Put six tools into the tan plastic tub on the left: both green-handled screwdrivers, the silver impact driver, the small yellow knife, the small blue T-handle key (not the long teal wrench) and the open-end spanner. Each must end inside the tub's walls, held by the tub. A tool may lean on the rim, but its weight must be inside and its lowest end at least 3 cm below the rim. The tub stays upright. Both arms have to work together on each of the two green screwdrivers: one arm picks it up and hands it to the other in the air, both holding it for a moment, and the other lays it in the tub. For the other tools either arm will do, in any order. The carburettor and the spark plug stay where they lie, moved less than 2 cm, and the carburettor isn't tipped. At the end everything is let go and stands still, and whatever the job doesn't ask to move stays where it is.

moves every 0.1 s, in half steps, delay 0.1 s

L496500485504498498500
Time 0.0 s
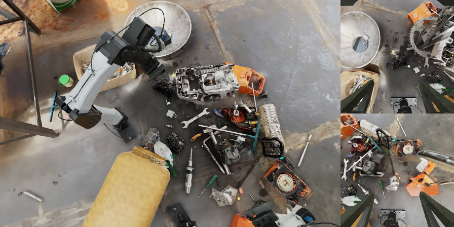C576 R581665206539588528559500419092 L485664344539587528557501418092

L491500468509496494500
L483502433517500487485
L475500402525504479485
L470514381528518479478
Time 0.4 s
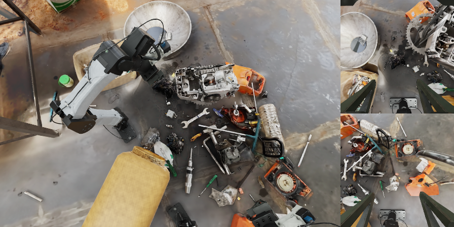C576 R581665206539588528559500419092 L484666333545584532553504415078

L470528379528528479485
L479546393526538485478
L489554407524542488484
L510562416521544495479
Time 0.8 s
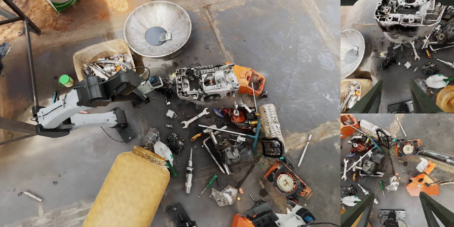C576 R581665206539588528559500419092 L481673311563573528527513405048

L527570416520546500486
L556576420513534509493
L574580423508520516500
L594588433501500526500
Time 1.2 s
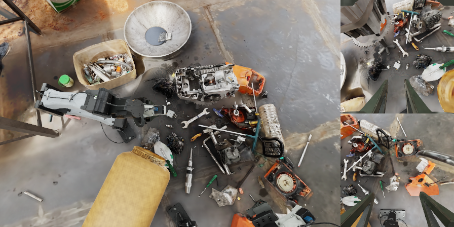C576 R581665206539588528559500419092 L489685294566574515499520402035

L599600439496484532500
L600600452489468529500
L601592457484456525500
L609578463477442515500
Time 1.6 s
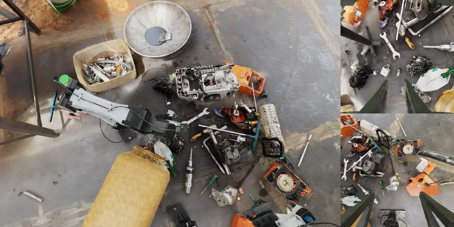C576 R581665206539588528559500419092 L505707286543588520502521402035

L619570463472434507500
L613570469469424502500
L610568472467420501500
L590544479470428493500
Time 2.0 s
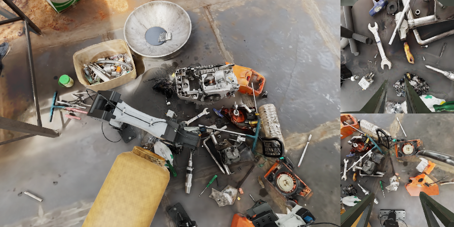C576 R581665206539588528559500419092 L521723281528593523532513406035

L572526483474440491500
L545502489483460490500
L533492492487474491500
L522490494493486492500
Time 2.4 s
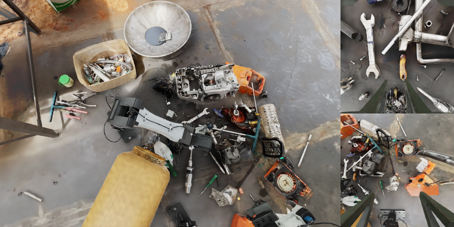C576 R581665206539588528559500419092 L528727279524595521553505415035

L520490497495490494500
L520490497496492495500
L520492497496494495500
L513494499498496496500
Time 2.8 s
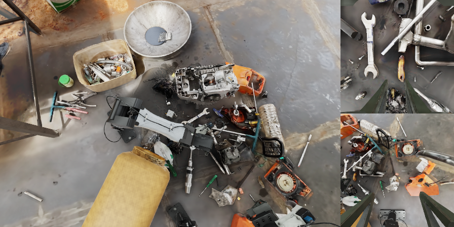C576 R581665206539588528559500419092 L530726278525595520556503417035

L507498500
L506498499
hold
hold
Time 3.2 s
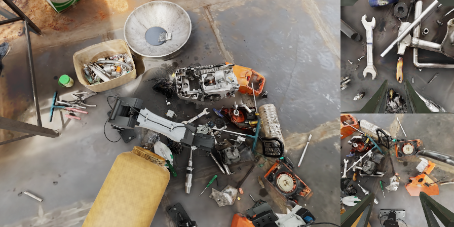C576 R581665206539588528559500419092 L531726279526595520557502418034

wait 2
L511522498500504500500
L522544497
L516562499500506503500
L502568501501506506500
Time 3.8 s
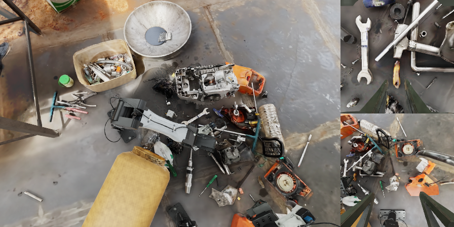C576 R581665206539588528559500419092 L535731278528594519557500418034

L490546503501506506500
L478536506503506510500
L478524506504504508500
L479520505502504507500
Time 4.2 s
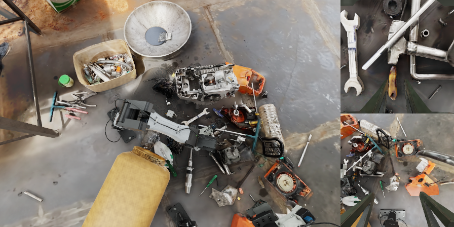C576 R581665206539588528559500419092 L536734277528594518556499417034

L479520505502504507500
L478520506502504507500
L482514504504504505500
L492506501
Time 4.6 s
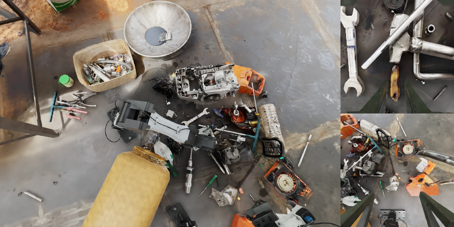C576 R581665206539588528559500419092 L534737278526595519555501417034

hold
hold
hold
L500498500500500500466
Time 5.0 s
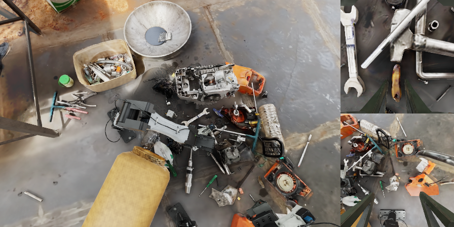C576 R581665206539588528559500419092 L533737278526595519555502416034

L500498500500500500466
L500498500500500500489
L500498500500500500489
L500498500500500500489
L498478499
L496458499498498499490
L472428491495486494490
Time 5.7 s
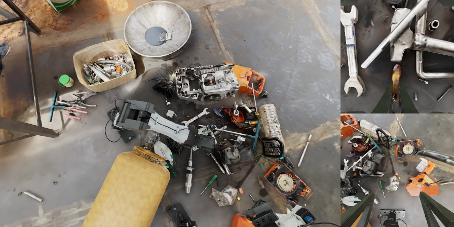C576 R581665206539588528559500419092 L532737279524595520554504416012

L453402483488474486490
L421392476479454475490
L383404476475440474490
L357438499472426477490
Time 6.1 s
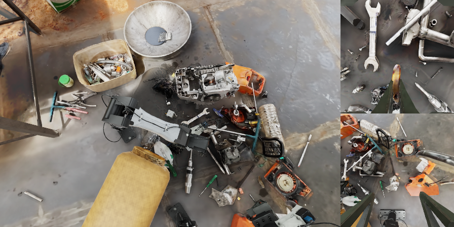C576 R581665206539588528559500419092 L518723277525595518566496425012

L353458518469416477490
L359480553471410481490
L370492576473408483490
L391498601481414489490
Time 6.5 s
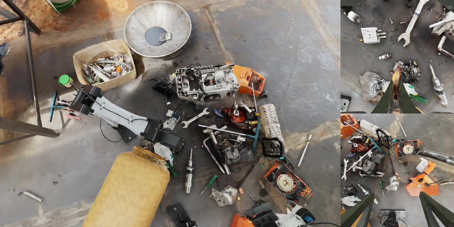C576 R581665206539588528559500419092 L493719283527595516588482457012

L406498622488422496490
L426490622495440504490
L435482616498456509490
L441472603498474513490
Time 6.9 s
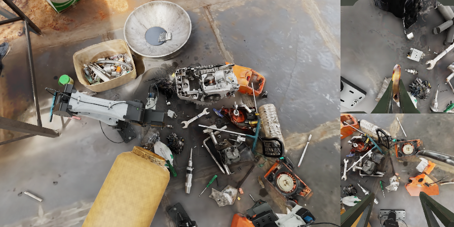C576 R581665206539588528559500419092 L478718305517596523599483498012

L446464597497486515490
L455446591496496512490
L464432593496502509490
L462426596493504510490
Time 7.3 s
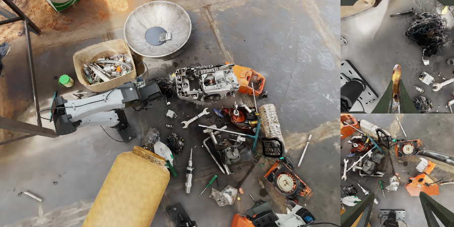C576 R581665206539588528559500419092 L466713322503597522599494515012

L461422600491506508490
L457418612489508505490
L456418621489508502490
L450426632491508498490
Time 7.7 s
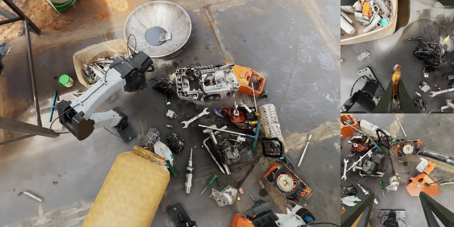C576 R581665206539588528559500419092 L456701340494599514597503523012

L445438636491508496490
L432458633493508492490
L423474632496506492490
L415502606499504492490
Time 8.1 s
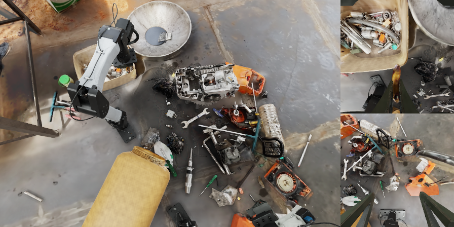C576 R581665206539588528559500419092 L443695363494600507596504527013

L412522586502502494490
L419546550506500495490
L427562525511498495490
L445596477507496498490
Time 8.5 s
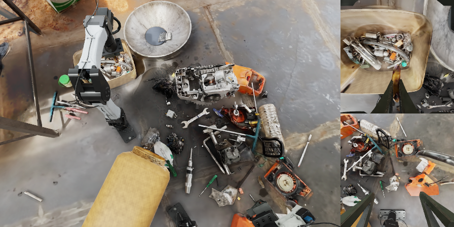C576 R581665206539588528559500419092 L427704375494599510595502531013

L459616445506494499490
L478614442507496500490
L488608456507498500490
L495586474
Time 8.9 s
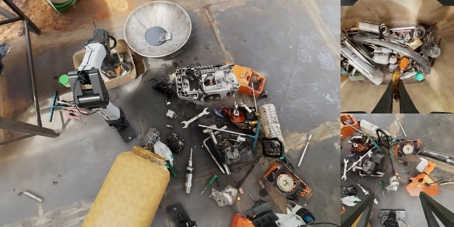C576 R581665206539588528559500419092 L422727367493599513594502534013

L499566482
L501550486
L500548483491498496490
L501542481489498495490
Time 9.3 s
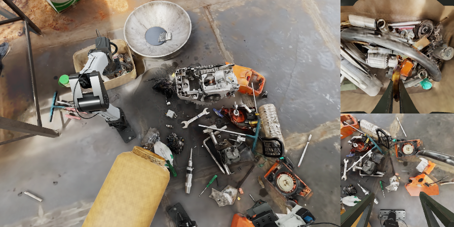C576 R581665206539588528559500419092 L422729367492598519594501534013

L501542481489498495490
L501542481486498495490
L501544481486498495490
L500542483486498495490
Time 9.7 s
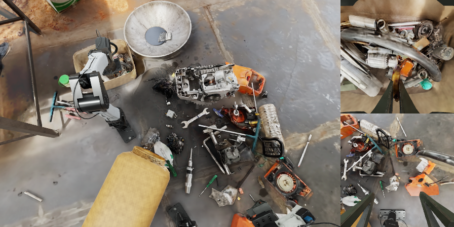C576 R581665206539588528559500419092 L422729367492598520594501534013

L500540483489498495490
L502518491489498495519
L501496498488498496519
L499474502489498495514
L497430525
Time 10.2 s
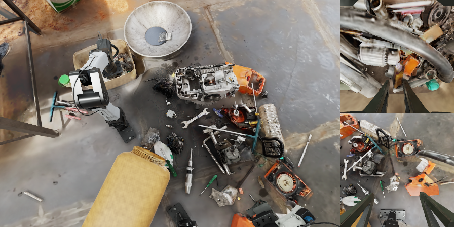C576 R581665206539588528559500419092 L422732363494599509594503534030

L508390533517496500500
L521362525522494501500
L553340519542486501500
L578334512556478499500
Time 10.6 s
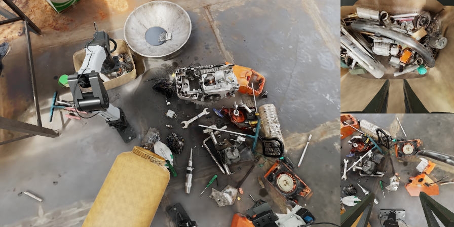C576 R581665206539588528559500419092 L425715365493599514594502534030

L603356479562470491500
L612376459565464483500
L609418433557462473500
L594460420548462466500
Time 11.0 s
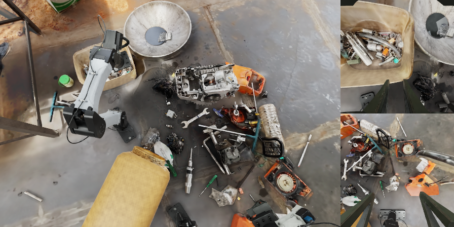C576 R581665206539588528559500419092 L446694358498589546592484535030

L574494420538464461500
L563508425534466460500
L551520431530470460500
L545526439529474457500
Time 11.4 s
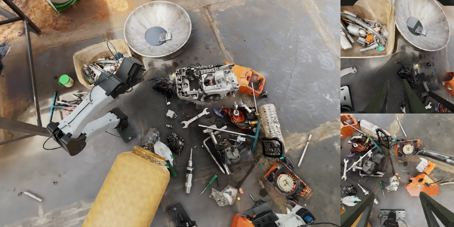C576 R581665206539588528559500419092 L461697343511579561586462533030

L543532445524480453500
L544532448523484452500
L551536444518494451500
L558540441515500449500
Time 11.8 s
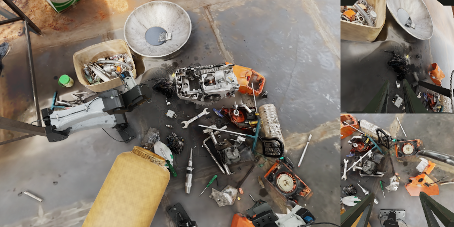C576 R581665206539588528559500419092 L472704331530568567578442524030

L572542429512510454500
L582548419507520463500
L590550415512534491500
L589552416519546519500
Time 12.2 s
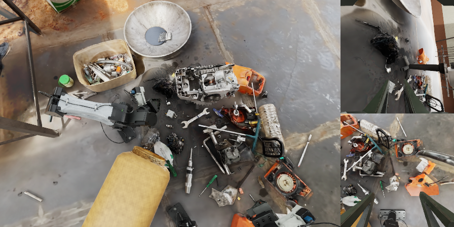C576 R581665206539588528559500419092 L489713315555557562567426509030

L582544429532556541500
L575538438541564555500
L577526445544570562500
L589510444543576559500
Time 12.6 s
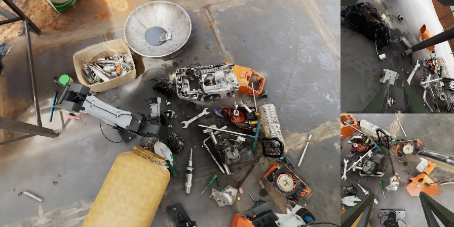C576 R581665206539588528559500419092 L500723306555562556582448476030

L588508448543580559500
L583512454545582560500
L578512461543580556500
L576510467539576551500
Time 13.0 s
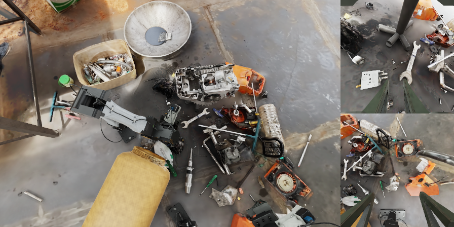C576 R581665206539588528559500419092 L512727299554569548576484437030

L563504475533564539500
L553500479526552529500
L538494486515534516500
L527488490507520508500
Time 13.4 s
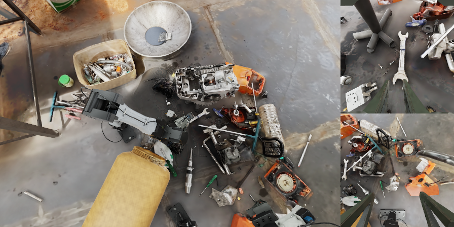C576 R581665206539588528559500419092 L518730296552573543556508418030

L523484492501510498500
L522484494498504496500
L521482495
L521482495496500495500
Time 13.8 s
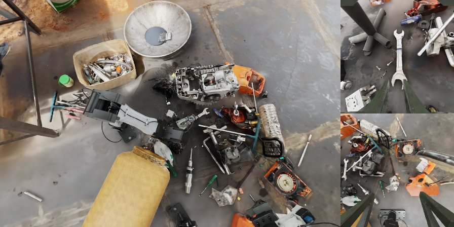C576 R581665206539588528559500419092 L519730296553574542553510416030

L517486497
L508494499
hold
hold
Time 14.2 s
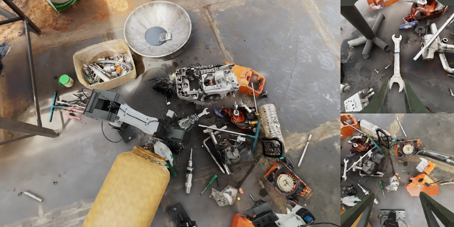C576 R581665206539588528559500419092 L521728295554573541553508416030

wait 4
L508520509
L517538515
L523548519
L517552520502504504500
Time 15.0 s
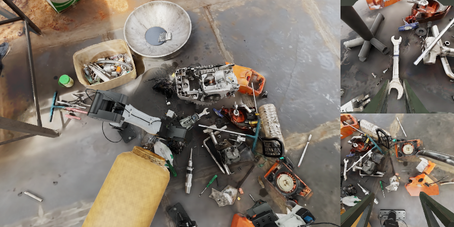C576 R581665206539588528559500419092 L525732297555572542555507416030

L508536513502504504500
L495522506502504507500
L490512500502504504500
L490510500
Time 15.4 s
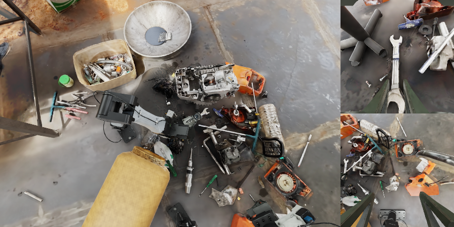C576 R581665206539588528559500419092 L527736299555573542554507416030

L490510500
L490510500
L487512501
L489510502
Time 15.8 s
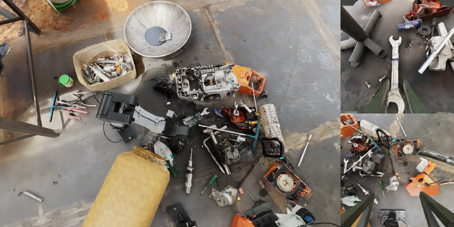C576 R581665206539588528559500419092 L527736299555572541553508416030

L492508501
L496504499
hold
hold
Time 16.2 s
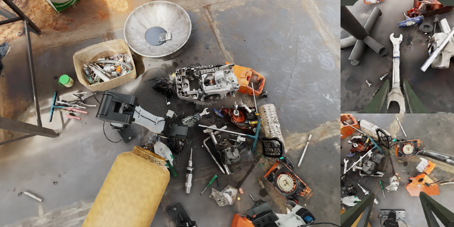C576 R581665206539588528559500419092 L526736299555573541553508416030

L497502500499500502470
L498502499499500502470
L497502500500500503483
L497502500500500503484
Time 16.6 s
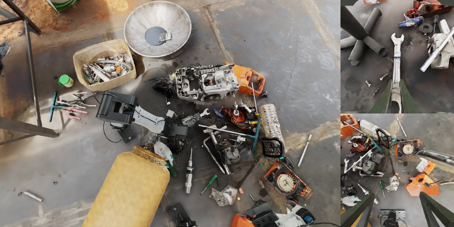C576 R581665206539588528559500419092 L526736299555572541553508416017

L497502500500500503484
L492482491
L486462485
L465432467512508507490
L450404446521516508485
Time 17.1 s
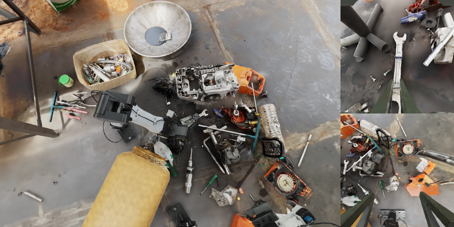C576 R581665206539588528559500419092 L519736298548577543550516415015

L437372451536532509486
L436350465544542505486
L436338495530544500490
L433338513514544498490
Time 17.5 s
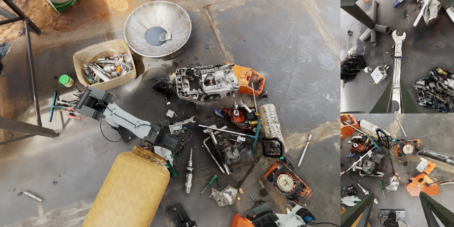C576 R581665206539588528559500419092 L500721292541578547522541412015

L426350530489538495490
L417366531470534493490
L416388537463522490490
L417400536462514487490
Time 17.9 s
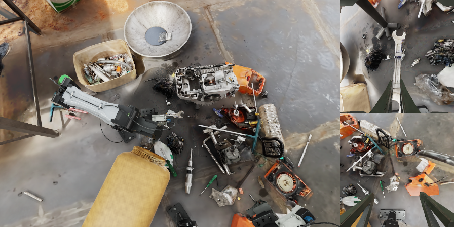C576 R581665206539588528559500419092 L481703302542584535510534406015

L434416533469502487490
L449424529476494485490
L461436529484488488490
L465440531489482487490
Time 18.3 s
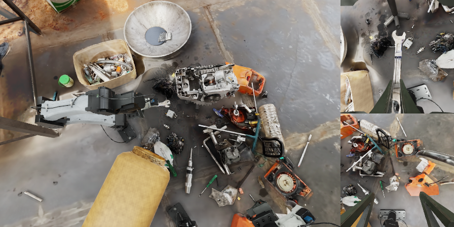C576 R581665206539588528559500419092 L467694310537589527523519405015

L468444534492478487490
L470448535494474488490
L471454536495474489490
L473460537495472489490
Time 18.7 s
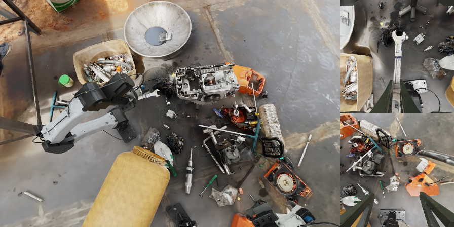C576 R581665206539588528559500419092 L457690317529591529545513412015

L470464540495472489490
L470464540495472489490
L468464544499474487490
L467464545501474486490
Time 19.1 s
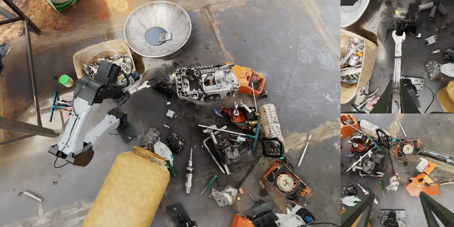C576 R581665206539588528559500419092 L449689322522594527567505426015

L460466550503474485490
L457466555506476485490
L443468565512478484490
L432470572517482483490
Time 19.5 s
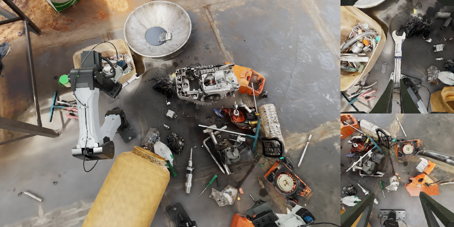C576 R581665206539588528559500419092 L438689329520594526584497445015

L413478588526494485490
L400484605535506489490
L396498622545526496490
L401508628550542502490
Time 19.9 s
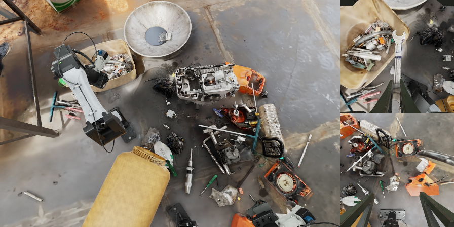C576 R581665206539588528559500419092 L420692343525591532588492453015

L420526632553556509490
L436536637555564513490
L460556635554568515490
L478572628552570514490
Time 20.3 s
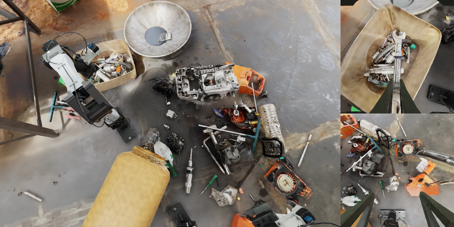C576 R581665206539588528559500419092 L406704364531585543572508431015

L499588599543558509490
L518602570534548505490
L524584538523532499490
L523560519517520497490
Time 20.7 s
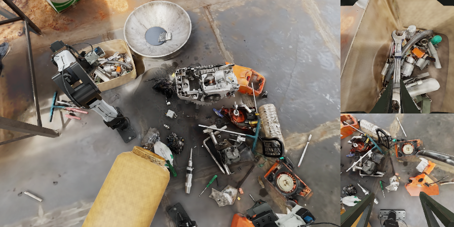C576 R581665206539588528559500419092 L403724376537580547553523418015

L519522514514512498490
L511516508507508500490
L506516502
L506516502
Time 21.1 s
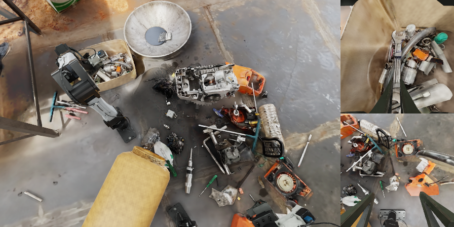C576 R581665206539588528559500419092 L405724378539577550550528418015

L506516502
L506516502
L506516502
L506516502
L503506500500504500514
L500496500500504500512
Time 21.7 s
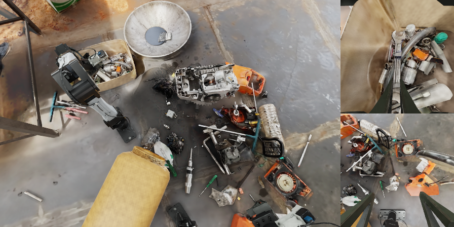C576 R581665206539588528559500419092 L405724378539577550550528418016

L499474502500504500510
L496448509
L508406516510506510500
L521374518514510515500
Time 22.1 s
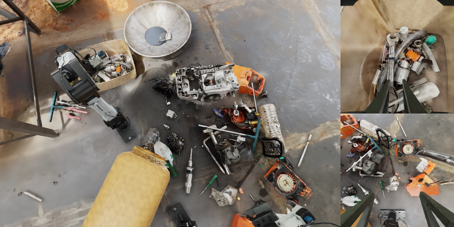C576 R581665206539588528559500419092 L407722374544579544550520415026

L558356503517520527500
L589356491520530534500
L609380463517536537500
L614400447516536539500
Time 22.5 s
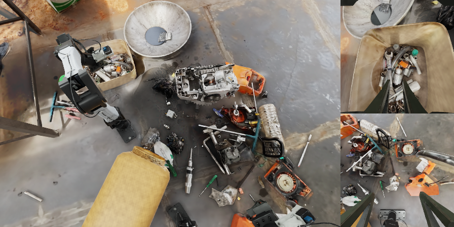C576 R581665206539588528559500419092 L423704369541583538532526409026

L611424427518538540500
L610446407516538536500
L602472391514538532521
L597484385515538531521
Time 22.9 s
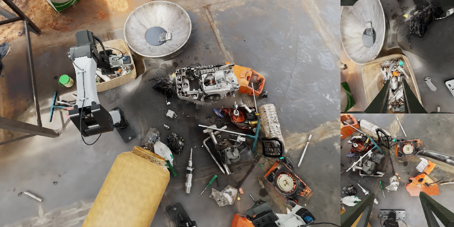C576 R581665206539588528559500419092 L444693354535587534500536407037

L583496390514538525510
L573504397513536519500
L564512410509534514500
L560514418507530510500
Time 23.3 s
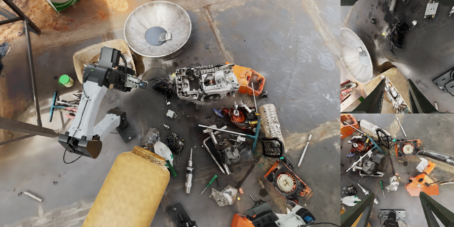C576 R581665206539588528559500419092 L460694334535589529467540415047

L558514424504528505500
L557514425502526501500
L561512423498528499500
L567508423498528496500
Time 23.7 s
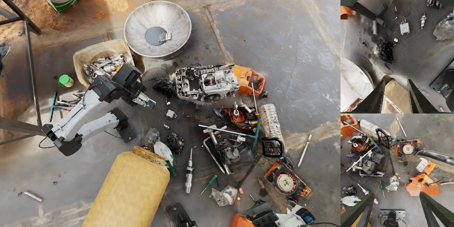C576 R581665206539588528559500419092 L470698318537591519443538427047

L574506413495532496500
L577508402492534501500
L581512386491538508500
L588508376490540510500
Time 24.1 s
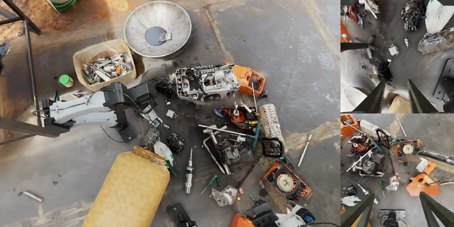C576 R581665206539588528559500419092 L482701301536593504422532446047

L598504371493542510500
L606498367492542507500
L605506364493542510500
L607510361490544510500
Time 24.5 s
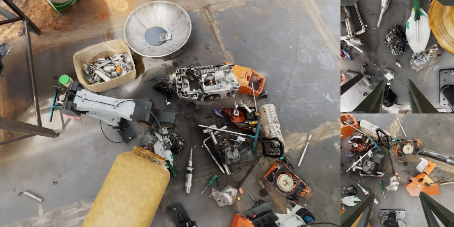C576 R581665206539588528559500419092 L496707280520598495406518470047

L604520355489542512500
L602526351487542511500
L595532347487540508500
L591536343487538508500
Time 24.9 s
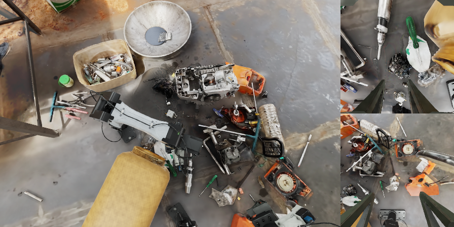C576 R581665206539588528559500419092 L512716258506599490401505491047

L575534344488532506500
L561534349488528506500
L541518374489520502500
L530508398488514499500
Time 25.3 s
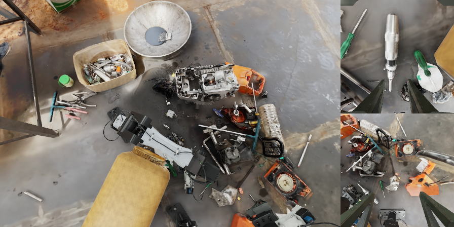C576 R581665206539588528559500419092 L522725236497599489400498507047

L520492435490508497500
L516486457491504496500
L513484472491500496500
L511486475491500496500
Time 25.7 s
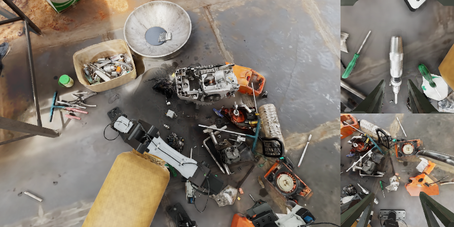C576 R581665206539588528559500419092 L522726231496599488401497510047

L511486475491500496500
L509486477491502496500
L510490480494500495500
L506494485
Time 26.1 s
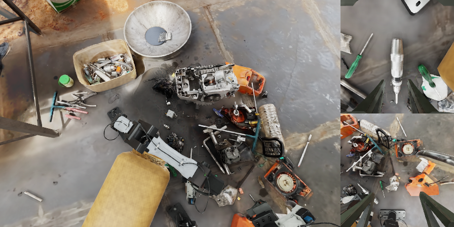C576 R581665206539588528559500419092 L523725229496599486401498511047

L504498491
L502500497
hold
hold
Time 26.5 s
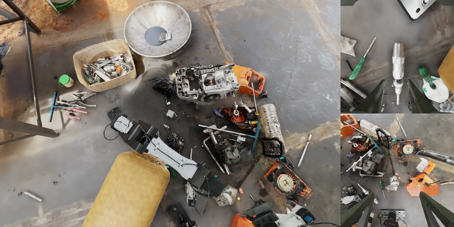C576 R581665206539588528559500419092 L523724228497599485401499511047

hold
L496524499500502500500
L490548497
L480570503504504505500
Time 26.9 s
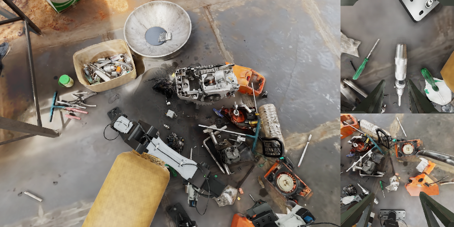C576 R581665206539588528559500419092 L526726226501598482401503511047

L472580511506504509500
L479558512506502509500
L478536513506502509500
L482534514507502508500
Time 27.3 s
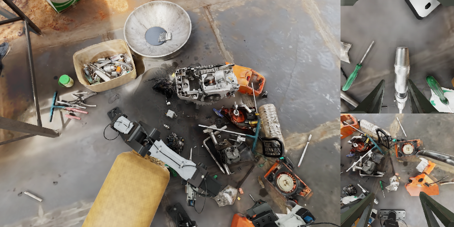C576 R581665206539588528559500419092 L524732226500598482401502512047

L482534514507502508500
L482534514507502508500
L482534514507502508500
L482534514507502508500
L482534514507502508500
L481510516507502508511
L481488516507502508511
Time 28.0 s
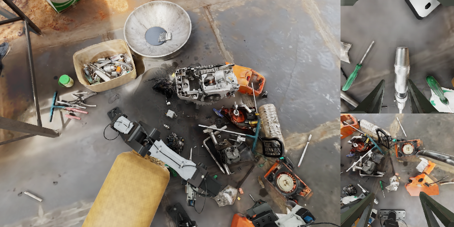C576 R581665206539588528559500419092 L524732226500598482401502512053

L484488515505502506505
L495486506
L499498504
L499506504
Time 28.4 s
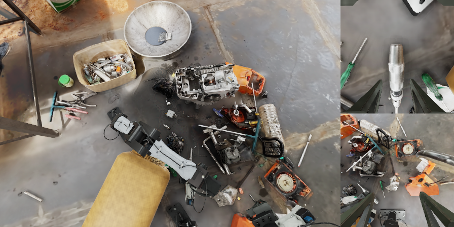C576 R581665206539588528559500419092 L522732227496599485401498512057

L499512504
L494512508
L489518512
L486524512
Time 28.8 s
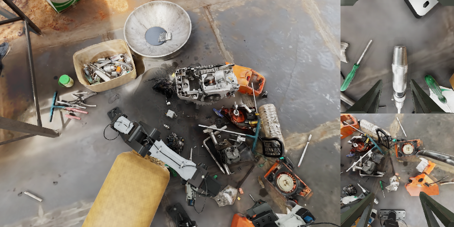C576 R581665206539588528559500419092 L524732226499598483401501512057

L485530514505502504500
L485530514506502505500
L484524515505502506500
L485520514506502505500
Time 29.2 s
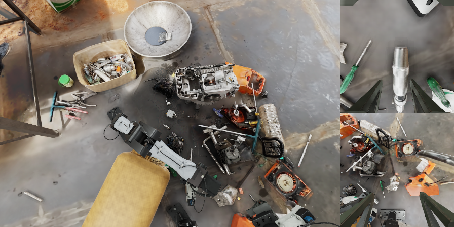C576 R581665206539588528559500419092 L524734226499598483401501512057

L485518514505502504500
L485518514505502504500
L484518515506502505500
L489508512
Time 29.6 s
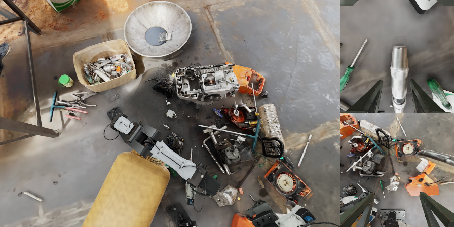C576 R581665206539588528559500419092 L523735227498599483401500512057

L494504508
L495502506
L498500506
hold
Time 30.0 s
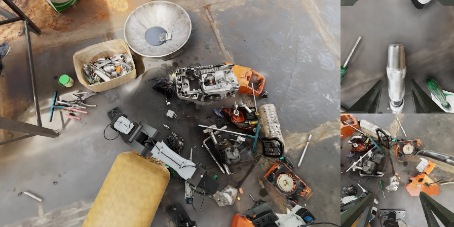C576 R581665206539588528559500419092 L522736228497599484401499512057

hold
hold
hold
hold
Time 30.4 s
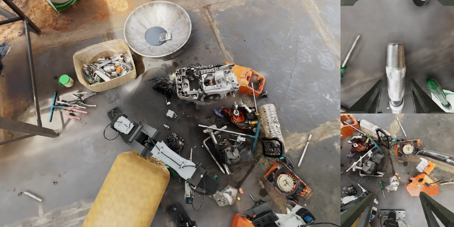C576 R581665206539588528559500419092 L522736228497599485401499512057

L501496498498500499460
L501498498498500499460
L501496498498500499464
L498496499499500502470
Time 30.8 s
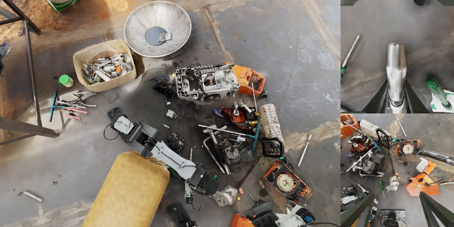C576 R581665206539588528559500419092 L522736228497599485401499512031

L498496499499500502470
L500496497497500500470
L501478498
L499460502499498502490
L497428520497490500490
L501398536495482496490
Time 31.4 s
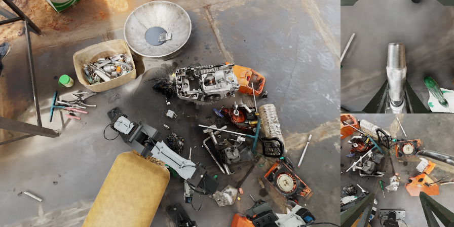C576 R581665206539588528559500419092 L519736230492599489401493512031

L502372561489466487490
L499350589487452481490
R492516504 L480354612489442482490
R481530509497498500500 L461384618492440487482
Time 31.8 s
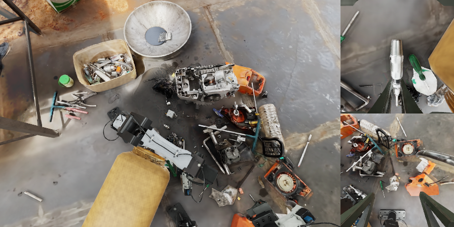C576 R581665206539588528559500419092 L516717244499599485400498494000

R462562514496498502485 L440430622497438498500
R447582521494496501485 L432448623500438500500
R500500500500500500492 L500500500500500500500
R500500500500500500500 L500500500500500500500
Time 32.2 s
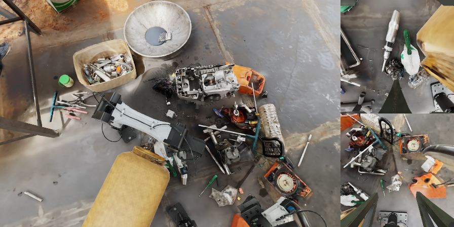C576 R574675209535590527562500422078 L505707261503599485405498470000

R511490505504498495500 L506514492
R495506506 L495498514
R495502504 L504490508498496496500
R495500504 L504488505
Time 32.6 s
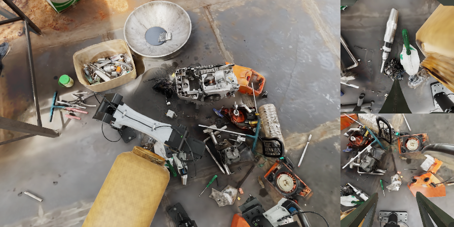C576 R577674209536589527560500420078 L505710259500599485404496474000

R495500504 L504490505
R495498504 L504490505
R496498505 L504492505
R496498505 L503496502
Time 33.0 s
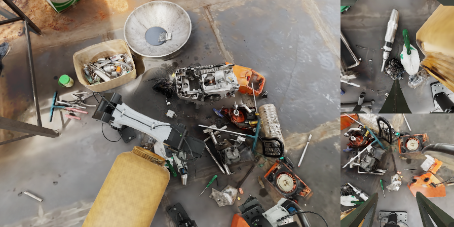C576 R576674209537589528561500421078 L506709259502599485404497473000

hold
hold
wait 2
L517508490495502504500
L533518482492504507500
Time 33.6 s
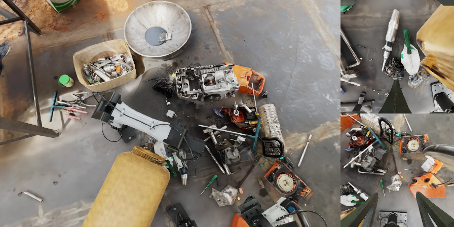C576 R576674209537589529562500421078 L506709260502599485404497472000

L559538454491510508514
L576554427491514508514
L561562403496530499525
L536564387500544493515
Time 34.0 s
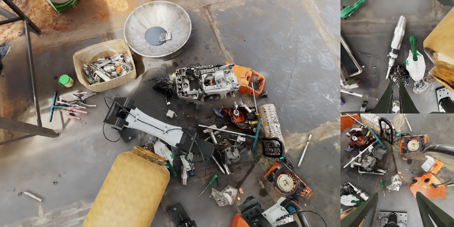C576 R576674209537589529562500421078 L516717253497598482403493476021

L513552395503548490521
L509544417505542489515
L510528455506526492507
L514516478505514494500
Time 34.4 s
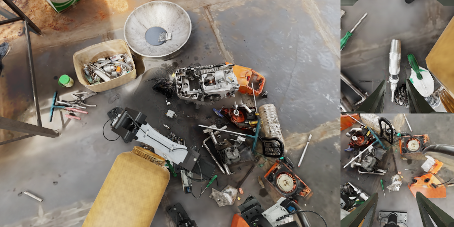C576 R576674209537589529562500421078 L515723239497598482400497498042

L515508489504508495500
L515508489504506495500
L515508489504506495500
L515508489502504497500
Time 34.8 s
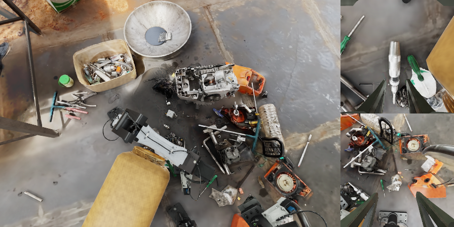C576 R576674209537589529562500421078 L516723239498599483400498500042

L510508490
L505506494
L502504497
hold
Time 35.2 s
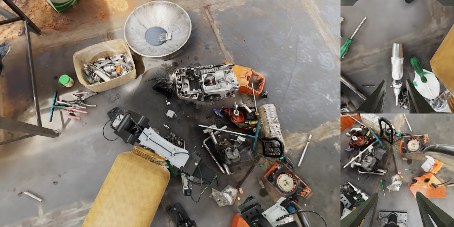C576 R576674209537589529562500421078 L517724238499599484400499501042

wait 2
L498516499500500500509
L497530498500502500509
L490546500502502504505
L478560509504502508500
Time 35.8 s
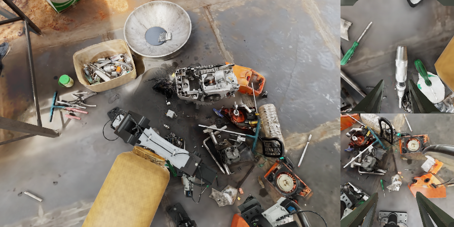C576 R576674209537589529562500421078 L520726236503598482400503502051

L476566512506500509500
L475562514506500509500
L476544512506500509500
L478530513504500508500
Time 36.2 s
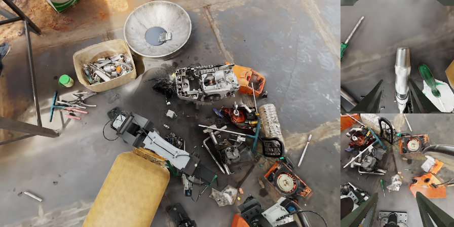C576 R576674209537589529562500421078 L519733236501598483400502502051

L481520513505500506500
L481518513505500506500
L481518513504500505500
L481518513502500507500
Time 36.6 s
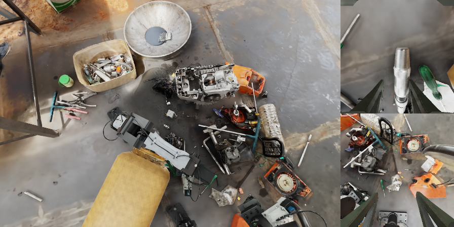C576 R576674209537589529562500421078 L519734236501599483400501502051

L485512511504500505500
L492502504
L495500504
L495500504
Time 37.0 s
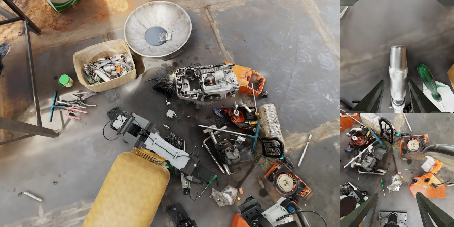C576 R576674209537589529562500421078 L517736237499599484400500502051

L495500504
hold
hold
hold
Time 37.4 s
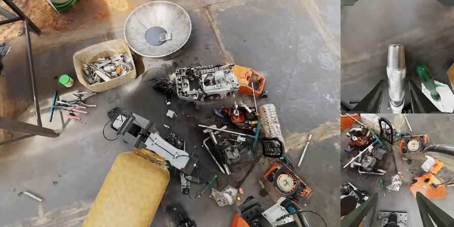C576 R576674209537589529562500421078 L517736237498599485400499502051

hold
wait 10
R500500500500502500460 L501498498498500499460
R500500500500502500460 L501498498498500499460
R500500500500500500466 L501498498498500499470
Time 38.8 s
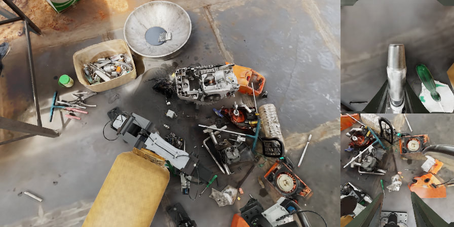C576 R576674209537589529562500421039 L517736237498599485400499503031

R501500498500500500484 L500498500500498500470
R501500498498500499492 L501498498498498499470
hold
hold
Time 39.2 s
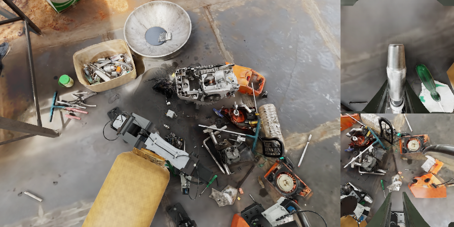C576 R576674209537589529562500421024 L517736237499599485400499503031

hold
L500480500
L502462501
L503430520497488500490
L512396531495476496490
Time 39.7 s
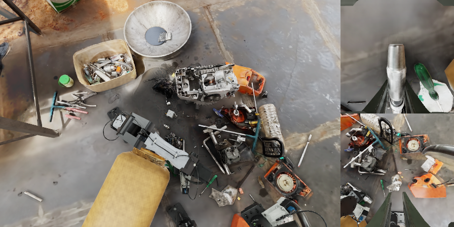C576 R576674209537589528562500421024 L513736239494599487400494502031

L523366554489456487490
L533344574483438480490
R489518505 L520344591484428478490
R480534510 L493364604486422485490
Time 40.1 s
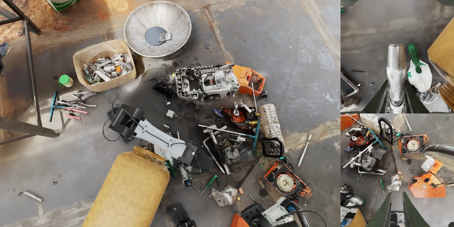C576 R576674210537588528562499422024 L514717252502599484403498476031

R459570515498498503500 L461392608489424492490
R447594518496498502500 L448408608490424493490
R431618519496498502500 L436414604495426489490
R427628518497500500500 L428418601499430484490
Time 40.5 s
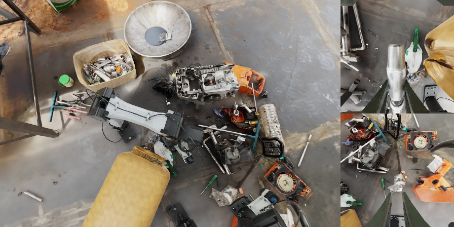C576 R567689214537588530567497426024 L504703271509598484419498441031

R425634514500502500500 L418430601505436484490
R426638513502502501500 L413440602510440483490
R433630510503502500500 L410456605516446485490
R437622508504504501500 L409466610521450485490
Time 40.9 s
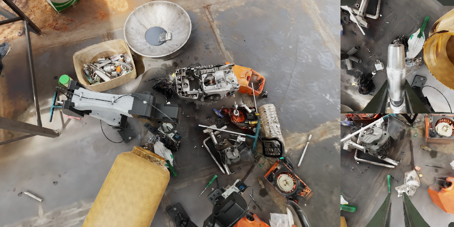C576 R554711219536586535573498431024 L486693287519598493442506419031

R453594503504506501500 L413478615525456489490
R467570498502508501500 L415486619528460493490
R488536496502508501500 L424492613526468499490
R498518493500508500500 L430494605524476505490
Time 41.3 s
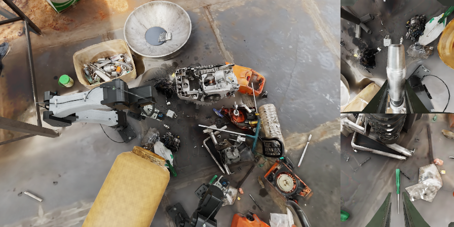C576 R546725220535586538574499433024 L469692305523597509468516406031

R504506495500508500500 L438494591518484509490
R504504495 L441496583516488509490
R502504497 L443496577511492508490
R502504497 L444496573508494509490
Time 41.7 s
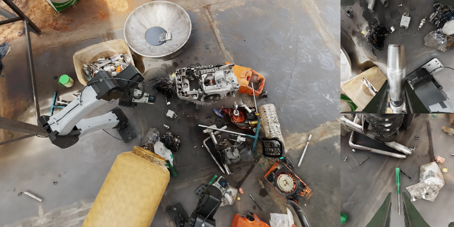C576 R546725220536585537573499431024 L458693320515597519486521403031

R502504497 L445494571506496505490
R501504498 L447492575506496502490
L442494586506496499490
L436494594504494498490
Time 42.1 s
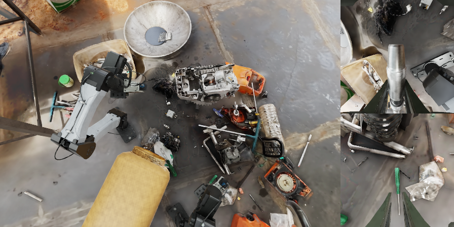C576 R547725220537585537572499430024 L446693331509597523500523403031

L428494608508492493490
L424490620512490491490
L425492636517490487490
L429492641521488485490
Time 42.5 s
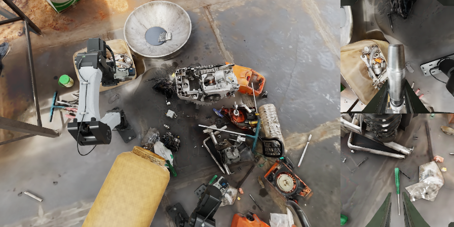C576 R547725220537585537572499430024 L431698347508597522514521403031

L436506644520488483490
L442516643519486481490
L454536637517484480490
L461550630517484480490
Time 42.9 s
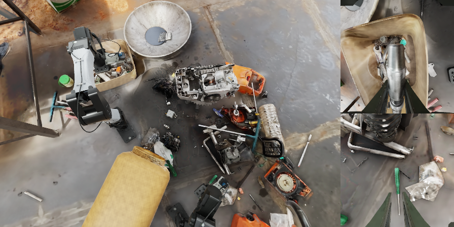C576 R547725220537585537572499430024 L420707368511595528525525406031

L475562598513488482490
L485570568509490484490
L497560535507494488490
L505556514502496487490
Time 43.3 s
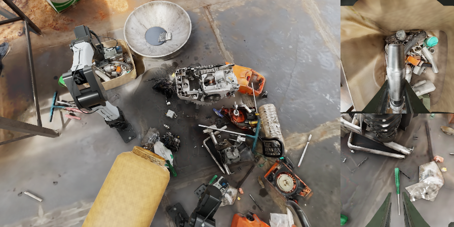C576 R547725220537585537572499430024 L416720380513594533531528409031

L505528511503498490490
L504508515504498491490
L502506514504498491490
L503506512504498491490
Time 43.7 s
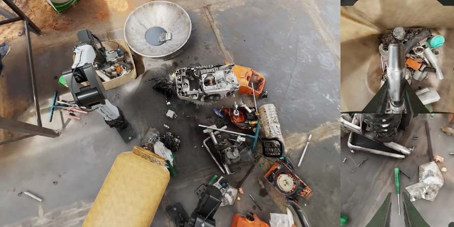C576 R547725220537585537572499430024 L416723379513594533531528409031

L503506512503498490490
L503504512503498490490
L503504512502500491490
L505506511502500494490
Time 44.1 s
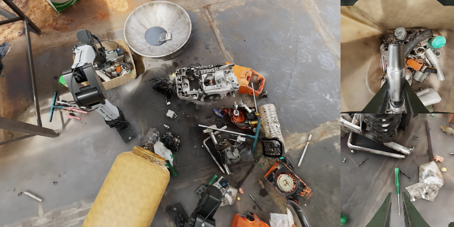C576 R547725220537585537572499430024 L416723380515593534533528410031

L504504508
L504504508
L504504508
L505504506
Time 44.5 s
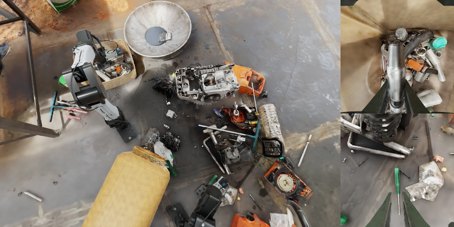C576 R547725220537585537572499430024 L416723380515593534534528410031

L504502505
L504502505
R503516500500496500500 L504502505500502497517
R506532499500492500500 L504502505500502497517
R501548496497490500500 L504500505500502497515
R496552495496492502500 L496496499
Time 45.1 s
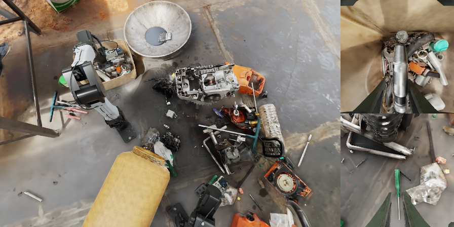C576 R547729220537584539573499432024 L417724381519592535534527410046

R495550496498494503500 L493478500
R498546496 L493462500
R498530496 L497440500501500506500
R496514495 L502424497502502507500
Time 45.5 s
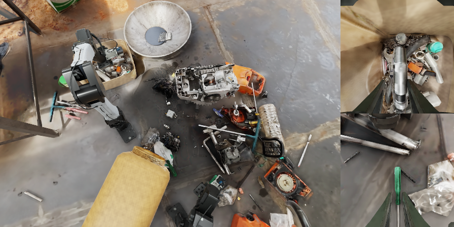C576 R547737220536585538574499433024 L418721381520593532534524409047

L515408486502504507500
L525396479505506506500
L544398463505510506500
L557406450505510504500
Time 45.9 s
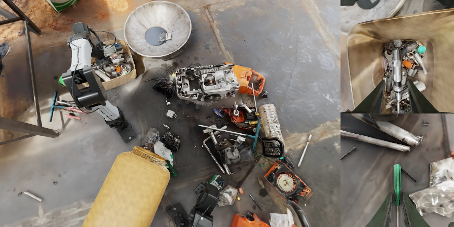C576 R547737220536585538575499433024 L422708376522593529531521407047

R500500500500498503477 L569420434503514502500
R500500500500500500477 L573430425502516501500
R500500500500500500491 L576440417500520500500
R500500500500500500491 L578450411500522500500
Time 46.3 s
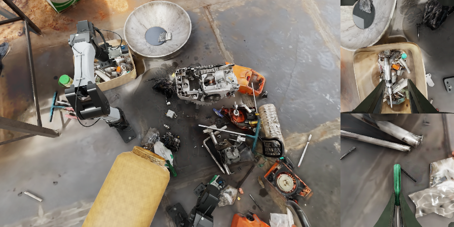C576 R547737220535586538575499434010 L434697364526593525522519404047

R500500500500500500491 L577458405501526498500
L577468398500528497500
R498478503 L575478394498534496493
R498458506500496500491 L575484391496538495493
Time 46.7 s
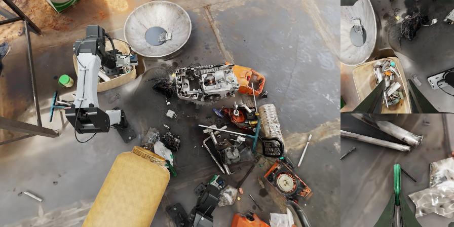C576 R547737219535586538575499434010 L448690349532592521505520402044

R493428530505478494491 L572484392498544493500
R491400563512460487491 L573482390500550493500
R477390595518434476491 L571482393502552491500
R462398606519414471491 L568484394500554490500
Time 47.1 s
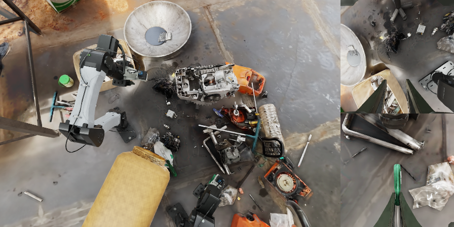C576 R544728224531585543584497446010 L462685332541590512478522405040

R449408609516404465491 L560486398496548492500
R444410610517400460491 L554488403494542495500
R438412608516400455491 L546488410491530498500
R436412604518402449491 L542486416490522497500
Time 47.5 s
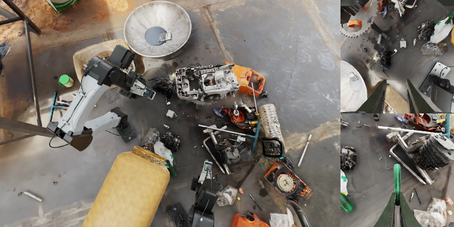C576 R537717240520577561598483490010 L473682316546589496451522416040

R435408606520406443491 L538482424488512499500
R437404605523408438491 L539480430489504502500
R439404604525412432491 L543480435486492505500
R439406604528416429491 L545482439483480510500
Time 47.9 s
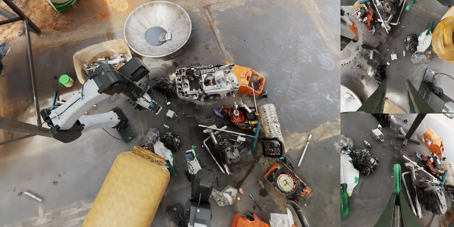C576 R527706256508566575583455531010 L481679302547587483440517422040

R435406601532418426491 L546486447481466513500
R435406599533422425491 L547488450480458517500
R435410591535428426491 L544490458480452517500
R436412587538432428491 L544490463481450516500
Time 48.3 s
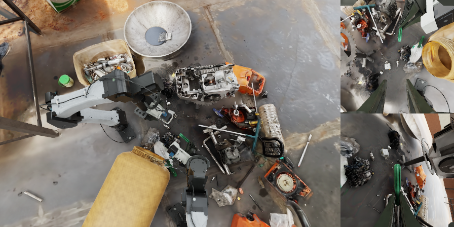C576 R518695272497553585545425548010 L490678290542588476447502415040

R447426568534446440491 L537490477486452512500
R458438554528458451491 L531490485490456510500
R471452533518472469491 L517492500498466506500
R479458522513482482491 L508494509503478502500
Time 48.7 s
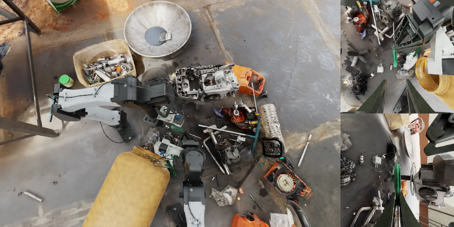C576 R512689280489544589512412545010 L495678285540588475463491408040

R484462515510490493491 L503494512506486499500
R485466514510492497491 L502492511507492498500
R486466512508494499491 L502494511507494498500
R488466513507496500491 L502494511508496496500
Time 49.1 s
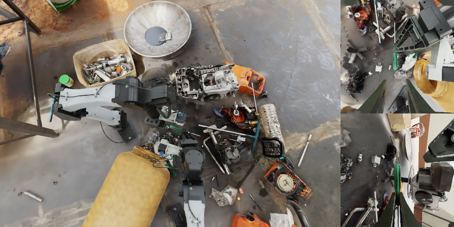C576 R512688281488543589507411544010 L496677285540589476467490406040

R490472510506496502491 L501494508507496498500
R494486505 L500496507507498498500
L499496504
hold
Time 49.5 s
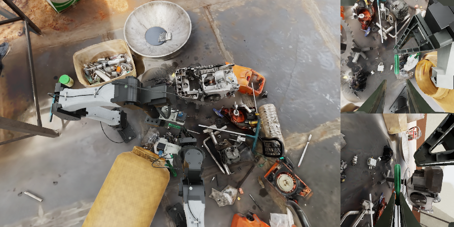C576 R510685282486540590507409542010 L496677286541589480469493405040

hold
hold
hold
hold
hold
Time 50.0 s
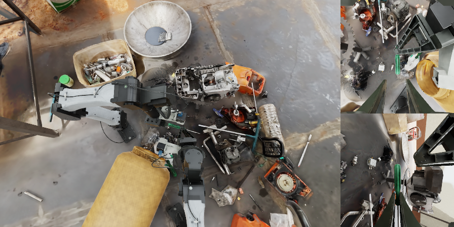C576 R510684282486540590507409542010 L496677287541589481469494405040

hold
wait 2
L514522491497498500500
L529544484
L531568478498494506500
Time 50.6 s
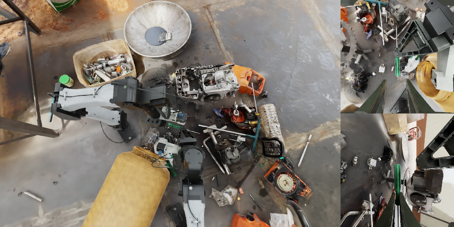C576 R510684282486540590507409542010 L500676285546586480468495405040

L524586481499492514500
L514568491501492516500
L502552501501492516500
L496536505502494511500
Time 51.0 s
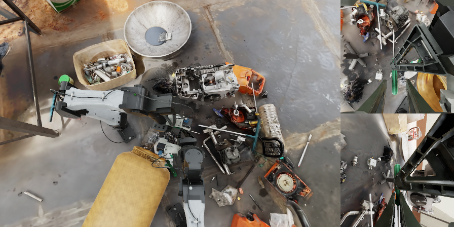C576 R510685282486540590507409542010 L503683282545587480470494405040

L495530504503496510500
L495530504502498511500
L495530504502498511500
L495526504501498508500
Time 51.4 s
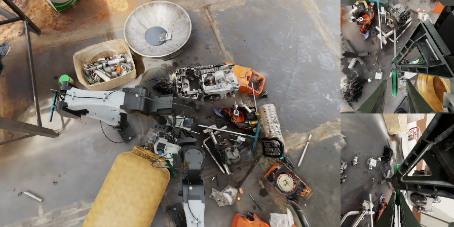C576 R510685282486540590507409542010 L503685282544588480471493405040

L498518503501500506500
L499508502500500503460
L502502501500500500460
L500500500500500500486
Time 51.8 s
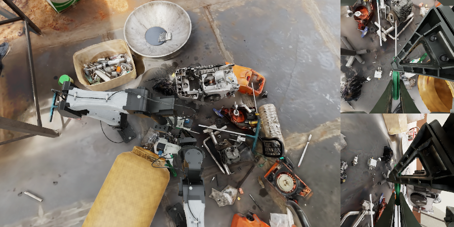C576 R510685282486541590507410542010 L503687283542589482472494404012

L500500497497502500489
L501500498498502499489
L500500497498502499489
L501500496
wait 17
R500500500501500498522
R500500500501500498522
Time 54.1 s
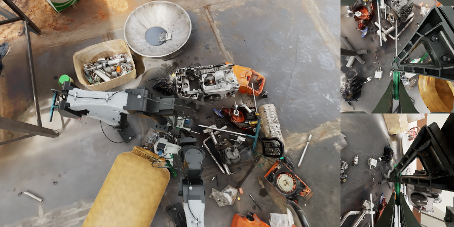C576 R510685282486541590507409542015 L503687283542589481471493405012

R500500500500500500516
R500508497 L498500509506496502490
R500506497 L501502513507496500490
R500506497 L501502513507496500490
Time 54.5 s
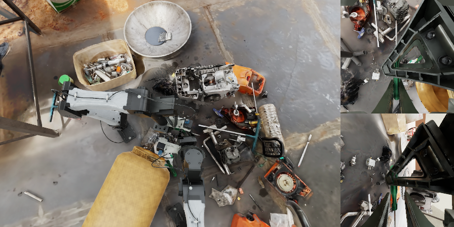C576 R510684282486539591507409540031 L503687281542588478470490405012

R504500481 L499502512507496500490
R507490463 L500500510506496502490
R516492447493504510500 L479502515506494502490
R522500437487506518500 L461502519504494501490
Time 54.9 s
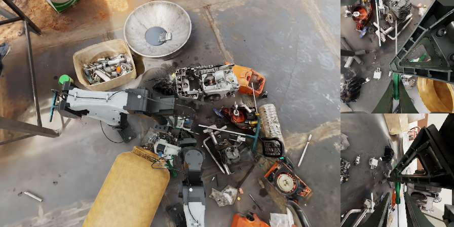C576 R510682278486542590507410543031 L502688283541589481471493405012

R529536437471510536500 L423508538509482502490
R533560438460516550500 L394514553513470502490
R529574434454520563500 L379520580523454502490
R519572430452524572500 L378526599532444501490
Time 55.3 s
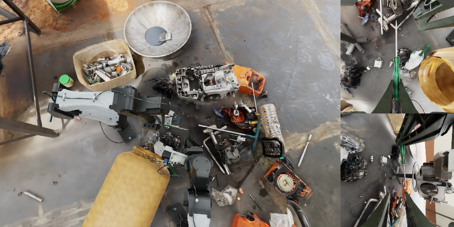C576 R516689269484556581528424558031 L485690289540591490481498402012

R505570422452526576500 L382522620539438501490
R493574415449528579500 L386516632546436502490
R476586401446528580500 L399498627547444507490
R466596391445528579500 L406488617545456516490
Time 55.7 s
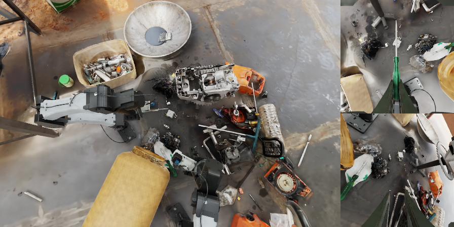C576 R518701256473570566560459568031 L465693307537590522516517403012

R461602387444530576500 L419480600539470521490
R463600388444532573500 L425474582532482524490
R467592399447534568500 L433470565525492523490
R470584409451534563500 L440464558521496523490
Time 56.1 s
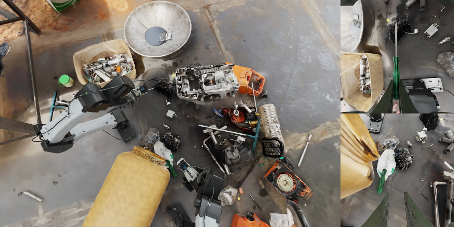C576 R515718238457576549579505562031 L452691322517589543536535413012

R472568427459528552500 L445464554516500519490
R473556438466524542500 L451468553511500515490
R478532462480514527500 L451474553508502513490
R483518475489508519500 L451476556505504511490
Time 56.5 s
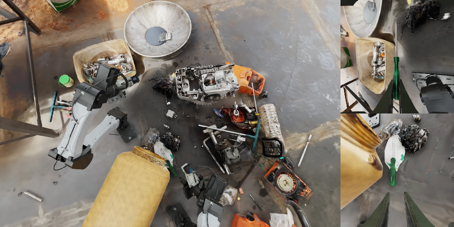C576 R512726230449575541583530548031 L439688331501587549543544421012

R486512482494506515500 L442480562501506508490
R487512483493504512500 L435484569498508506490
R489512482495504511500 L424504580487514501490
R490512483495504511500 L415518592479520495490
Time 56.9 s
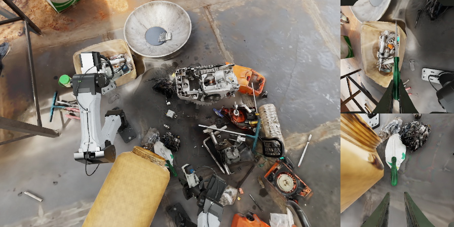C576 R512726229447575541582532547031 L425689341493590544549541423012

R491508486497502508500 L429550597471528486490
R493504492 L443570597468532479490
R495502496 L468596588466532475490
L480610582469528475490
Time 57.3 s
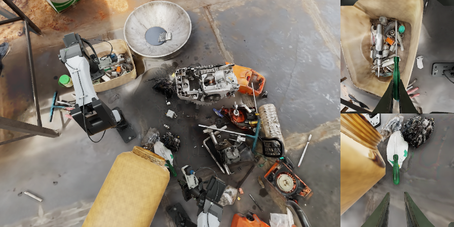C576 R511728228445573540582536545031 L413704355505598518544514411012

L493618560477522478490
L498620543486516482490
L505594524495512489490
L514582501495508489490
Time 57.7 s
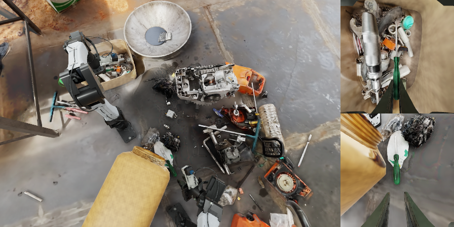C576 R511728227445573540581536545031 L410724363512599506537501407012

L515548496497504490490
L512522497499504492490
L511514495499502492490
L511514495499502492490
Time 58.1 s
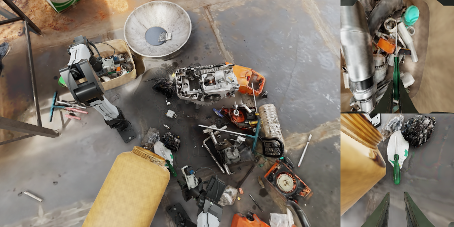C576 R511728227445573540581536545031 L411728363513599505536500407012

L511514495499502492490
L511512495498502493490
L509512494496502495490
L505508496
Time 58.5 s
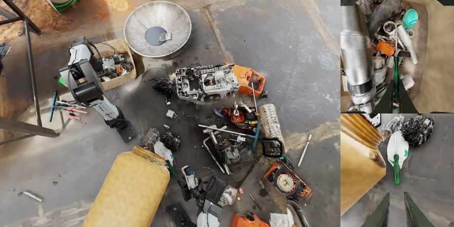C576 R511728227445573541582536545031 L412729363516599506536500407012

L501506496
L498504496
L496504495
L497500498
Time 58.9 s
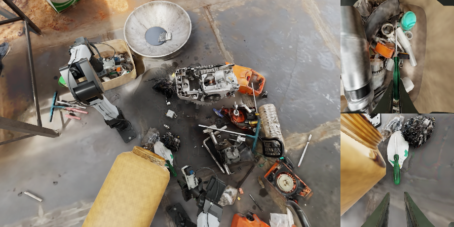C576 R511727227445573541582536545031 L413730363518598505535498406011

L497500498
L497500498
R492506507501500496505 L496498499502500501514
R485514514504500491505 L497498500502500501514
R479522515502500491500 L499478502502500501511
R477528511498502493500 L499456504
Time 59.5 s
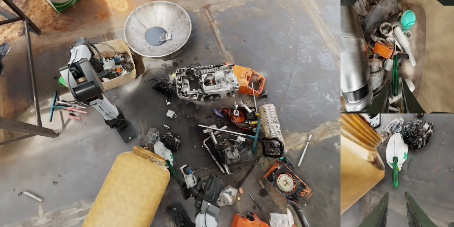C576 R509729230448573544582530548035 L413730363517598504535498406024

R478532509495504496500 L503422512503508502500
R478534509493504500500 L504390528512514507500
R481534509492504501500 L519374541522530507500
R482534507489504502500 L536370542527542507500
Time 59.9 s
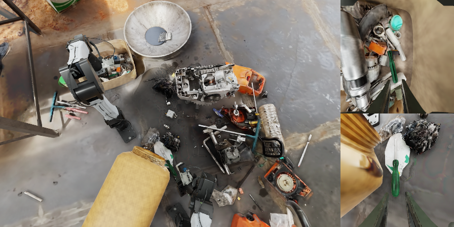C576 R506733233449573545583527549035 L414720360517598496529491405024

R489524502490504500500 L557376534528556509500
R494516498492504501500 L567380527528564509500
R498510496494502501500 L579388514528570506500
R498508496 L585396506529574504500
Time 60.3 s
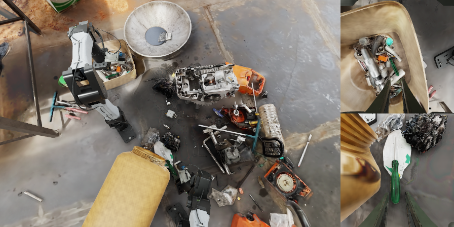C576 R505735234450574544584529547035 L425705362513599496498497400024

R497508498 L592406486529570501500
R497508498 L597412472530566500500
R498506499498500499465 L598418455528558496508
R500502500498500499465 L597426445526552495508
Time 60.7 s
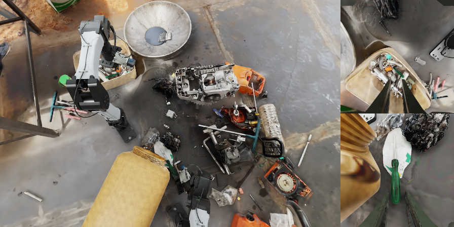C576 R504736233449575543583530546020 L440695356510599500461504408028

R500502500498500499481 L591438430523544489512
R500502500498500499481 L588450418518536486509
R500502500498500499481 L579466402512528484500
L577476395507522480500
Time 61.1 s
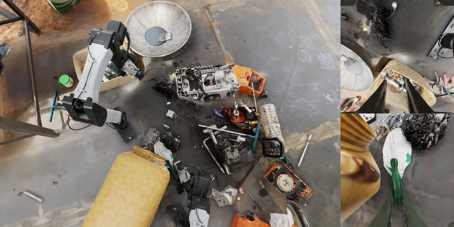C576 R504736233450575543584530546020 L454688344513599506438513423039

R507486500 L575482391502512477500
R514470501 L576484390497506473500
R535438516512494491490 L573486390490498473500
R553408539530486483490 L571486393486492472500
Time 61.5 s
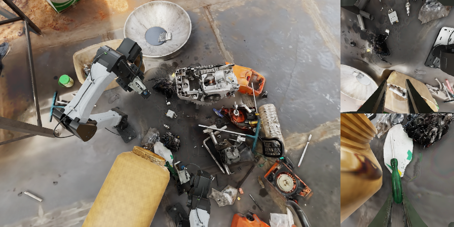C576 R504735230449577537583535543020 L464688326519598505429518432039

R557390581558472468490 L569484399480486473500
R547388604575460458490 L567482403475480474500
R533394606581454450490 L567480403471474476500
R527394609583452444490 L566478400467472478500
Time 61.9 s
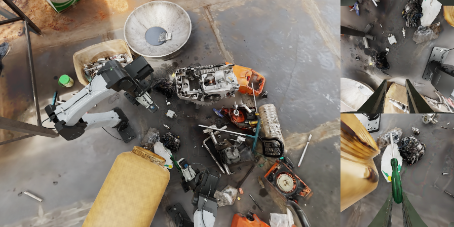C576 R512721243455572552579505561020 L475687311527596499429519432039

R522394605581452440490 L570474398462464484500
R516392603579450436490 L573472400458456486500
R515398598576452434490 L577472405457450491500
R515400595575454431490 L579468409456444492500
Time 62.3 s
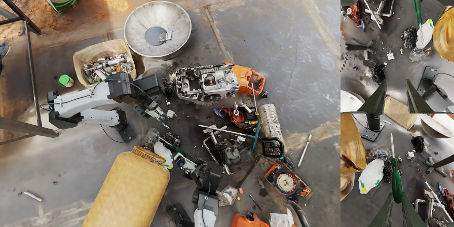C576 R515708259461559570558456569020 L486687296532594490438513422039

R512404588571458433490 L573466417459444495500
R510408582569462434490 L566462427462444494500
R508422563556470444490 L556464444468450494500
R506434549544478453490 L550466460473454493500
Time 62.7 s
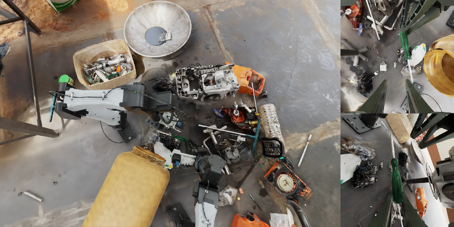C576 R517697272463545581526421556020 L497687285533593483457499410039

R505450531530486470490 L533466475480468493500
R505458521521492481490 L523464485487480491500
R504464515514494488490 L517462490491488488500
R505466514510496493490 L514462491492494487500
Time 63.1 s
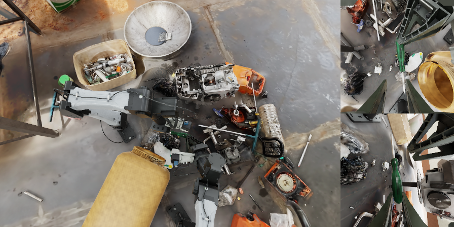C576 R517695274463542583514414550020 L499688283534593483469494405039

R503466512511498495490 L514462491492496487500
R503466512511498495490 L514462491492496487500
R503472510508498496490 L512468491493498490500
R502478507507498498490 L503480492495500494500
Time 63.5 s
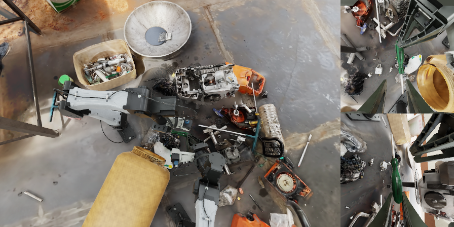C576 R517692276464541584512413547020 L501685283538591483471494404039

R500488503 L500488493495502496500
L499494494
L498494496
L498494499
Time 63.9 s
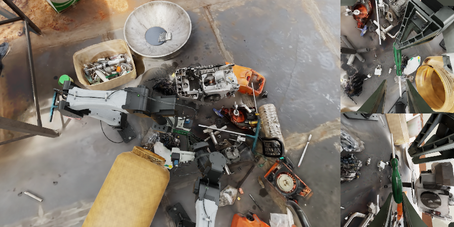C576 R517691276463540584511412546020 L501684282538590481471493405039

L498496499
hold
hold
hold
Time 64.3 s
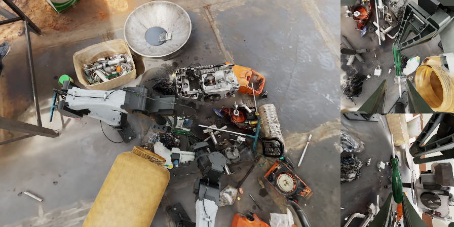C576 R517691276463539584511412546020 L501683282539590481470492405039

hold
L515522493502494501500
L528542486502488501500
L530564483501482506500
L524586488504478515500
L513574499504480518500
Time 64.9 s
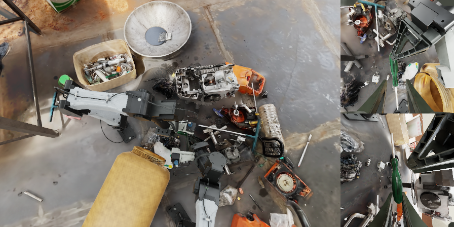C576 R517691276463539584511412546020 L507686277545587479473491404039

L501556508505486516500
L496540512506490512500
L495536511507492510500
L495536511506494512500
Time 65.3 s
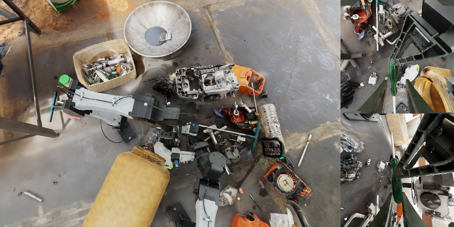C576 R517691276463539584511412546020 L508688276544588481477491403039

L493536510506496512500
L494528508506496509500
L496518505504498505500
L498508503502498501460
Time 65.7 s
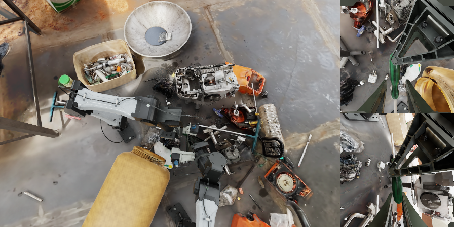C576 R517691276463539584511412546020 L508692278541590484479492403039

L500504500502500501460
L501500498500500500482
L500500497499500502482
L500500497499500502482
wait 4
R500500500499500502522
R500500500500500500522
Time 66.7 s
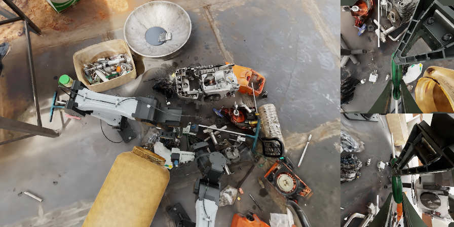C576 R517691276463539584511412546023 L508693278540590485480493402018

R500500500500500500518
L502490501
L502488501
L502488501
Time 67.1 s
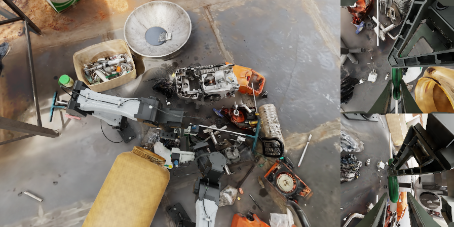C576 R517690276463539584511412546041 L507694278538591486480493402018

R507494483 L502488501
R516488467 L502488501
R533492469494506501500 L482490507501504496490
R547506480490510503500 L462494514502506497490
R557532510485514504500 L427508535509514504490
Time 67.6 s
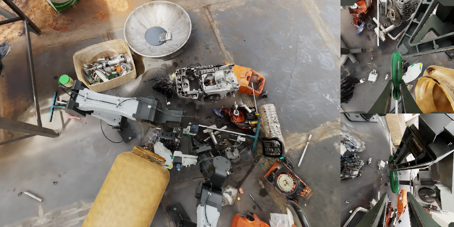C576 R521689271465541584514414548041 L506692278541590485479493402018

R564542535482518504500 L398532554518522513490
R566558551478520506500 L383542578527528517490
R571568552475524507500 L381542591530534517490
R574568555477528508493 L391532604532526511490
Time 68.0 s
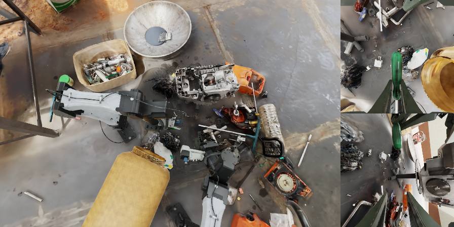C576 R530696278471548583521419555041 L487694290533594492473501404018

R576566556478530506493 L402524609531520505490
R576564558478532506492 L415516606530510503490
R578564560480534507495 L422510599530504503490
R573560556481536506500 L430506588529500504490
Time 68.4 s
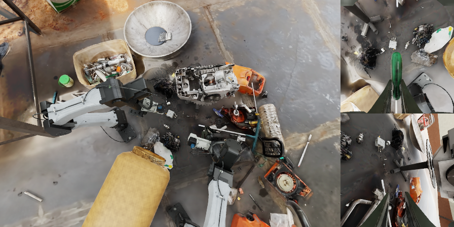C576 R540706287479556580531426560030 L472694309534594509478517404018

R569560551482536507500 L432502582527496507490
R561554542485532504500 L434496580522494511490
R554548537488528503500 L435492581517494515490
R548544533488526503500 L439482587511496513490
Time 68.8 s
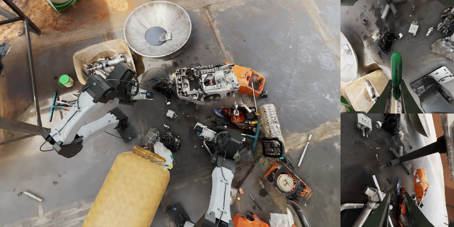C576 R548713294489561578542431560030 L459692324528592527492530405018

R546544532490524503500 L443474595506498509490
R543544529490522503500 L436482607496498505490
R541546528490522503500 L431490618490498500490
R531536518492516501500 L424514620484496491490
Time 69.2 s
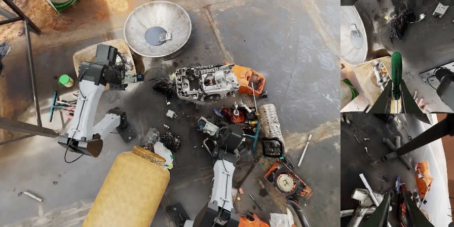C576 R553717299495564577548434557030 L445689342518594529503529404018

R523526509494512501500 L420532620482492484490
R515518506496508499500 L417560603479486475490
R512518507497506500500 L418574594481480469490
R511518505 L428600574480476463490
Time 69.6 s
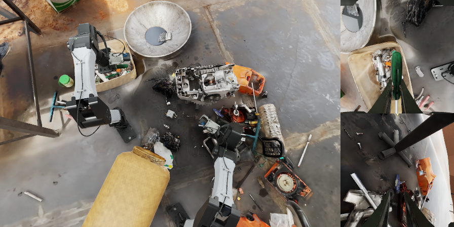C576 R555718300498564577551435556030 L429698360522596518519514403018

R509520504 L436618560481474461490
R509518502 L461628536485480467490
R507510500 L482636514487486471490
R504502501 L506616492488494476490
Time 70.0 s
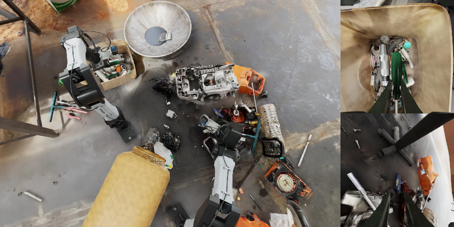C576 R556721300499566575552436557030 L417717370531594516533505406018

L515594483490496480490
L517556483493498485490
L516534485495500486490
L515524486494500488490
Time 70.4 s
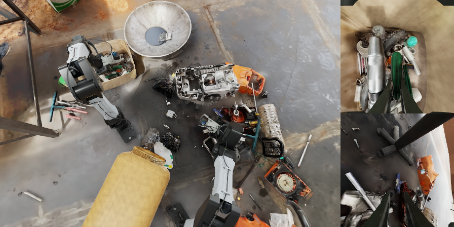C576 R556721300499565576552436556030 L417726369533593515534503406018

L515524486494500488490
L515522486494498488490
L515522486494498488490
L515522486494500488490
L515522486494500488490
R503508512501500498500 L513522485494500488490
R505518526502500497500 L513522485494500488490
R507526535 L513522485493500490490
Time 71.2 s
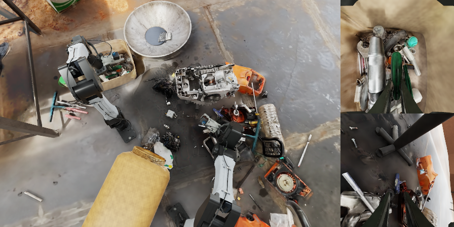C576 R557721302500564577551434555030 L417727369534593516535503406018

R502532534497502500500 L513522485493500490490
R501528536494502505500 L513522485492500491490
R502526538491502508500 L513520485492500491490
R497526538485500514500 L513520485492500491490
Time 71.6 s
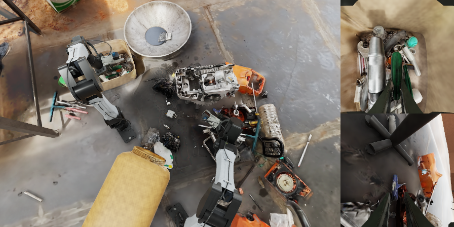C576 R560726308500566575554437556030 L417727369535592516535503406018

R494530535481500519500 L513520485492500491490
R489526532481498519500 L513520485492500491490
R487520528485498521500 L513518485493500492490
R483516523486496519500 L513518485493500492490
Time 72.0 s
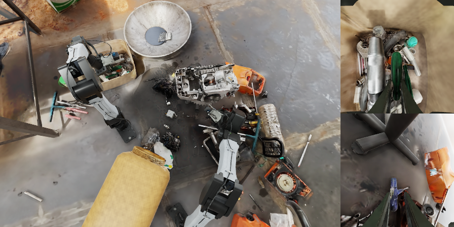C576 R562732313495575566560449562030 L417727369535592516534503406018

R483514520489496519500 L513518485492500491490
R485514517490496517500 L512518487492500491490
R485518514487496518500 L512516487493498492490
R485522511487496518500 L512516487493498492490
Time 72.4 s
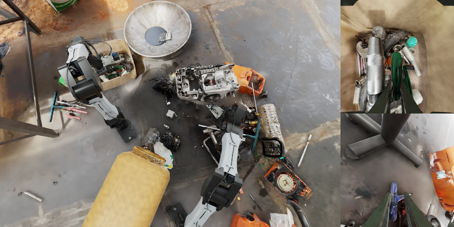C576 R561733316489579561563459565030 L417727369535592516534503406018

R486524509488496516500 L512516487492498491490
R484516505493496512500 L512516487493498492490
R486508502497498508500 L512516487493498492490
R487506498498498506500 L512516487492498494490
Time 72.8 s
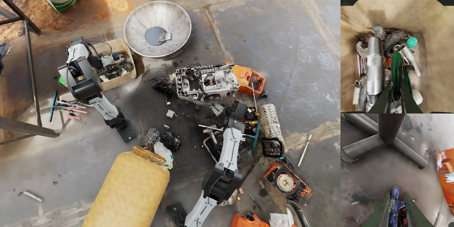C576 R561735317485580557565464567030 L418727369535592516534503406018

R485506497498498506500 L512516487490498493490
R485506497498496506500 L512516487490498493490
R487506498498496506500 L512516487492498494490
R488506496 L511514488492498494490
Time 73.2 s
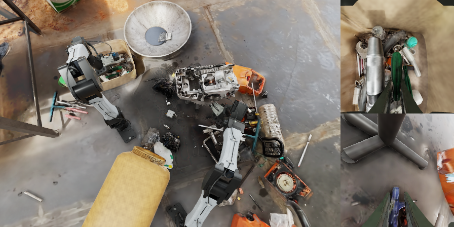C576 R560735317484580557565466567030 L418727369535592516534503406018

R491506498 L511514485492498494490
R494506498 L509514487492498494490
R494506498 L512516487492498494490
R497504498 L512514487492498494490
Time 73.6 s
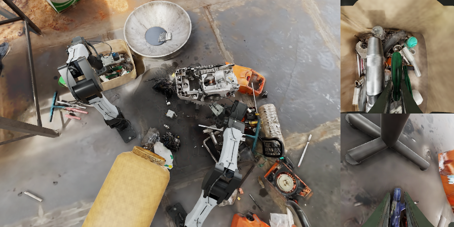C576 R560736317482580557565466568030 L418727369536592516534503406018

R500504497 L512514487492498494490
R500504497 L509514487492498494490
R500504497 L509514487492498494490
R498504499 L511514488492498494490
R501504498 L511514488492498494490
R501504498 L511514488492498494490
R501504498 L509514487492498494490
R498504499 L511514485492498494490
L512514487492498494490
R501504498 L511514488492498494490
R501504498 L511514488492498494490
R501504498 L509514487492498494490
L509514487492498494490
L511514488492498494490
R501504498498500499470 L504506491492498494514
R501504498498500499470 L496498495492498494509
R501502498498500499485 L493474500494500495507
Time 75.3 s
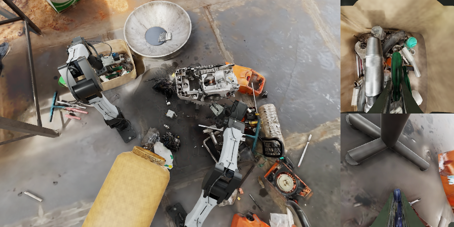C576 R560736317481580557566467568016 L419728368539591513535499406028

R503500500500500497485 L486448509
R503500500500500497485 L489426515505500506500
L494414518513502509500
R500498500504502495490 L503404512515502511500
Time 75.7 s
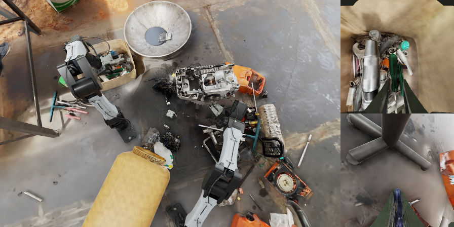C576 R560736317481580557565467568016 L419722366542591508535493407027

R498494499507502490490 L506394512518502513500
R498490496511502488490 L521394505519502514500
R500500500500500500490 L500500500500500500500
R500500500500500500490 L500500500500500500500
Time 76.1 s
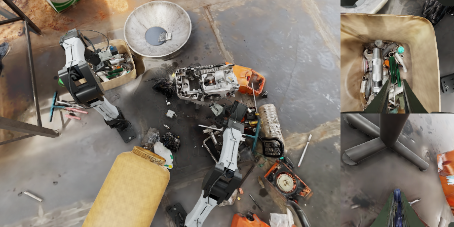C576 R560736318483578560565464567016 L422711366540591512533498406027

R502496507 L498508496
R500498507 L501488498
R501500506 L499486502
R502500507 L499486502
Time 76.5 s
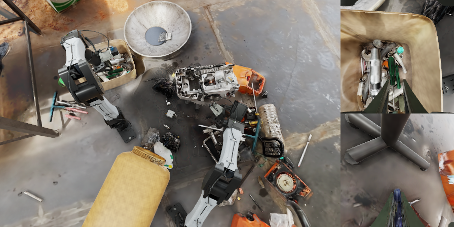C576 R560736317482579558565465567016 L422714366541591510534494406027

R502500504 L499486502
R502498504 L499486502
L499486502
L498488503
L498488503
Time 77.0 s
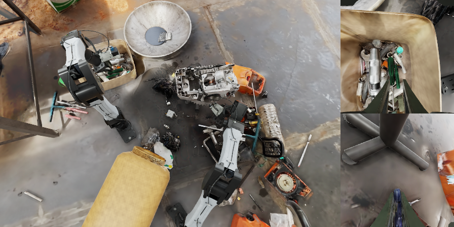C576 R560736318483579559565464567016 L422714365541591509534494406027

L498490503
L498492503
L498496503
L496496505
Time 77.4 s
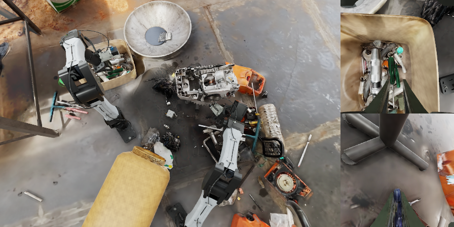C576 R560736318483579559565464567016 L422713365541591511534496406027

L498498503
hold
hold
hold
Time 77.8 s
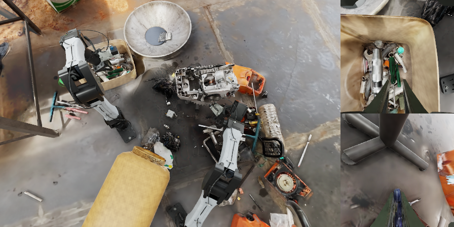C576 R560736318483579559565464567016 L422713366540591511534496406027

R497498498
R495496496
R492492494
R490488493
R487484491501500498490
R484478491
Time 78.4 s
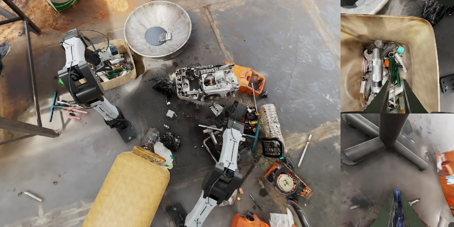C576 R560736318483578560565463566016 L422713366540591511534496406027

R483476490504500495490
R481472489506500492490
R481472489502500494490
R483472490
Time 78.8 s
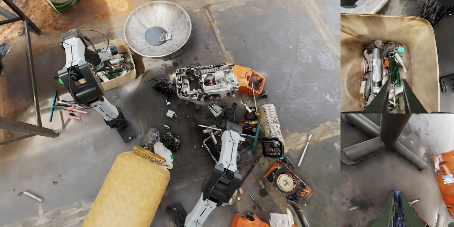C576 R560736318486577563564458565016 L422713366540591511534496406027

R485472494
R485472494
R485472494
R485472494
R488472496
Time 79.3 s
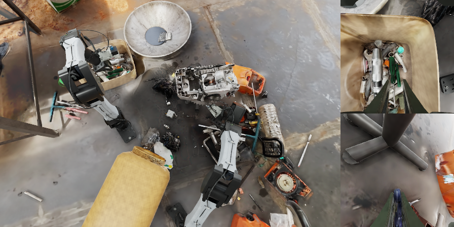C576 R559736316487578561564460566016 L422713366540591511534496406027

R492472501
R496472505506500499490
R500474507507500500490
R502476507507500500490
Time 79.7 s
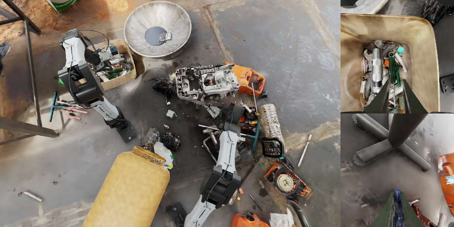C576 R557735316486578560563460566016 L422713366540591511534496406027

R502484507
R502492504
hold
hold
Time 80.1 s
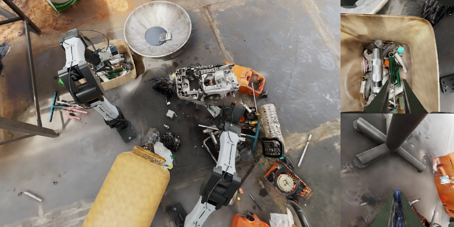C576 R557733316486577562563458566016 L422713366540591511534496406027

hold
hold
hold
hold
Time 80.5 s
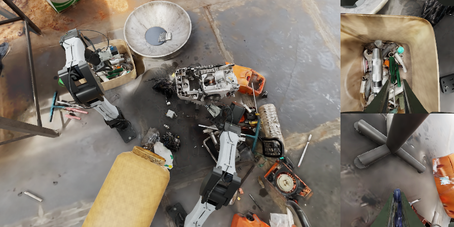C576 R557733317486577562563459566016 L422713366540591511534496406027

hold
R501498498502500497490 L502490501500500500511
R498496496504500495490 L503480502502502501511
R498494493506500492490 L504470505503502502505
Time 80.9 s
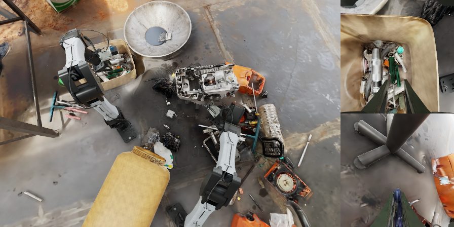C576 R557732316486576563563457565016 L422712366540591510534496406037

R499494492507502490490 L505464506505502504500
R497496490505502489490 L516454505510506507500
R495498489505502489490 L528446503513508509500
R493500490507500488490 L536442499516510509500
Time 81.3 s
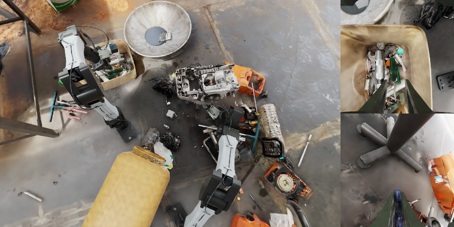C576 R557730315489573568562451562016 L424706366538592513531500405037

R491500488505500486490 L538442496514508508500
R489500487505500486490 L544448488512508507500
R491498488505500486490 L551454481511508505500
R491498488506500485490 L557458470509508504500
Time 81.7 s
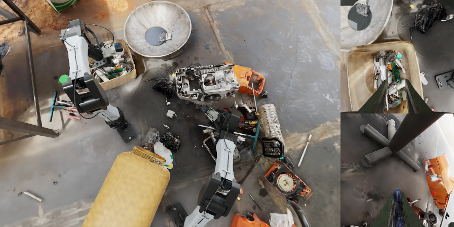C576 R556729313493569572560445559016 L431696365535592518522511403037

R492498487506500485490 L557464463508508503500
R491500486506500485490 L557480450500506500500
R489500485505500486490 L557494440495506496500
R490500483503500485490 L555506431491506496500
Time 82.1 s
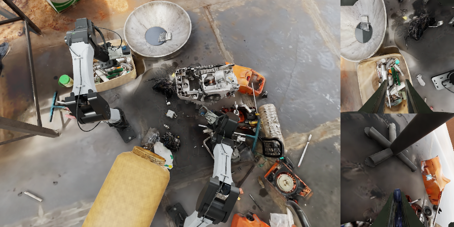C576 R555728311497565576557439555016 L441689358535591522515518403037

R489498482505498484490 L554508430489504495500
R490496483506500485490 L553512427488504493500
R490498480506500485490 L552516426486504492500
R488498479503500485490 L548520424484504491500
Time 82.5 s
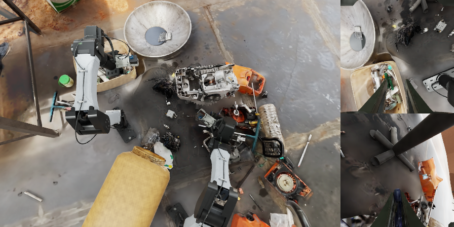C576 R553725308500561579553433552016 L450688347538591519508517402037

R488500476503500485490 L548520424484504491500
R484494471505500486490 L550522422483504490500
R482490464504500488490 L550522422483504490500
R482478457503504510490 L547524423481502489500
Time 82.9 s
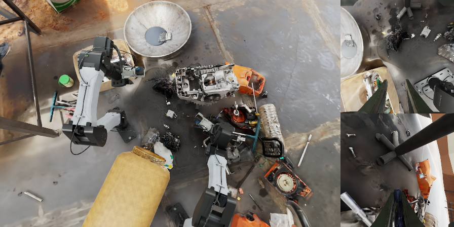C576 R550723302502558582550429549016 L457689335541590514502515401037

R482466457505508531490 L547524423481502489500
R484458461505512558490 L546524424479502487500
R483462463501516580490 L543522428479502487500
R484476464492520596490 L543520435482500487500
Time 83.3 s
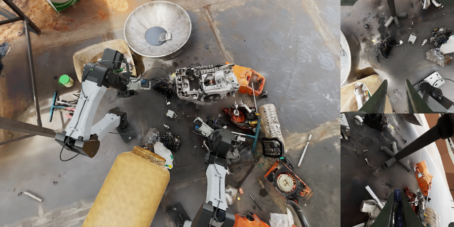C576 R547715296494554584566439544016 L464691322546588508495512401037

R474486464483520604490 L541518438482500487500
R466492468476522607490 L538516441481500486500
R466486475473522604490 L536514444479500487500
R467478484468526601490 L538514448481500489500
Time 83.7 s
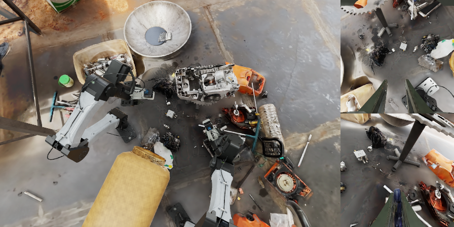C576 R543715288475557578591486539016 L470691313554584504490512401037

R472470491465528598490 L537512450481502489500
R473462500461530593490 L533510452483500490500
R476462502456532590490 L530512455482500491500
R478464506453534584490 L531510461484500491500
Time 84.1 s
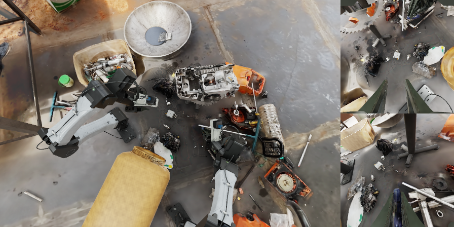C576 R536712284458558569589539521016 L477689305562578497483511402037

R478470509447536583490 L532510466486500492500
R478474513439538579490 L535510466488500493500
R477480518436540577490 L535508466488500493500
R475486521431540573490 L538508468490498493500
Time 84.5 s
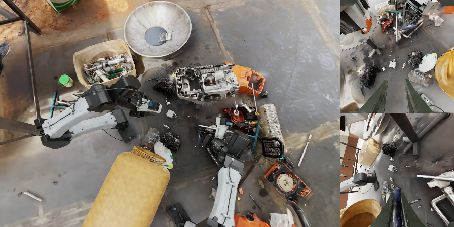C576 R533705283447559561567573488016 L483687298570571491476511403037

R470488520428538571490 L542508474494496491500
R463488523425538569490 L545506473494496491500
R462488524423538565490 L545506473494494491500
R462488524419536562490 L548506478497492490500
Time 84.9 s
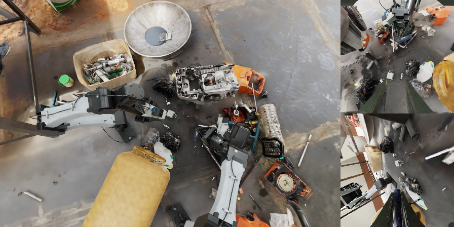C576 R527700283437560549533578447016 L492682292578561486472514405037

R462490524419536560490 L552510484500490490500
R463494523421534556490 L553512485502488491500
R463494523421534554490 L553516485502488491500
R466498522428528547490 L544520490501486496500
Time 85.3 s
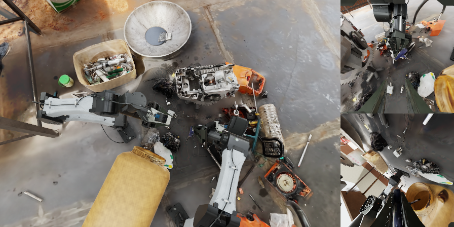C576 R521696283427558536500553415016 L500677286585549484472518406037

R471500523436524540490 L536526499503486500500
R475506521449518532490 L530526503503486500500
R480510520459514525490 L529524501503488500500
R487516518473508517490 L520528503502488504500
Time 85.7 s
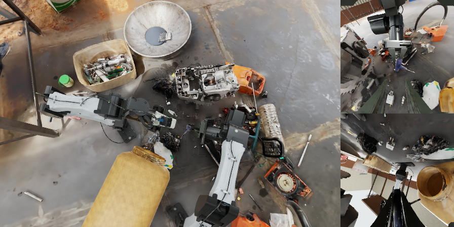C576 R517692284421554530483527405016 L505676284589544487476521405037

R493520517483504510490 L512532507502490507500
R494522515491502506490 L507532508501492508500
R495522514492500504490 L505530506500492507500
R495524511492498504490 L506530505500494507500
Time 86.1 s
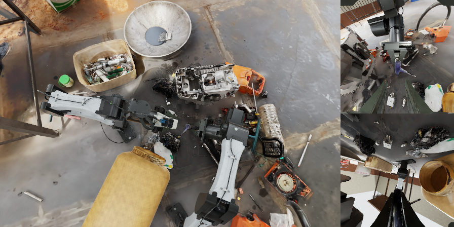C576 R517692284420553529479521404016 L506676284589544489478523405037

R495524511495498504490 L506530505500494507500
R496522509 L505524504500496507500
R498512506 L502514501
R500506503 L500506500
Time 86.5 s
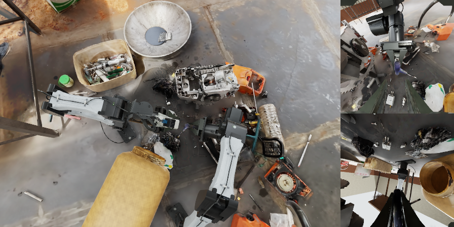C576 R516695285419553527480519404016 L507679285588547491479522405037

hold
hold
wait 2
L528504493
L553508489501500498500
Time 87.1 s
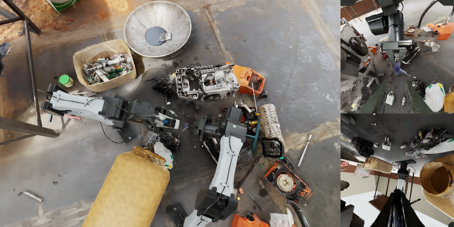C576 R516695286419552527480519404016 L508679285589546491480522405037

L568520485503500502500
L568520488505500504500
L542506494
L518488499
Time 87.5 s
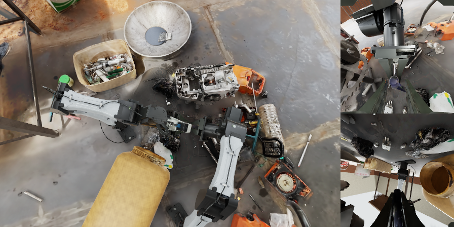C576 R516695286419552527480519404016 L519687282586551492478522405037

L507470500502500491500
L507470500502502491500
L506472499502502491500
L506474499502502494500
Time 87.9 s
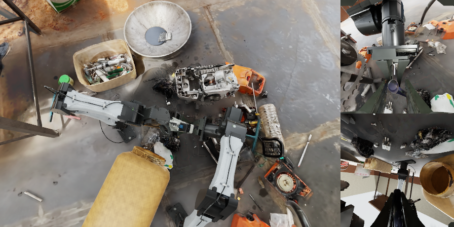C576 R516695286419552527480519404016 L519686282586550492479522405037

L504474501502502494500
L503476500
L502486501500500497462
L500494500501500498462
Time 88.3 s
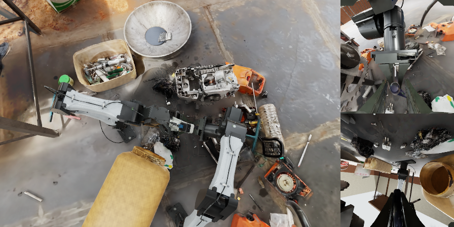C576 R516695286419553527480519404016 L520683283588548493480524405016

L498496499500500500485
L498496499498500499485
L500496497498500499485
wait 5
R500500500498500499521
R500500500498500499521
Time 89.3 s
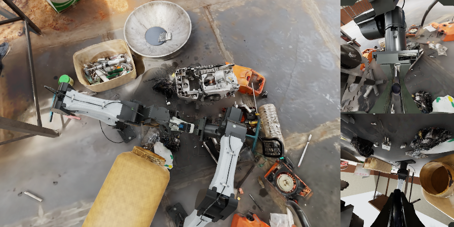C576 R516695286419552527480519404019 L520683283588548493480524405016

R500500500498500499516
hold
L500504503
L500504503
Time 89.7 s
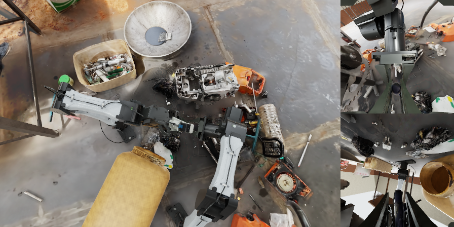C576 R516695286419552527480520404035 L520683282588547493479524405016

R515492496 L500504503
R530484493501502498500 L500504503
R558472493510504490500 L493484500
R580466492519506484500 L484464498500500503490
R598464498528510476500 L449444515498496506490
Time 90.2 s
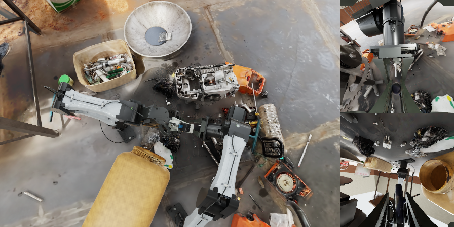C576 R522690285421553529479521405035 L518682282587549493479523405016

R600468502533510469500 L417432528495492506490
R588472502535510466500 L389444557492480507490
R578466505536510464500 L378458579491470508490
R546464494525508473500 L380482603489450515490
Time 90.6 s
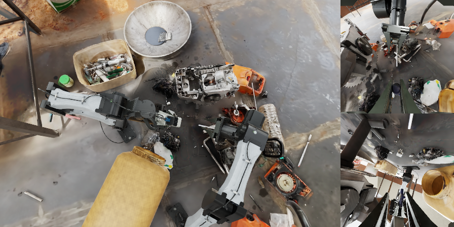C576 R537689289431558544477540411035 L500673290583556499485520403016

R520468483512504484500 L387492616489438519490
R504480481506502492500 L403496622487422518490
R502488484 L412500619484416518490
R502486484 L421498614481412513490
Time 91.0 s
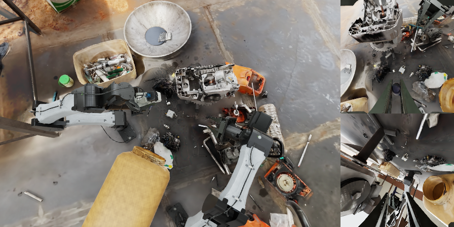C576 R539687288435559547477544413035 L480672310571565527524514404016

R502482484 L425496612480408510490
R502480487 L433500605478408509490
R504488491 L434504603477408508490
R504498495 L427506610476404505490
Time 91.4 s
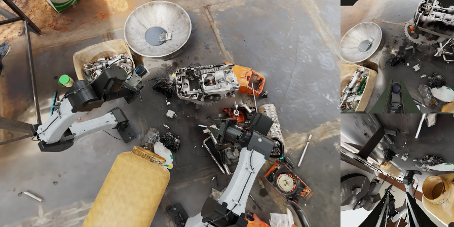C576 R539684287436560549478546414035 L468670328547572551569506428016

R503506500 L420506612476402505490
R502506501 L405516616477402508490
L394524618477404511490
L377544610474416518490
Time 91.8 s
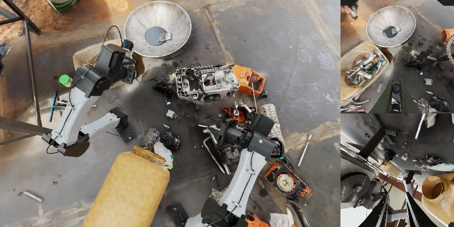C576 R539684286436560549478546414035 L454670347514579559597502474016

L368558602471428523490
L364576584465452531490
L365590569458470536490
L366604543450494538490
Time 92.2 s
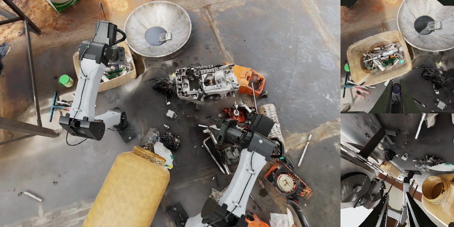C576 R539684286436560549478547414035 L433682363485590541599512509016

L369614526444510536490
L377630502437524528490
L387648481432534522490
L413662466437534515490
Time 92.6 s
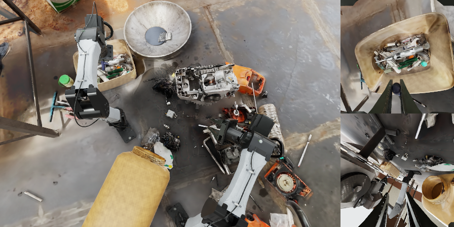C576 R539684286436560549478547414035 L413700368473595518596527503016

L438664459447532508490
L468636459462524504490
L484610461470516503490
L495570466479510502490
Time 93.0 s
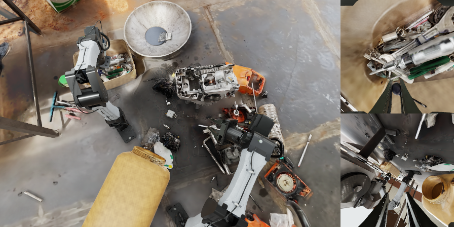C576 R539684286436560549478547414035 L406720367472596506595529487016

L494544468482506501490
L494530471484504501490
L496528472486504502490
L496528472486502502490
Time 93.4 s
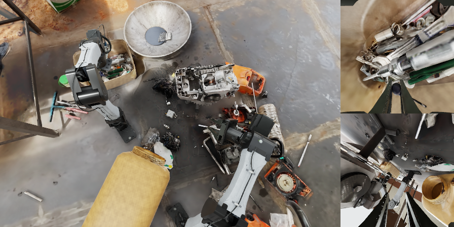C576 R539684286436560549478547414035 L406722366472596505595528485016

L496528472486502502490
L495522476489502502490
L496512485492502501490
L498506493
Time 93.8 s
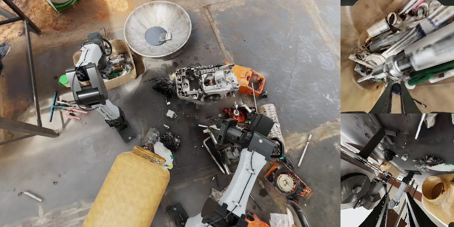C576 R540685286436560548478546414035 L405725363471596500594528483016

L500504497
L500504497
L500502497
L500502497
L500502497497500500514
L500502497499500502511
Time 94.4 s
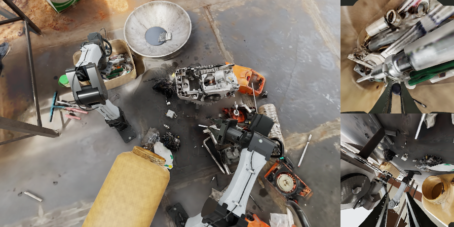C576 R540685286436560548478546414035 L405725363471596500594528483018

L500502497498500499509
L507506498
L507506498
L507506498
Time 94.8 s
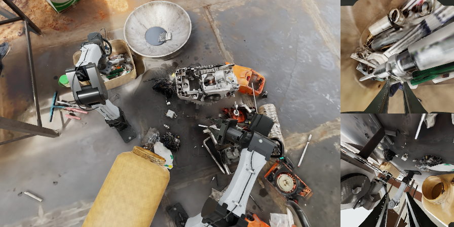C576 R540685286436560548478546414035 L404725363469595500594530482027

L507484498
L507464498
L504420505
L500380520511498498500
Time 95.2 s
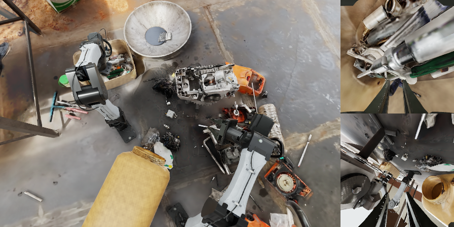C576 R540685286436560548478546414035 L405723358471595491594527479027

L497348535520498500500
L498334536523498502500
L499348532523500502500
L499368529523500502500
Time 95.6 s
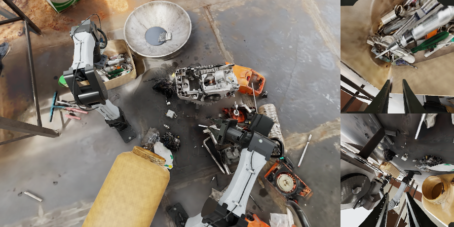C576 R540685286436560548478546414035 L405701361471595491594526480027

L502414521520500500500
L501450518517500500500
L503474512513498499500
L505476511511498498500
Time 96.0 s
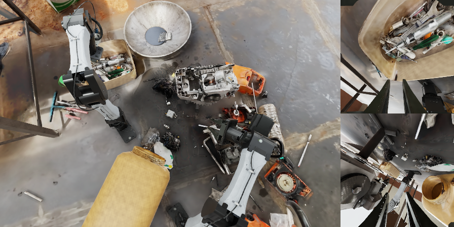C576 R540685286436560549478546414035 L404694362471595494594528481027

L503476510511500498500
L503476512513500499500
L503480510511500498500
L502484507508500499500
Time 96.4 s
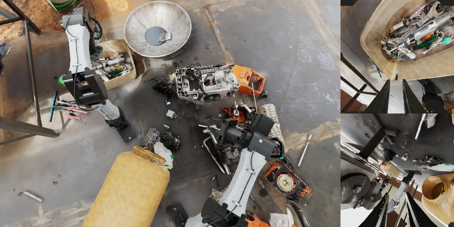C576 R540685286436560549478546414035 L404692363470595496594528481027

L502486504507500500500
L502490501
L500492500
L500492500
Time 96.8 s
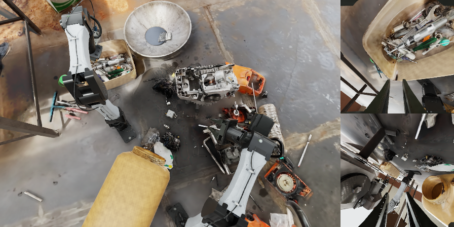C576 R540685286436560549478546414035 L404691363471596498594528482027

hold
hold
hold
hold
L517504487497508498473
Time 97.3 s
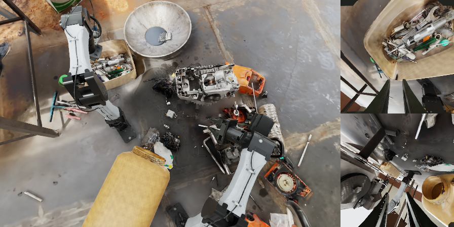C576 R540685286436560549478546414035 L404691363471596498594529482027

L535508473492516494473
L568520441484536491493
L600536412472554487500
L621548390466570485500
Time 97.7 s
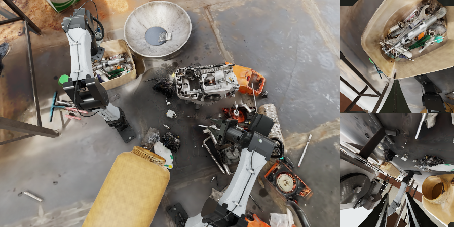C576 R540685286436560549478546414035 L413690357473596500591526469000

L627552385467578484500
L628556380471580479500
L626558376472580477500
L624560372475578474500
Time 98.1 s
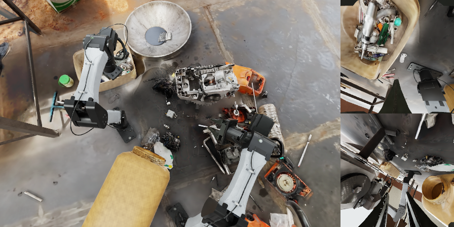C576 R540685286436560549478546414035 L434696339481598501571514430000

L622560368474576471500
L613558370475574469500
L605558374475570469500
L599556382480568470500
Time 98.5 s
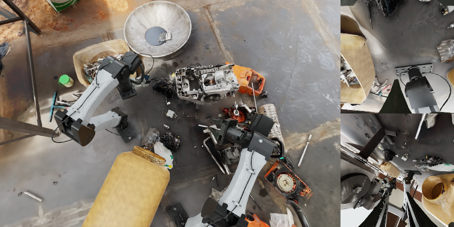C576 R540685286436560549478546414035 L454703321498600501531501405000

L593554384483564473500
L585550384486564475500
L578550384488562476500
L567554385491560478500
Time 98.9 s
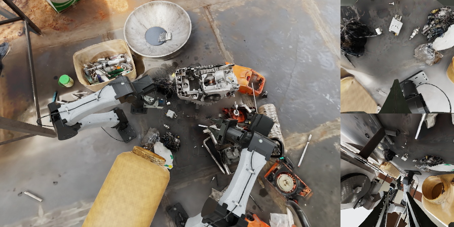C576 R540685286436560549478546414035 L473709304520598497487500401000

L555556384493556480500
L529560407493540490500
L507564433494526498500
L490554466497512508500
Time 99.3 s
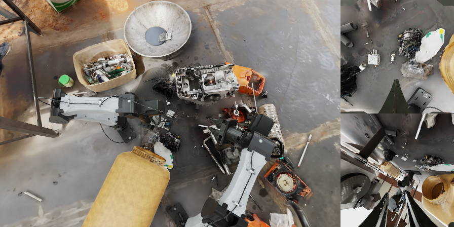C576 R540685286436560549478546414035 L484714289535593488460504409000

L482542484497504510500
L480532493499500512500
L481530496499500512500
L482528494499500512500
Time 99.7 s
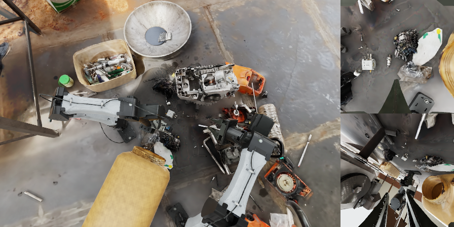C576 R540685286436560549478546414035 L484716288535593487458503409000

L481528496499500512500
L485524497500500510500
L491516498500500507500
L496508499
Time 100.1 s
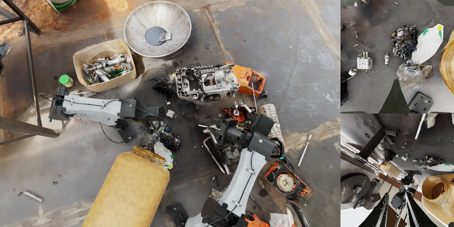C576 R540685286436560549478546414035 L482718287531594487458501409000

L497504500
hold
hold
hold
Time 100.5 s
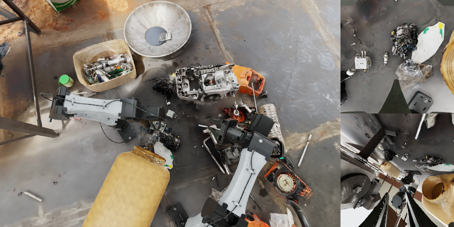C576 R540685286436560549478546414035 L482719287530594487458501409000

hold
L505516496502498507500
L512530494505498511500
L522548494508496516500
L524558498511494518500
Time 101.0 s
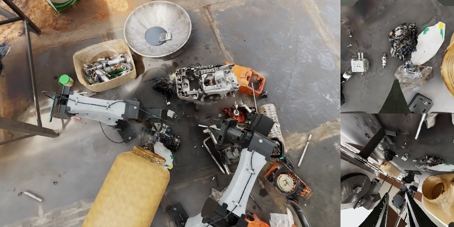C576 R540685286436560549478546414035 L484723285525596487457499410000

L522558501511492518500
L519552501512492514500
L513542502510494510500
L510534503510494507500
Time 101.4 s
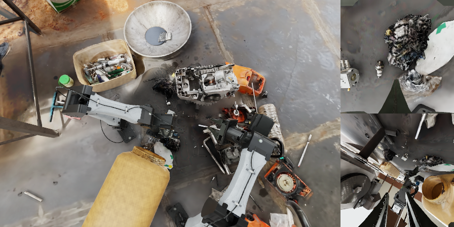C576 R540685286436560549478546414035 L487733284516598490459498409000

L510524503508496503500
L510516500507496500500
L514508498506498499500
L516504495
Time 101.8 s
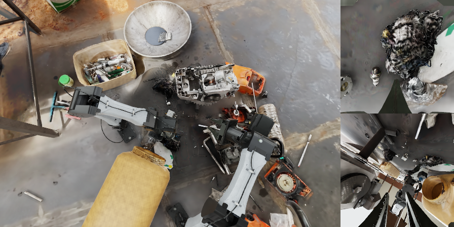C576 R540685286436560549478546414035 L488736283514599492460498408000

L526500495
L534494495505498496500
L537488497505498494500
L538488498503498492500
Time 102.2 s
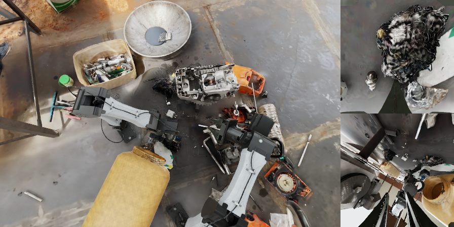C576 R540685286436560549478546414035 L489738282511599493460498408000

L540488500503498492500
L540488500503498492500
L540488500503500492500
L540488500503500492500
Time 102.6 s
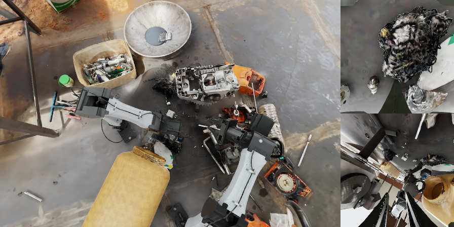C576 R540685286436560549478546414035 L492738281511599493461498408000

L539488501503500492500
L533488502503500492500
L528490503504500495500
L525490503504500495500
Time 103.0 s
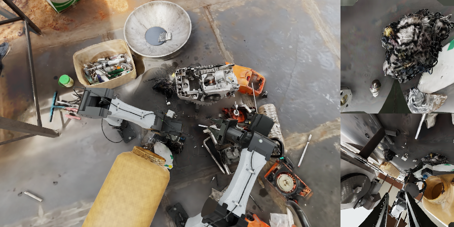C576 R540685286436560549478546414035 L493738281512599493461498408000

L525488503502500494500
L522490504503500492500
L523488502503500492500
L520490503504500495500
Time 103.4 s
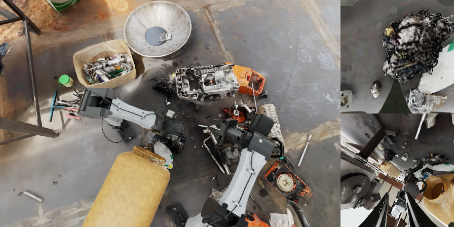C576 R540685286436560549478546414035 L494737281512599493461498408000

L518490503
L508494503
hold
hold
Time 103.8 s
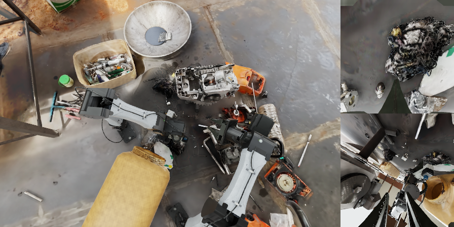C576 R540685286436560549478546414035 L497736281514599494461500408000

hold
hold
hold
hold
hold
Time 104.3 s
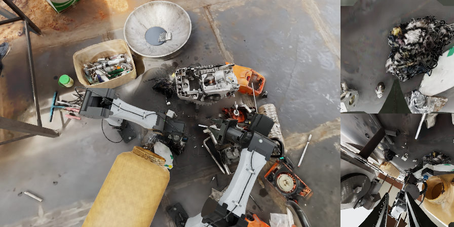C576 R540685286436560549478546414035 L496736281514599494461500408000

hold
L496478502
L492458504
L482426511498496493500
L474404518495490489500
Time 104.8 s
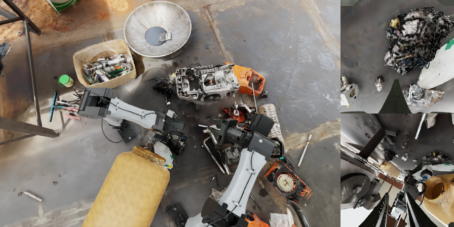C576 R540685286436560549478546414035 L493732282510599495461499408000

L444402539493478485500
L424412556490466483500
L414420576491460481515
L413432585493460482515
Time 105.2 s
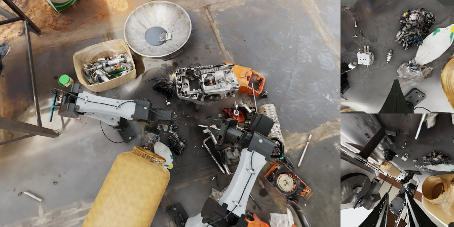C576 R540685286436560549478546414035 L481714292519598496478501403004

L427444575493468485525
L445444564496478485516
L466442552499488482508
L476444547500492480500
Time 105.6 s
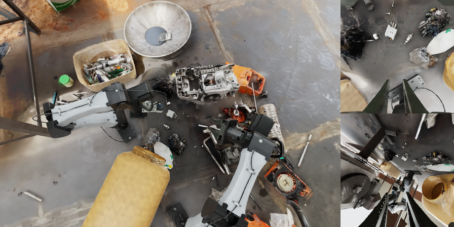C576 R540685286436560549478546414035 L468704306525597502503501400029

L486458532500500483500
L493466520501504486500
L502480504498508489500
L507488498497508490500
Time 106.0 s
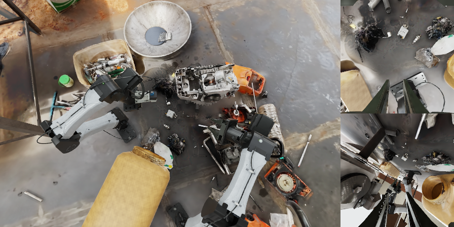C576 R540685286436560549478546414035 L464699312530595505509502400030

L509494492496508492500
L508494493498506493500
L508494493498504493500
L508496493496504495500
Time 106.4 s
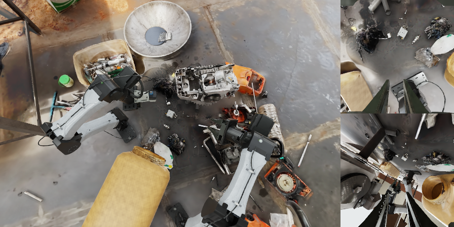C576 R540685286436560549478546414035 L464699312531595504506502400030

L506496495
L505498496
hold
hold
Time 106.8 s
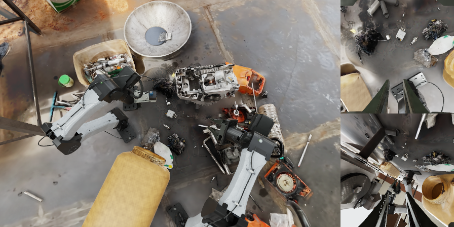C576 R540685286436560549478546414035 L465698311533594502505501400030

hold
hold
hold
hold
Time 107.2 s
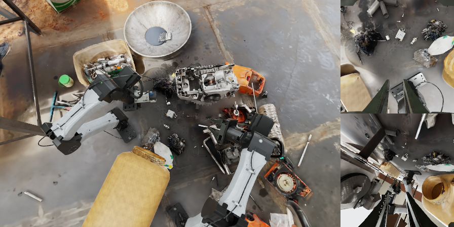C576 R540685286436560549478546414035 L465698311533594502505500400030

hold
hold
hold
hold
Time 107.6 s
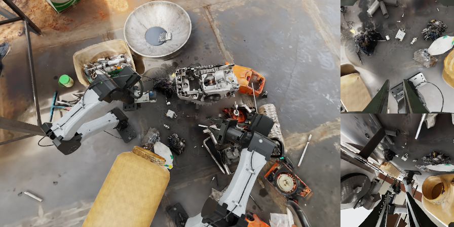C576 R540685286436560549478546414035 L465698311533594502505500400030

hold
hold
hold
hold
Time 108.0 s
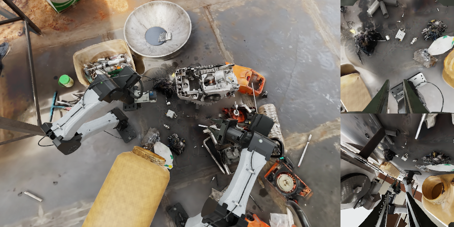C576 R540685286436560549478546414035 L465698311533594502505500400030

done
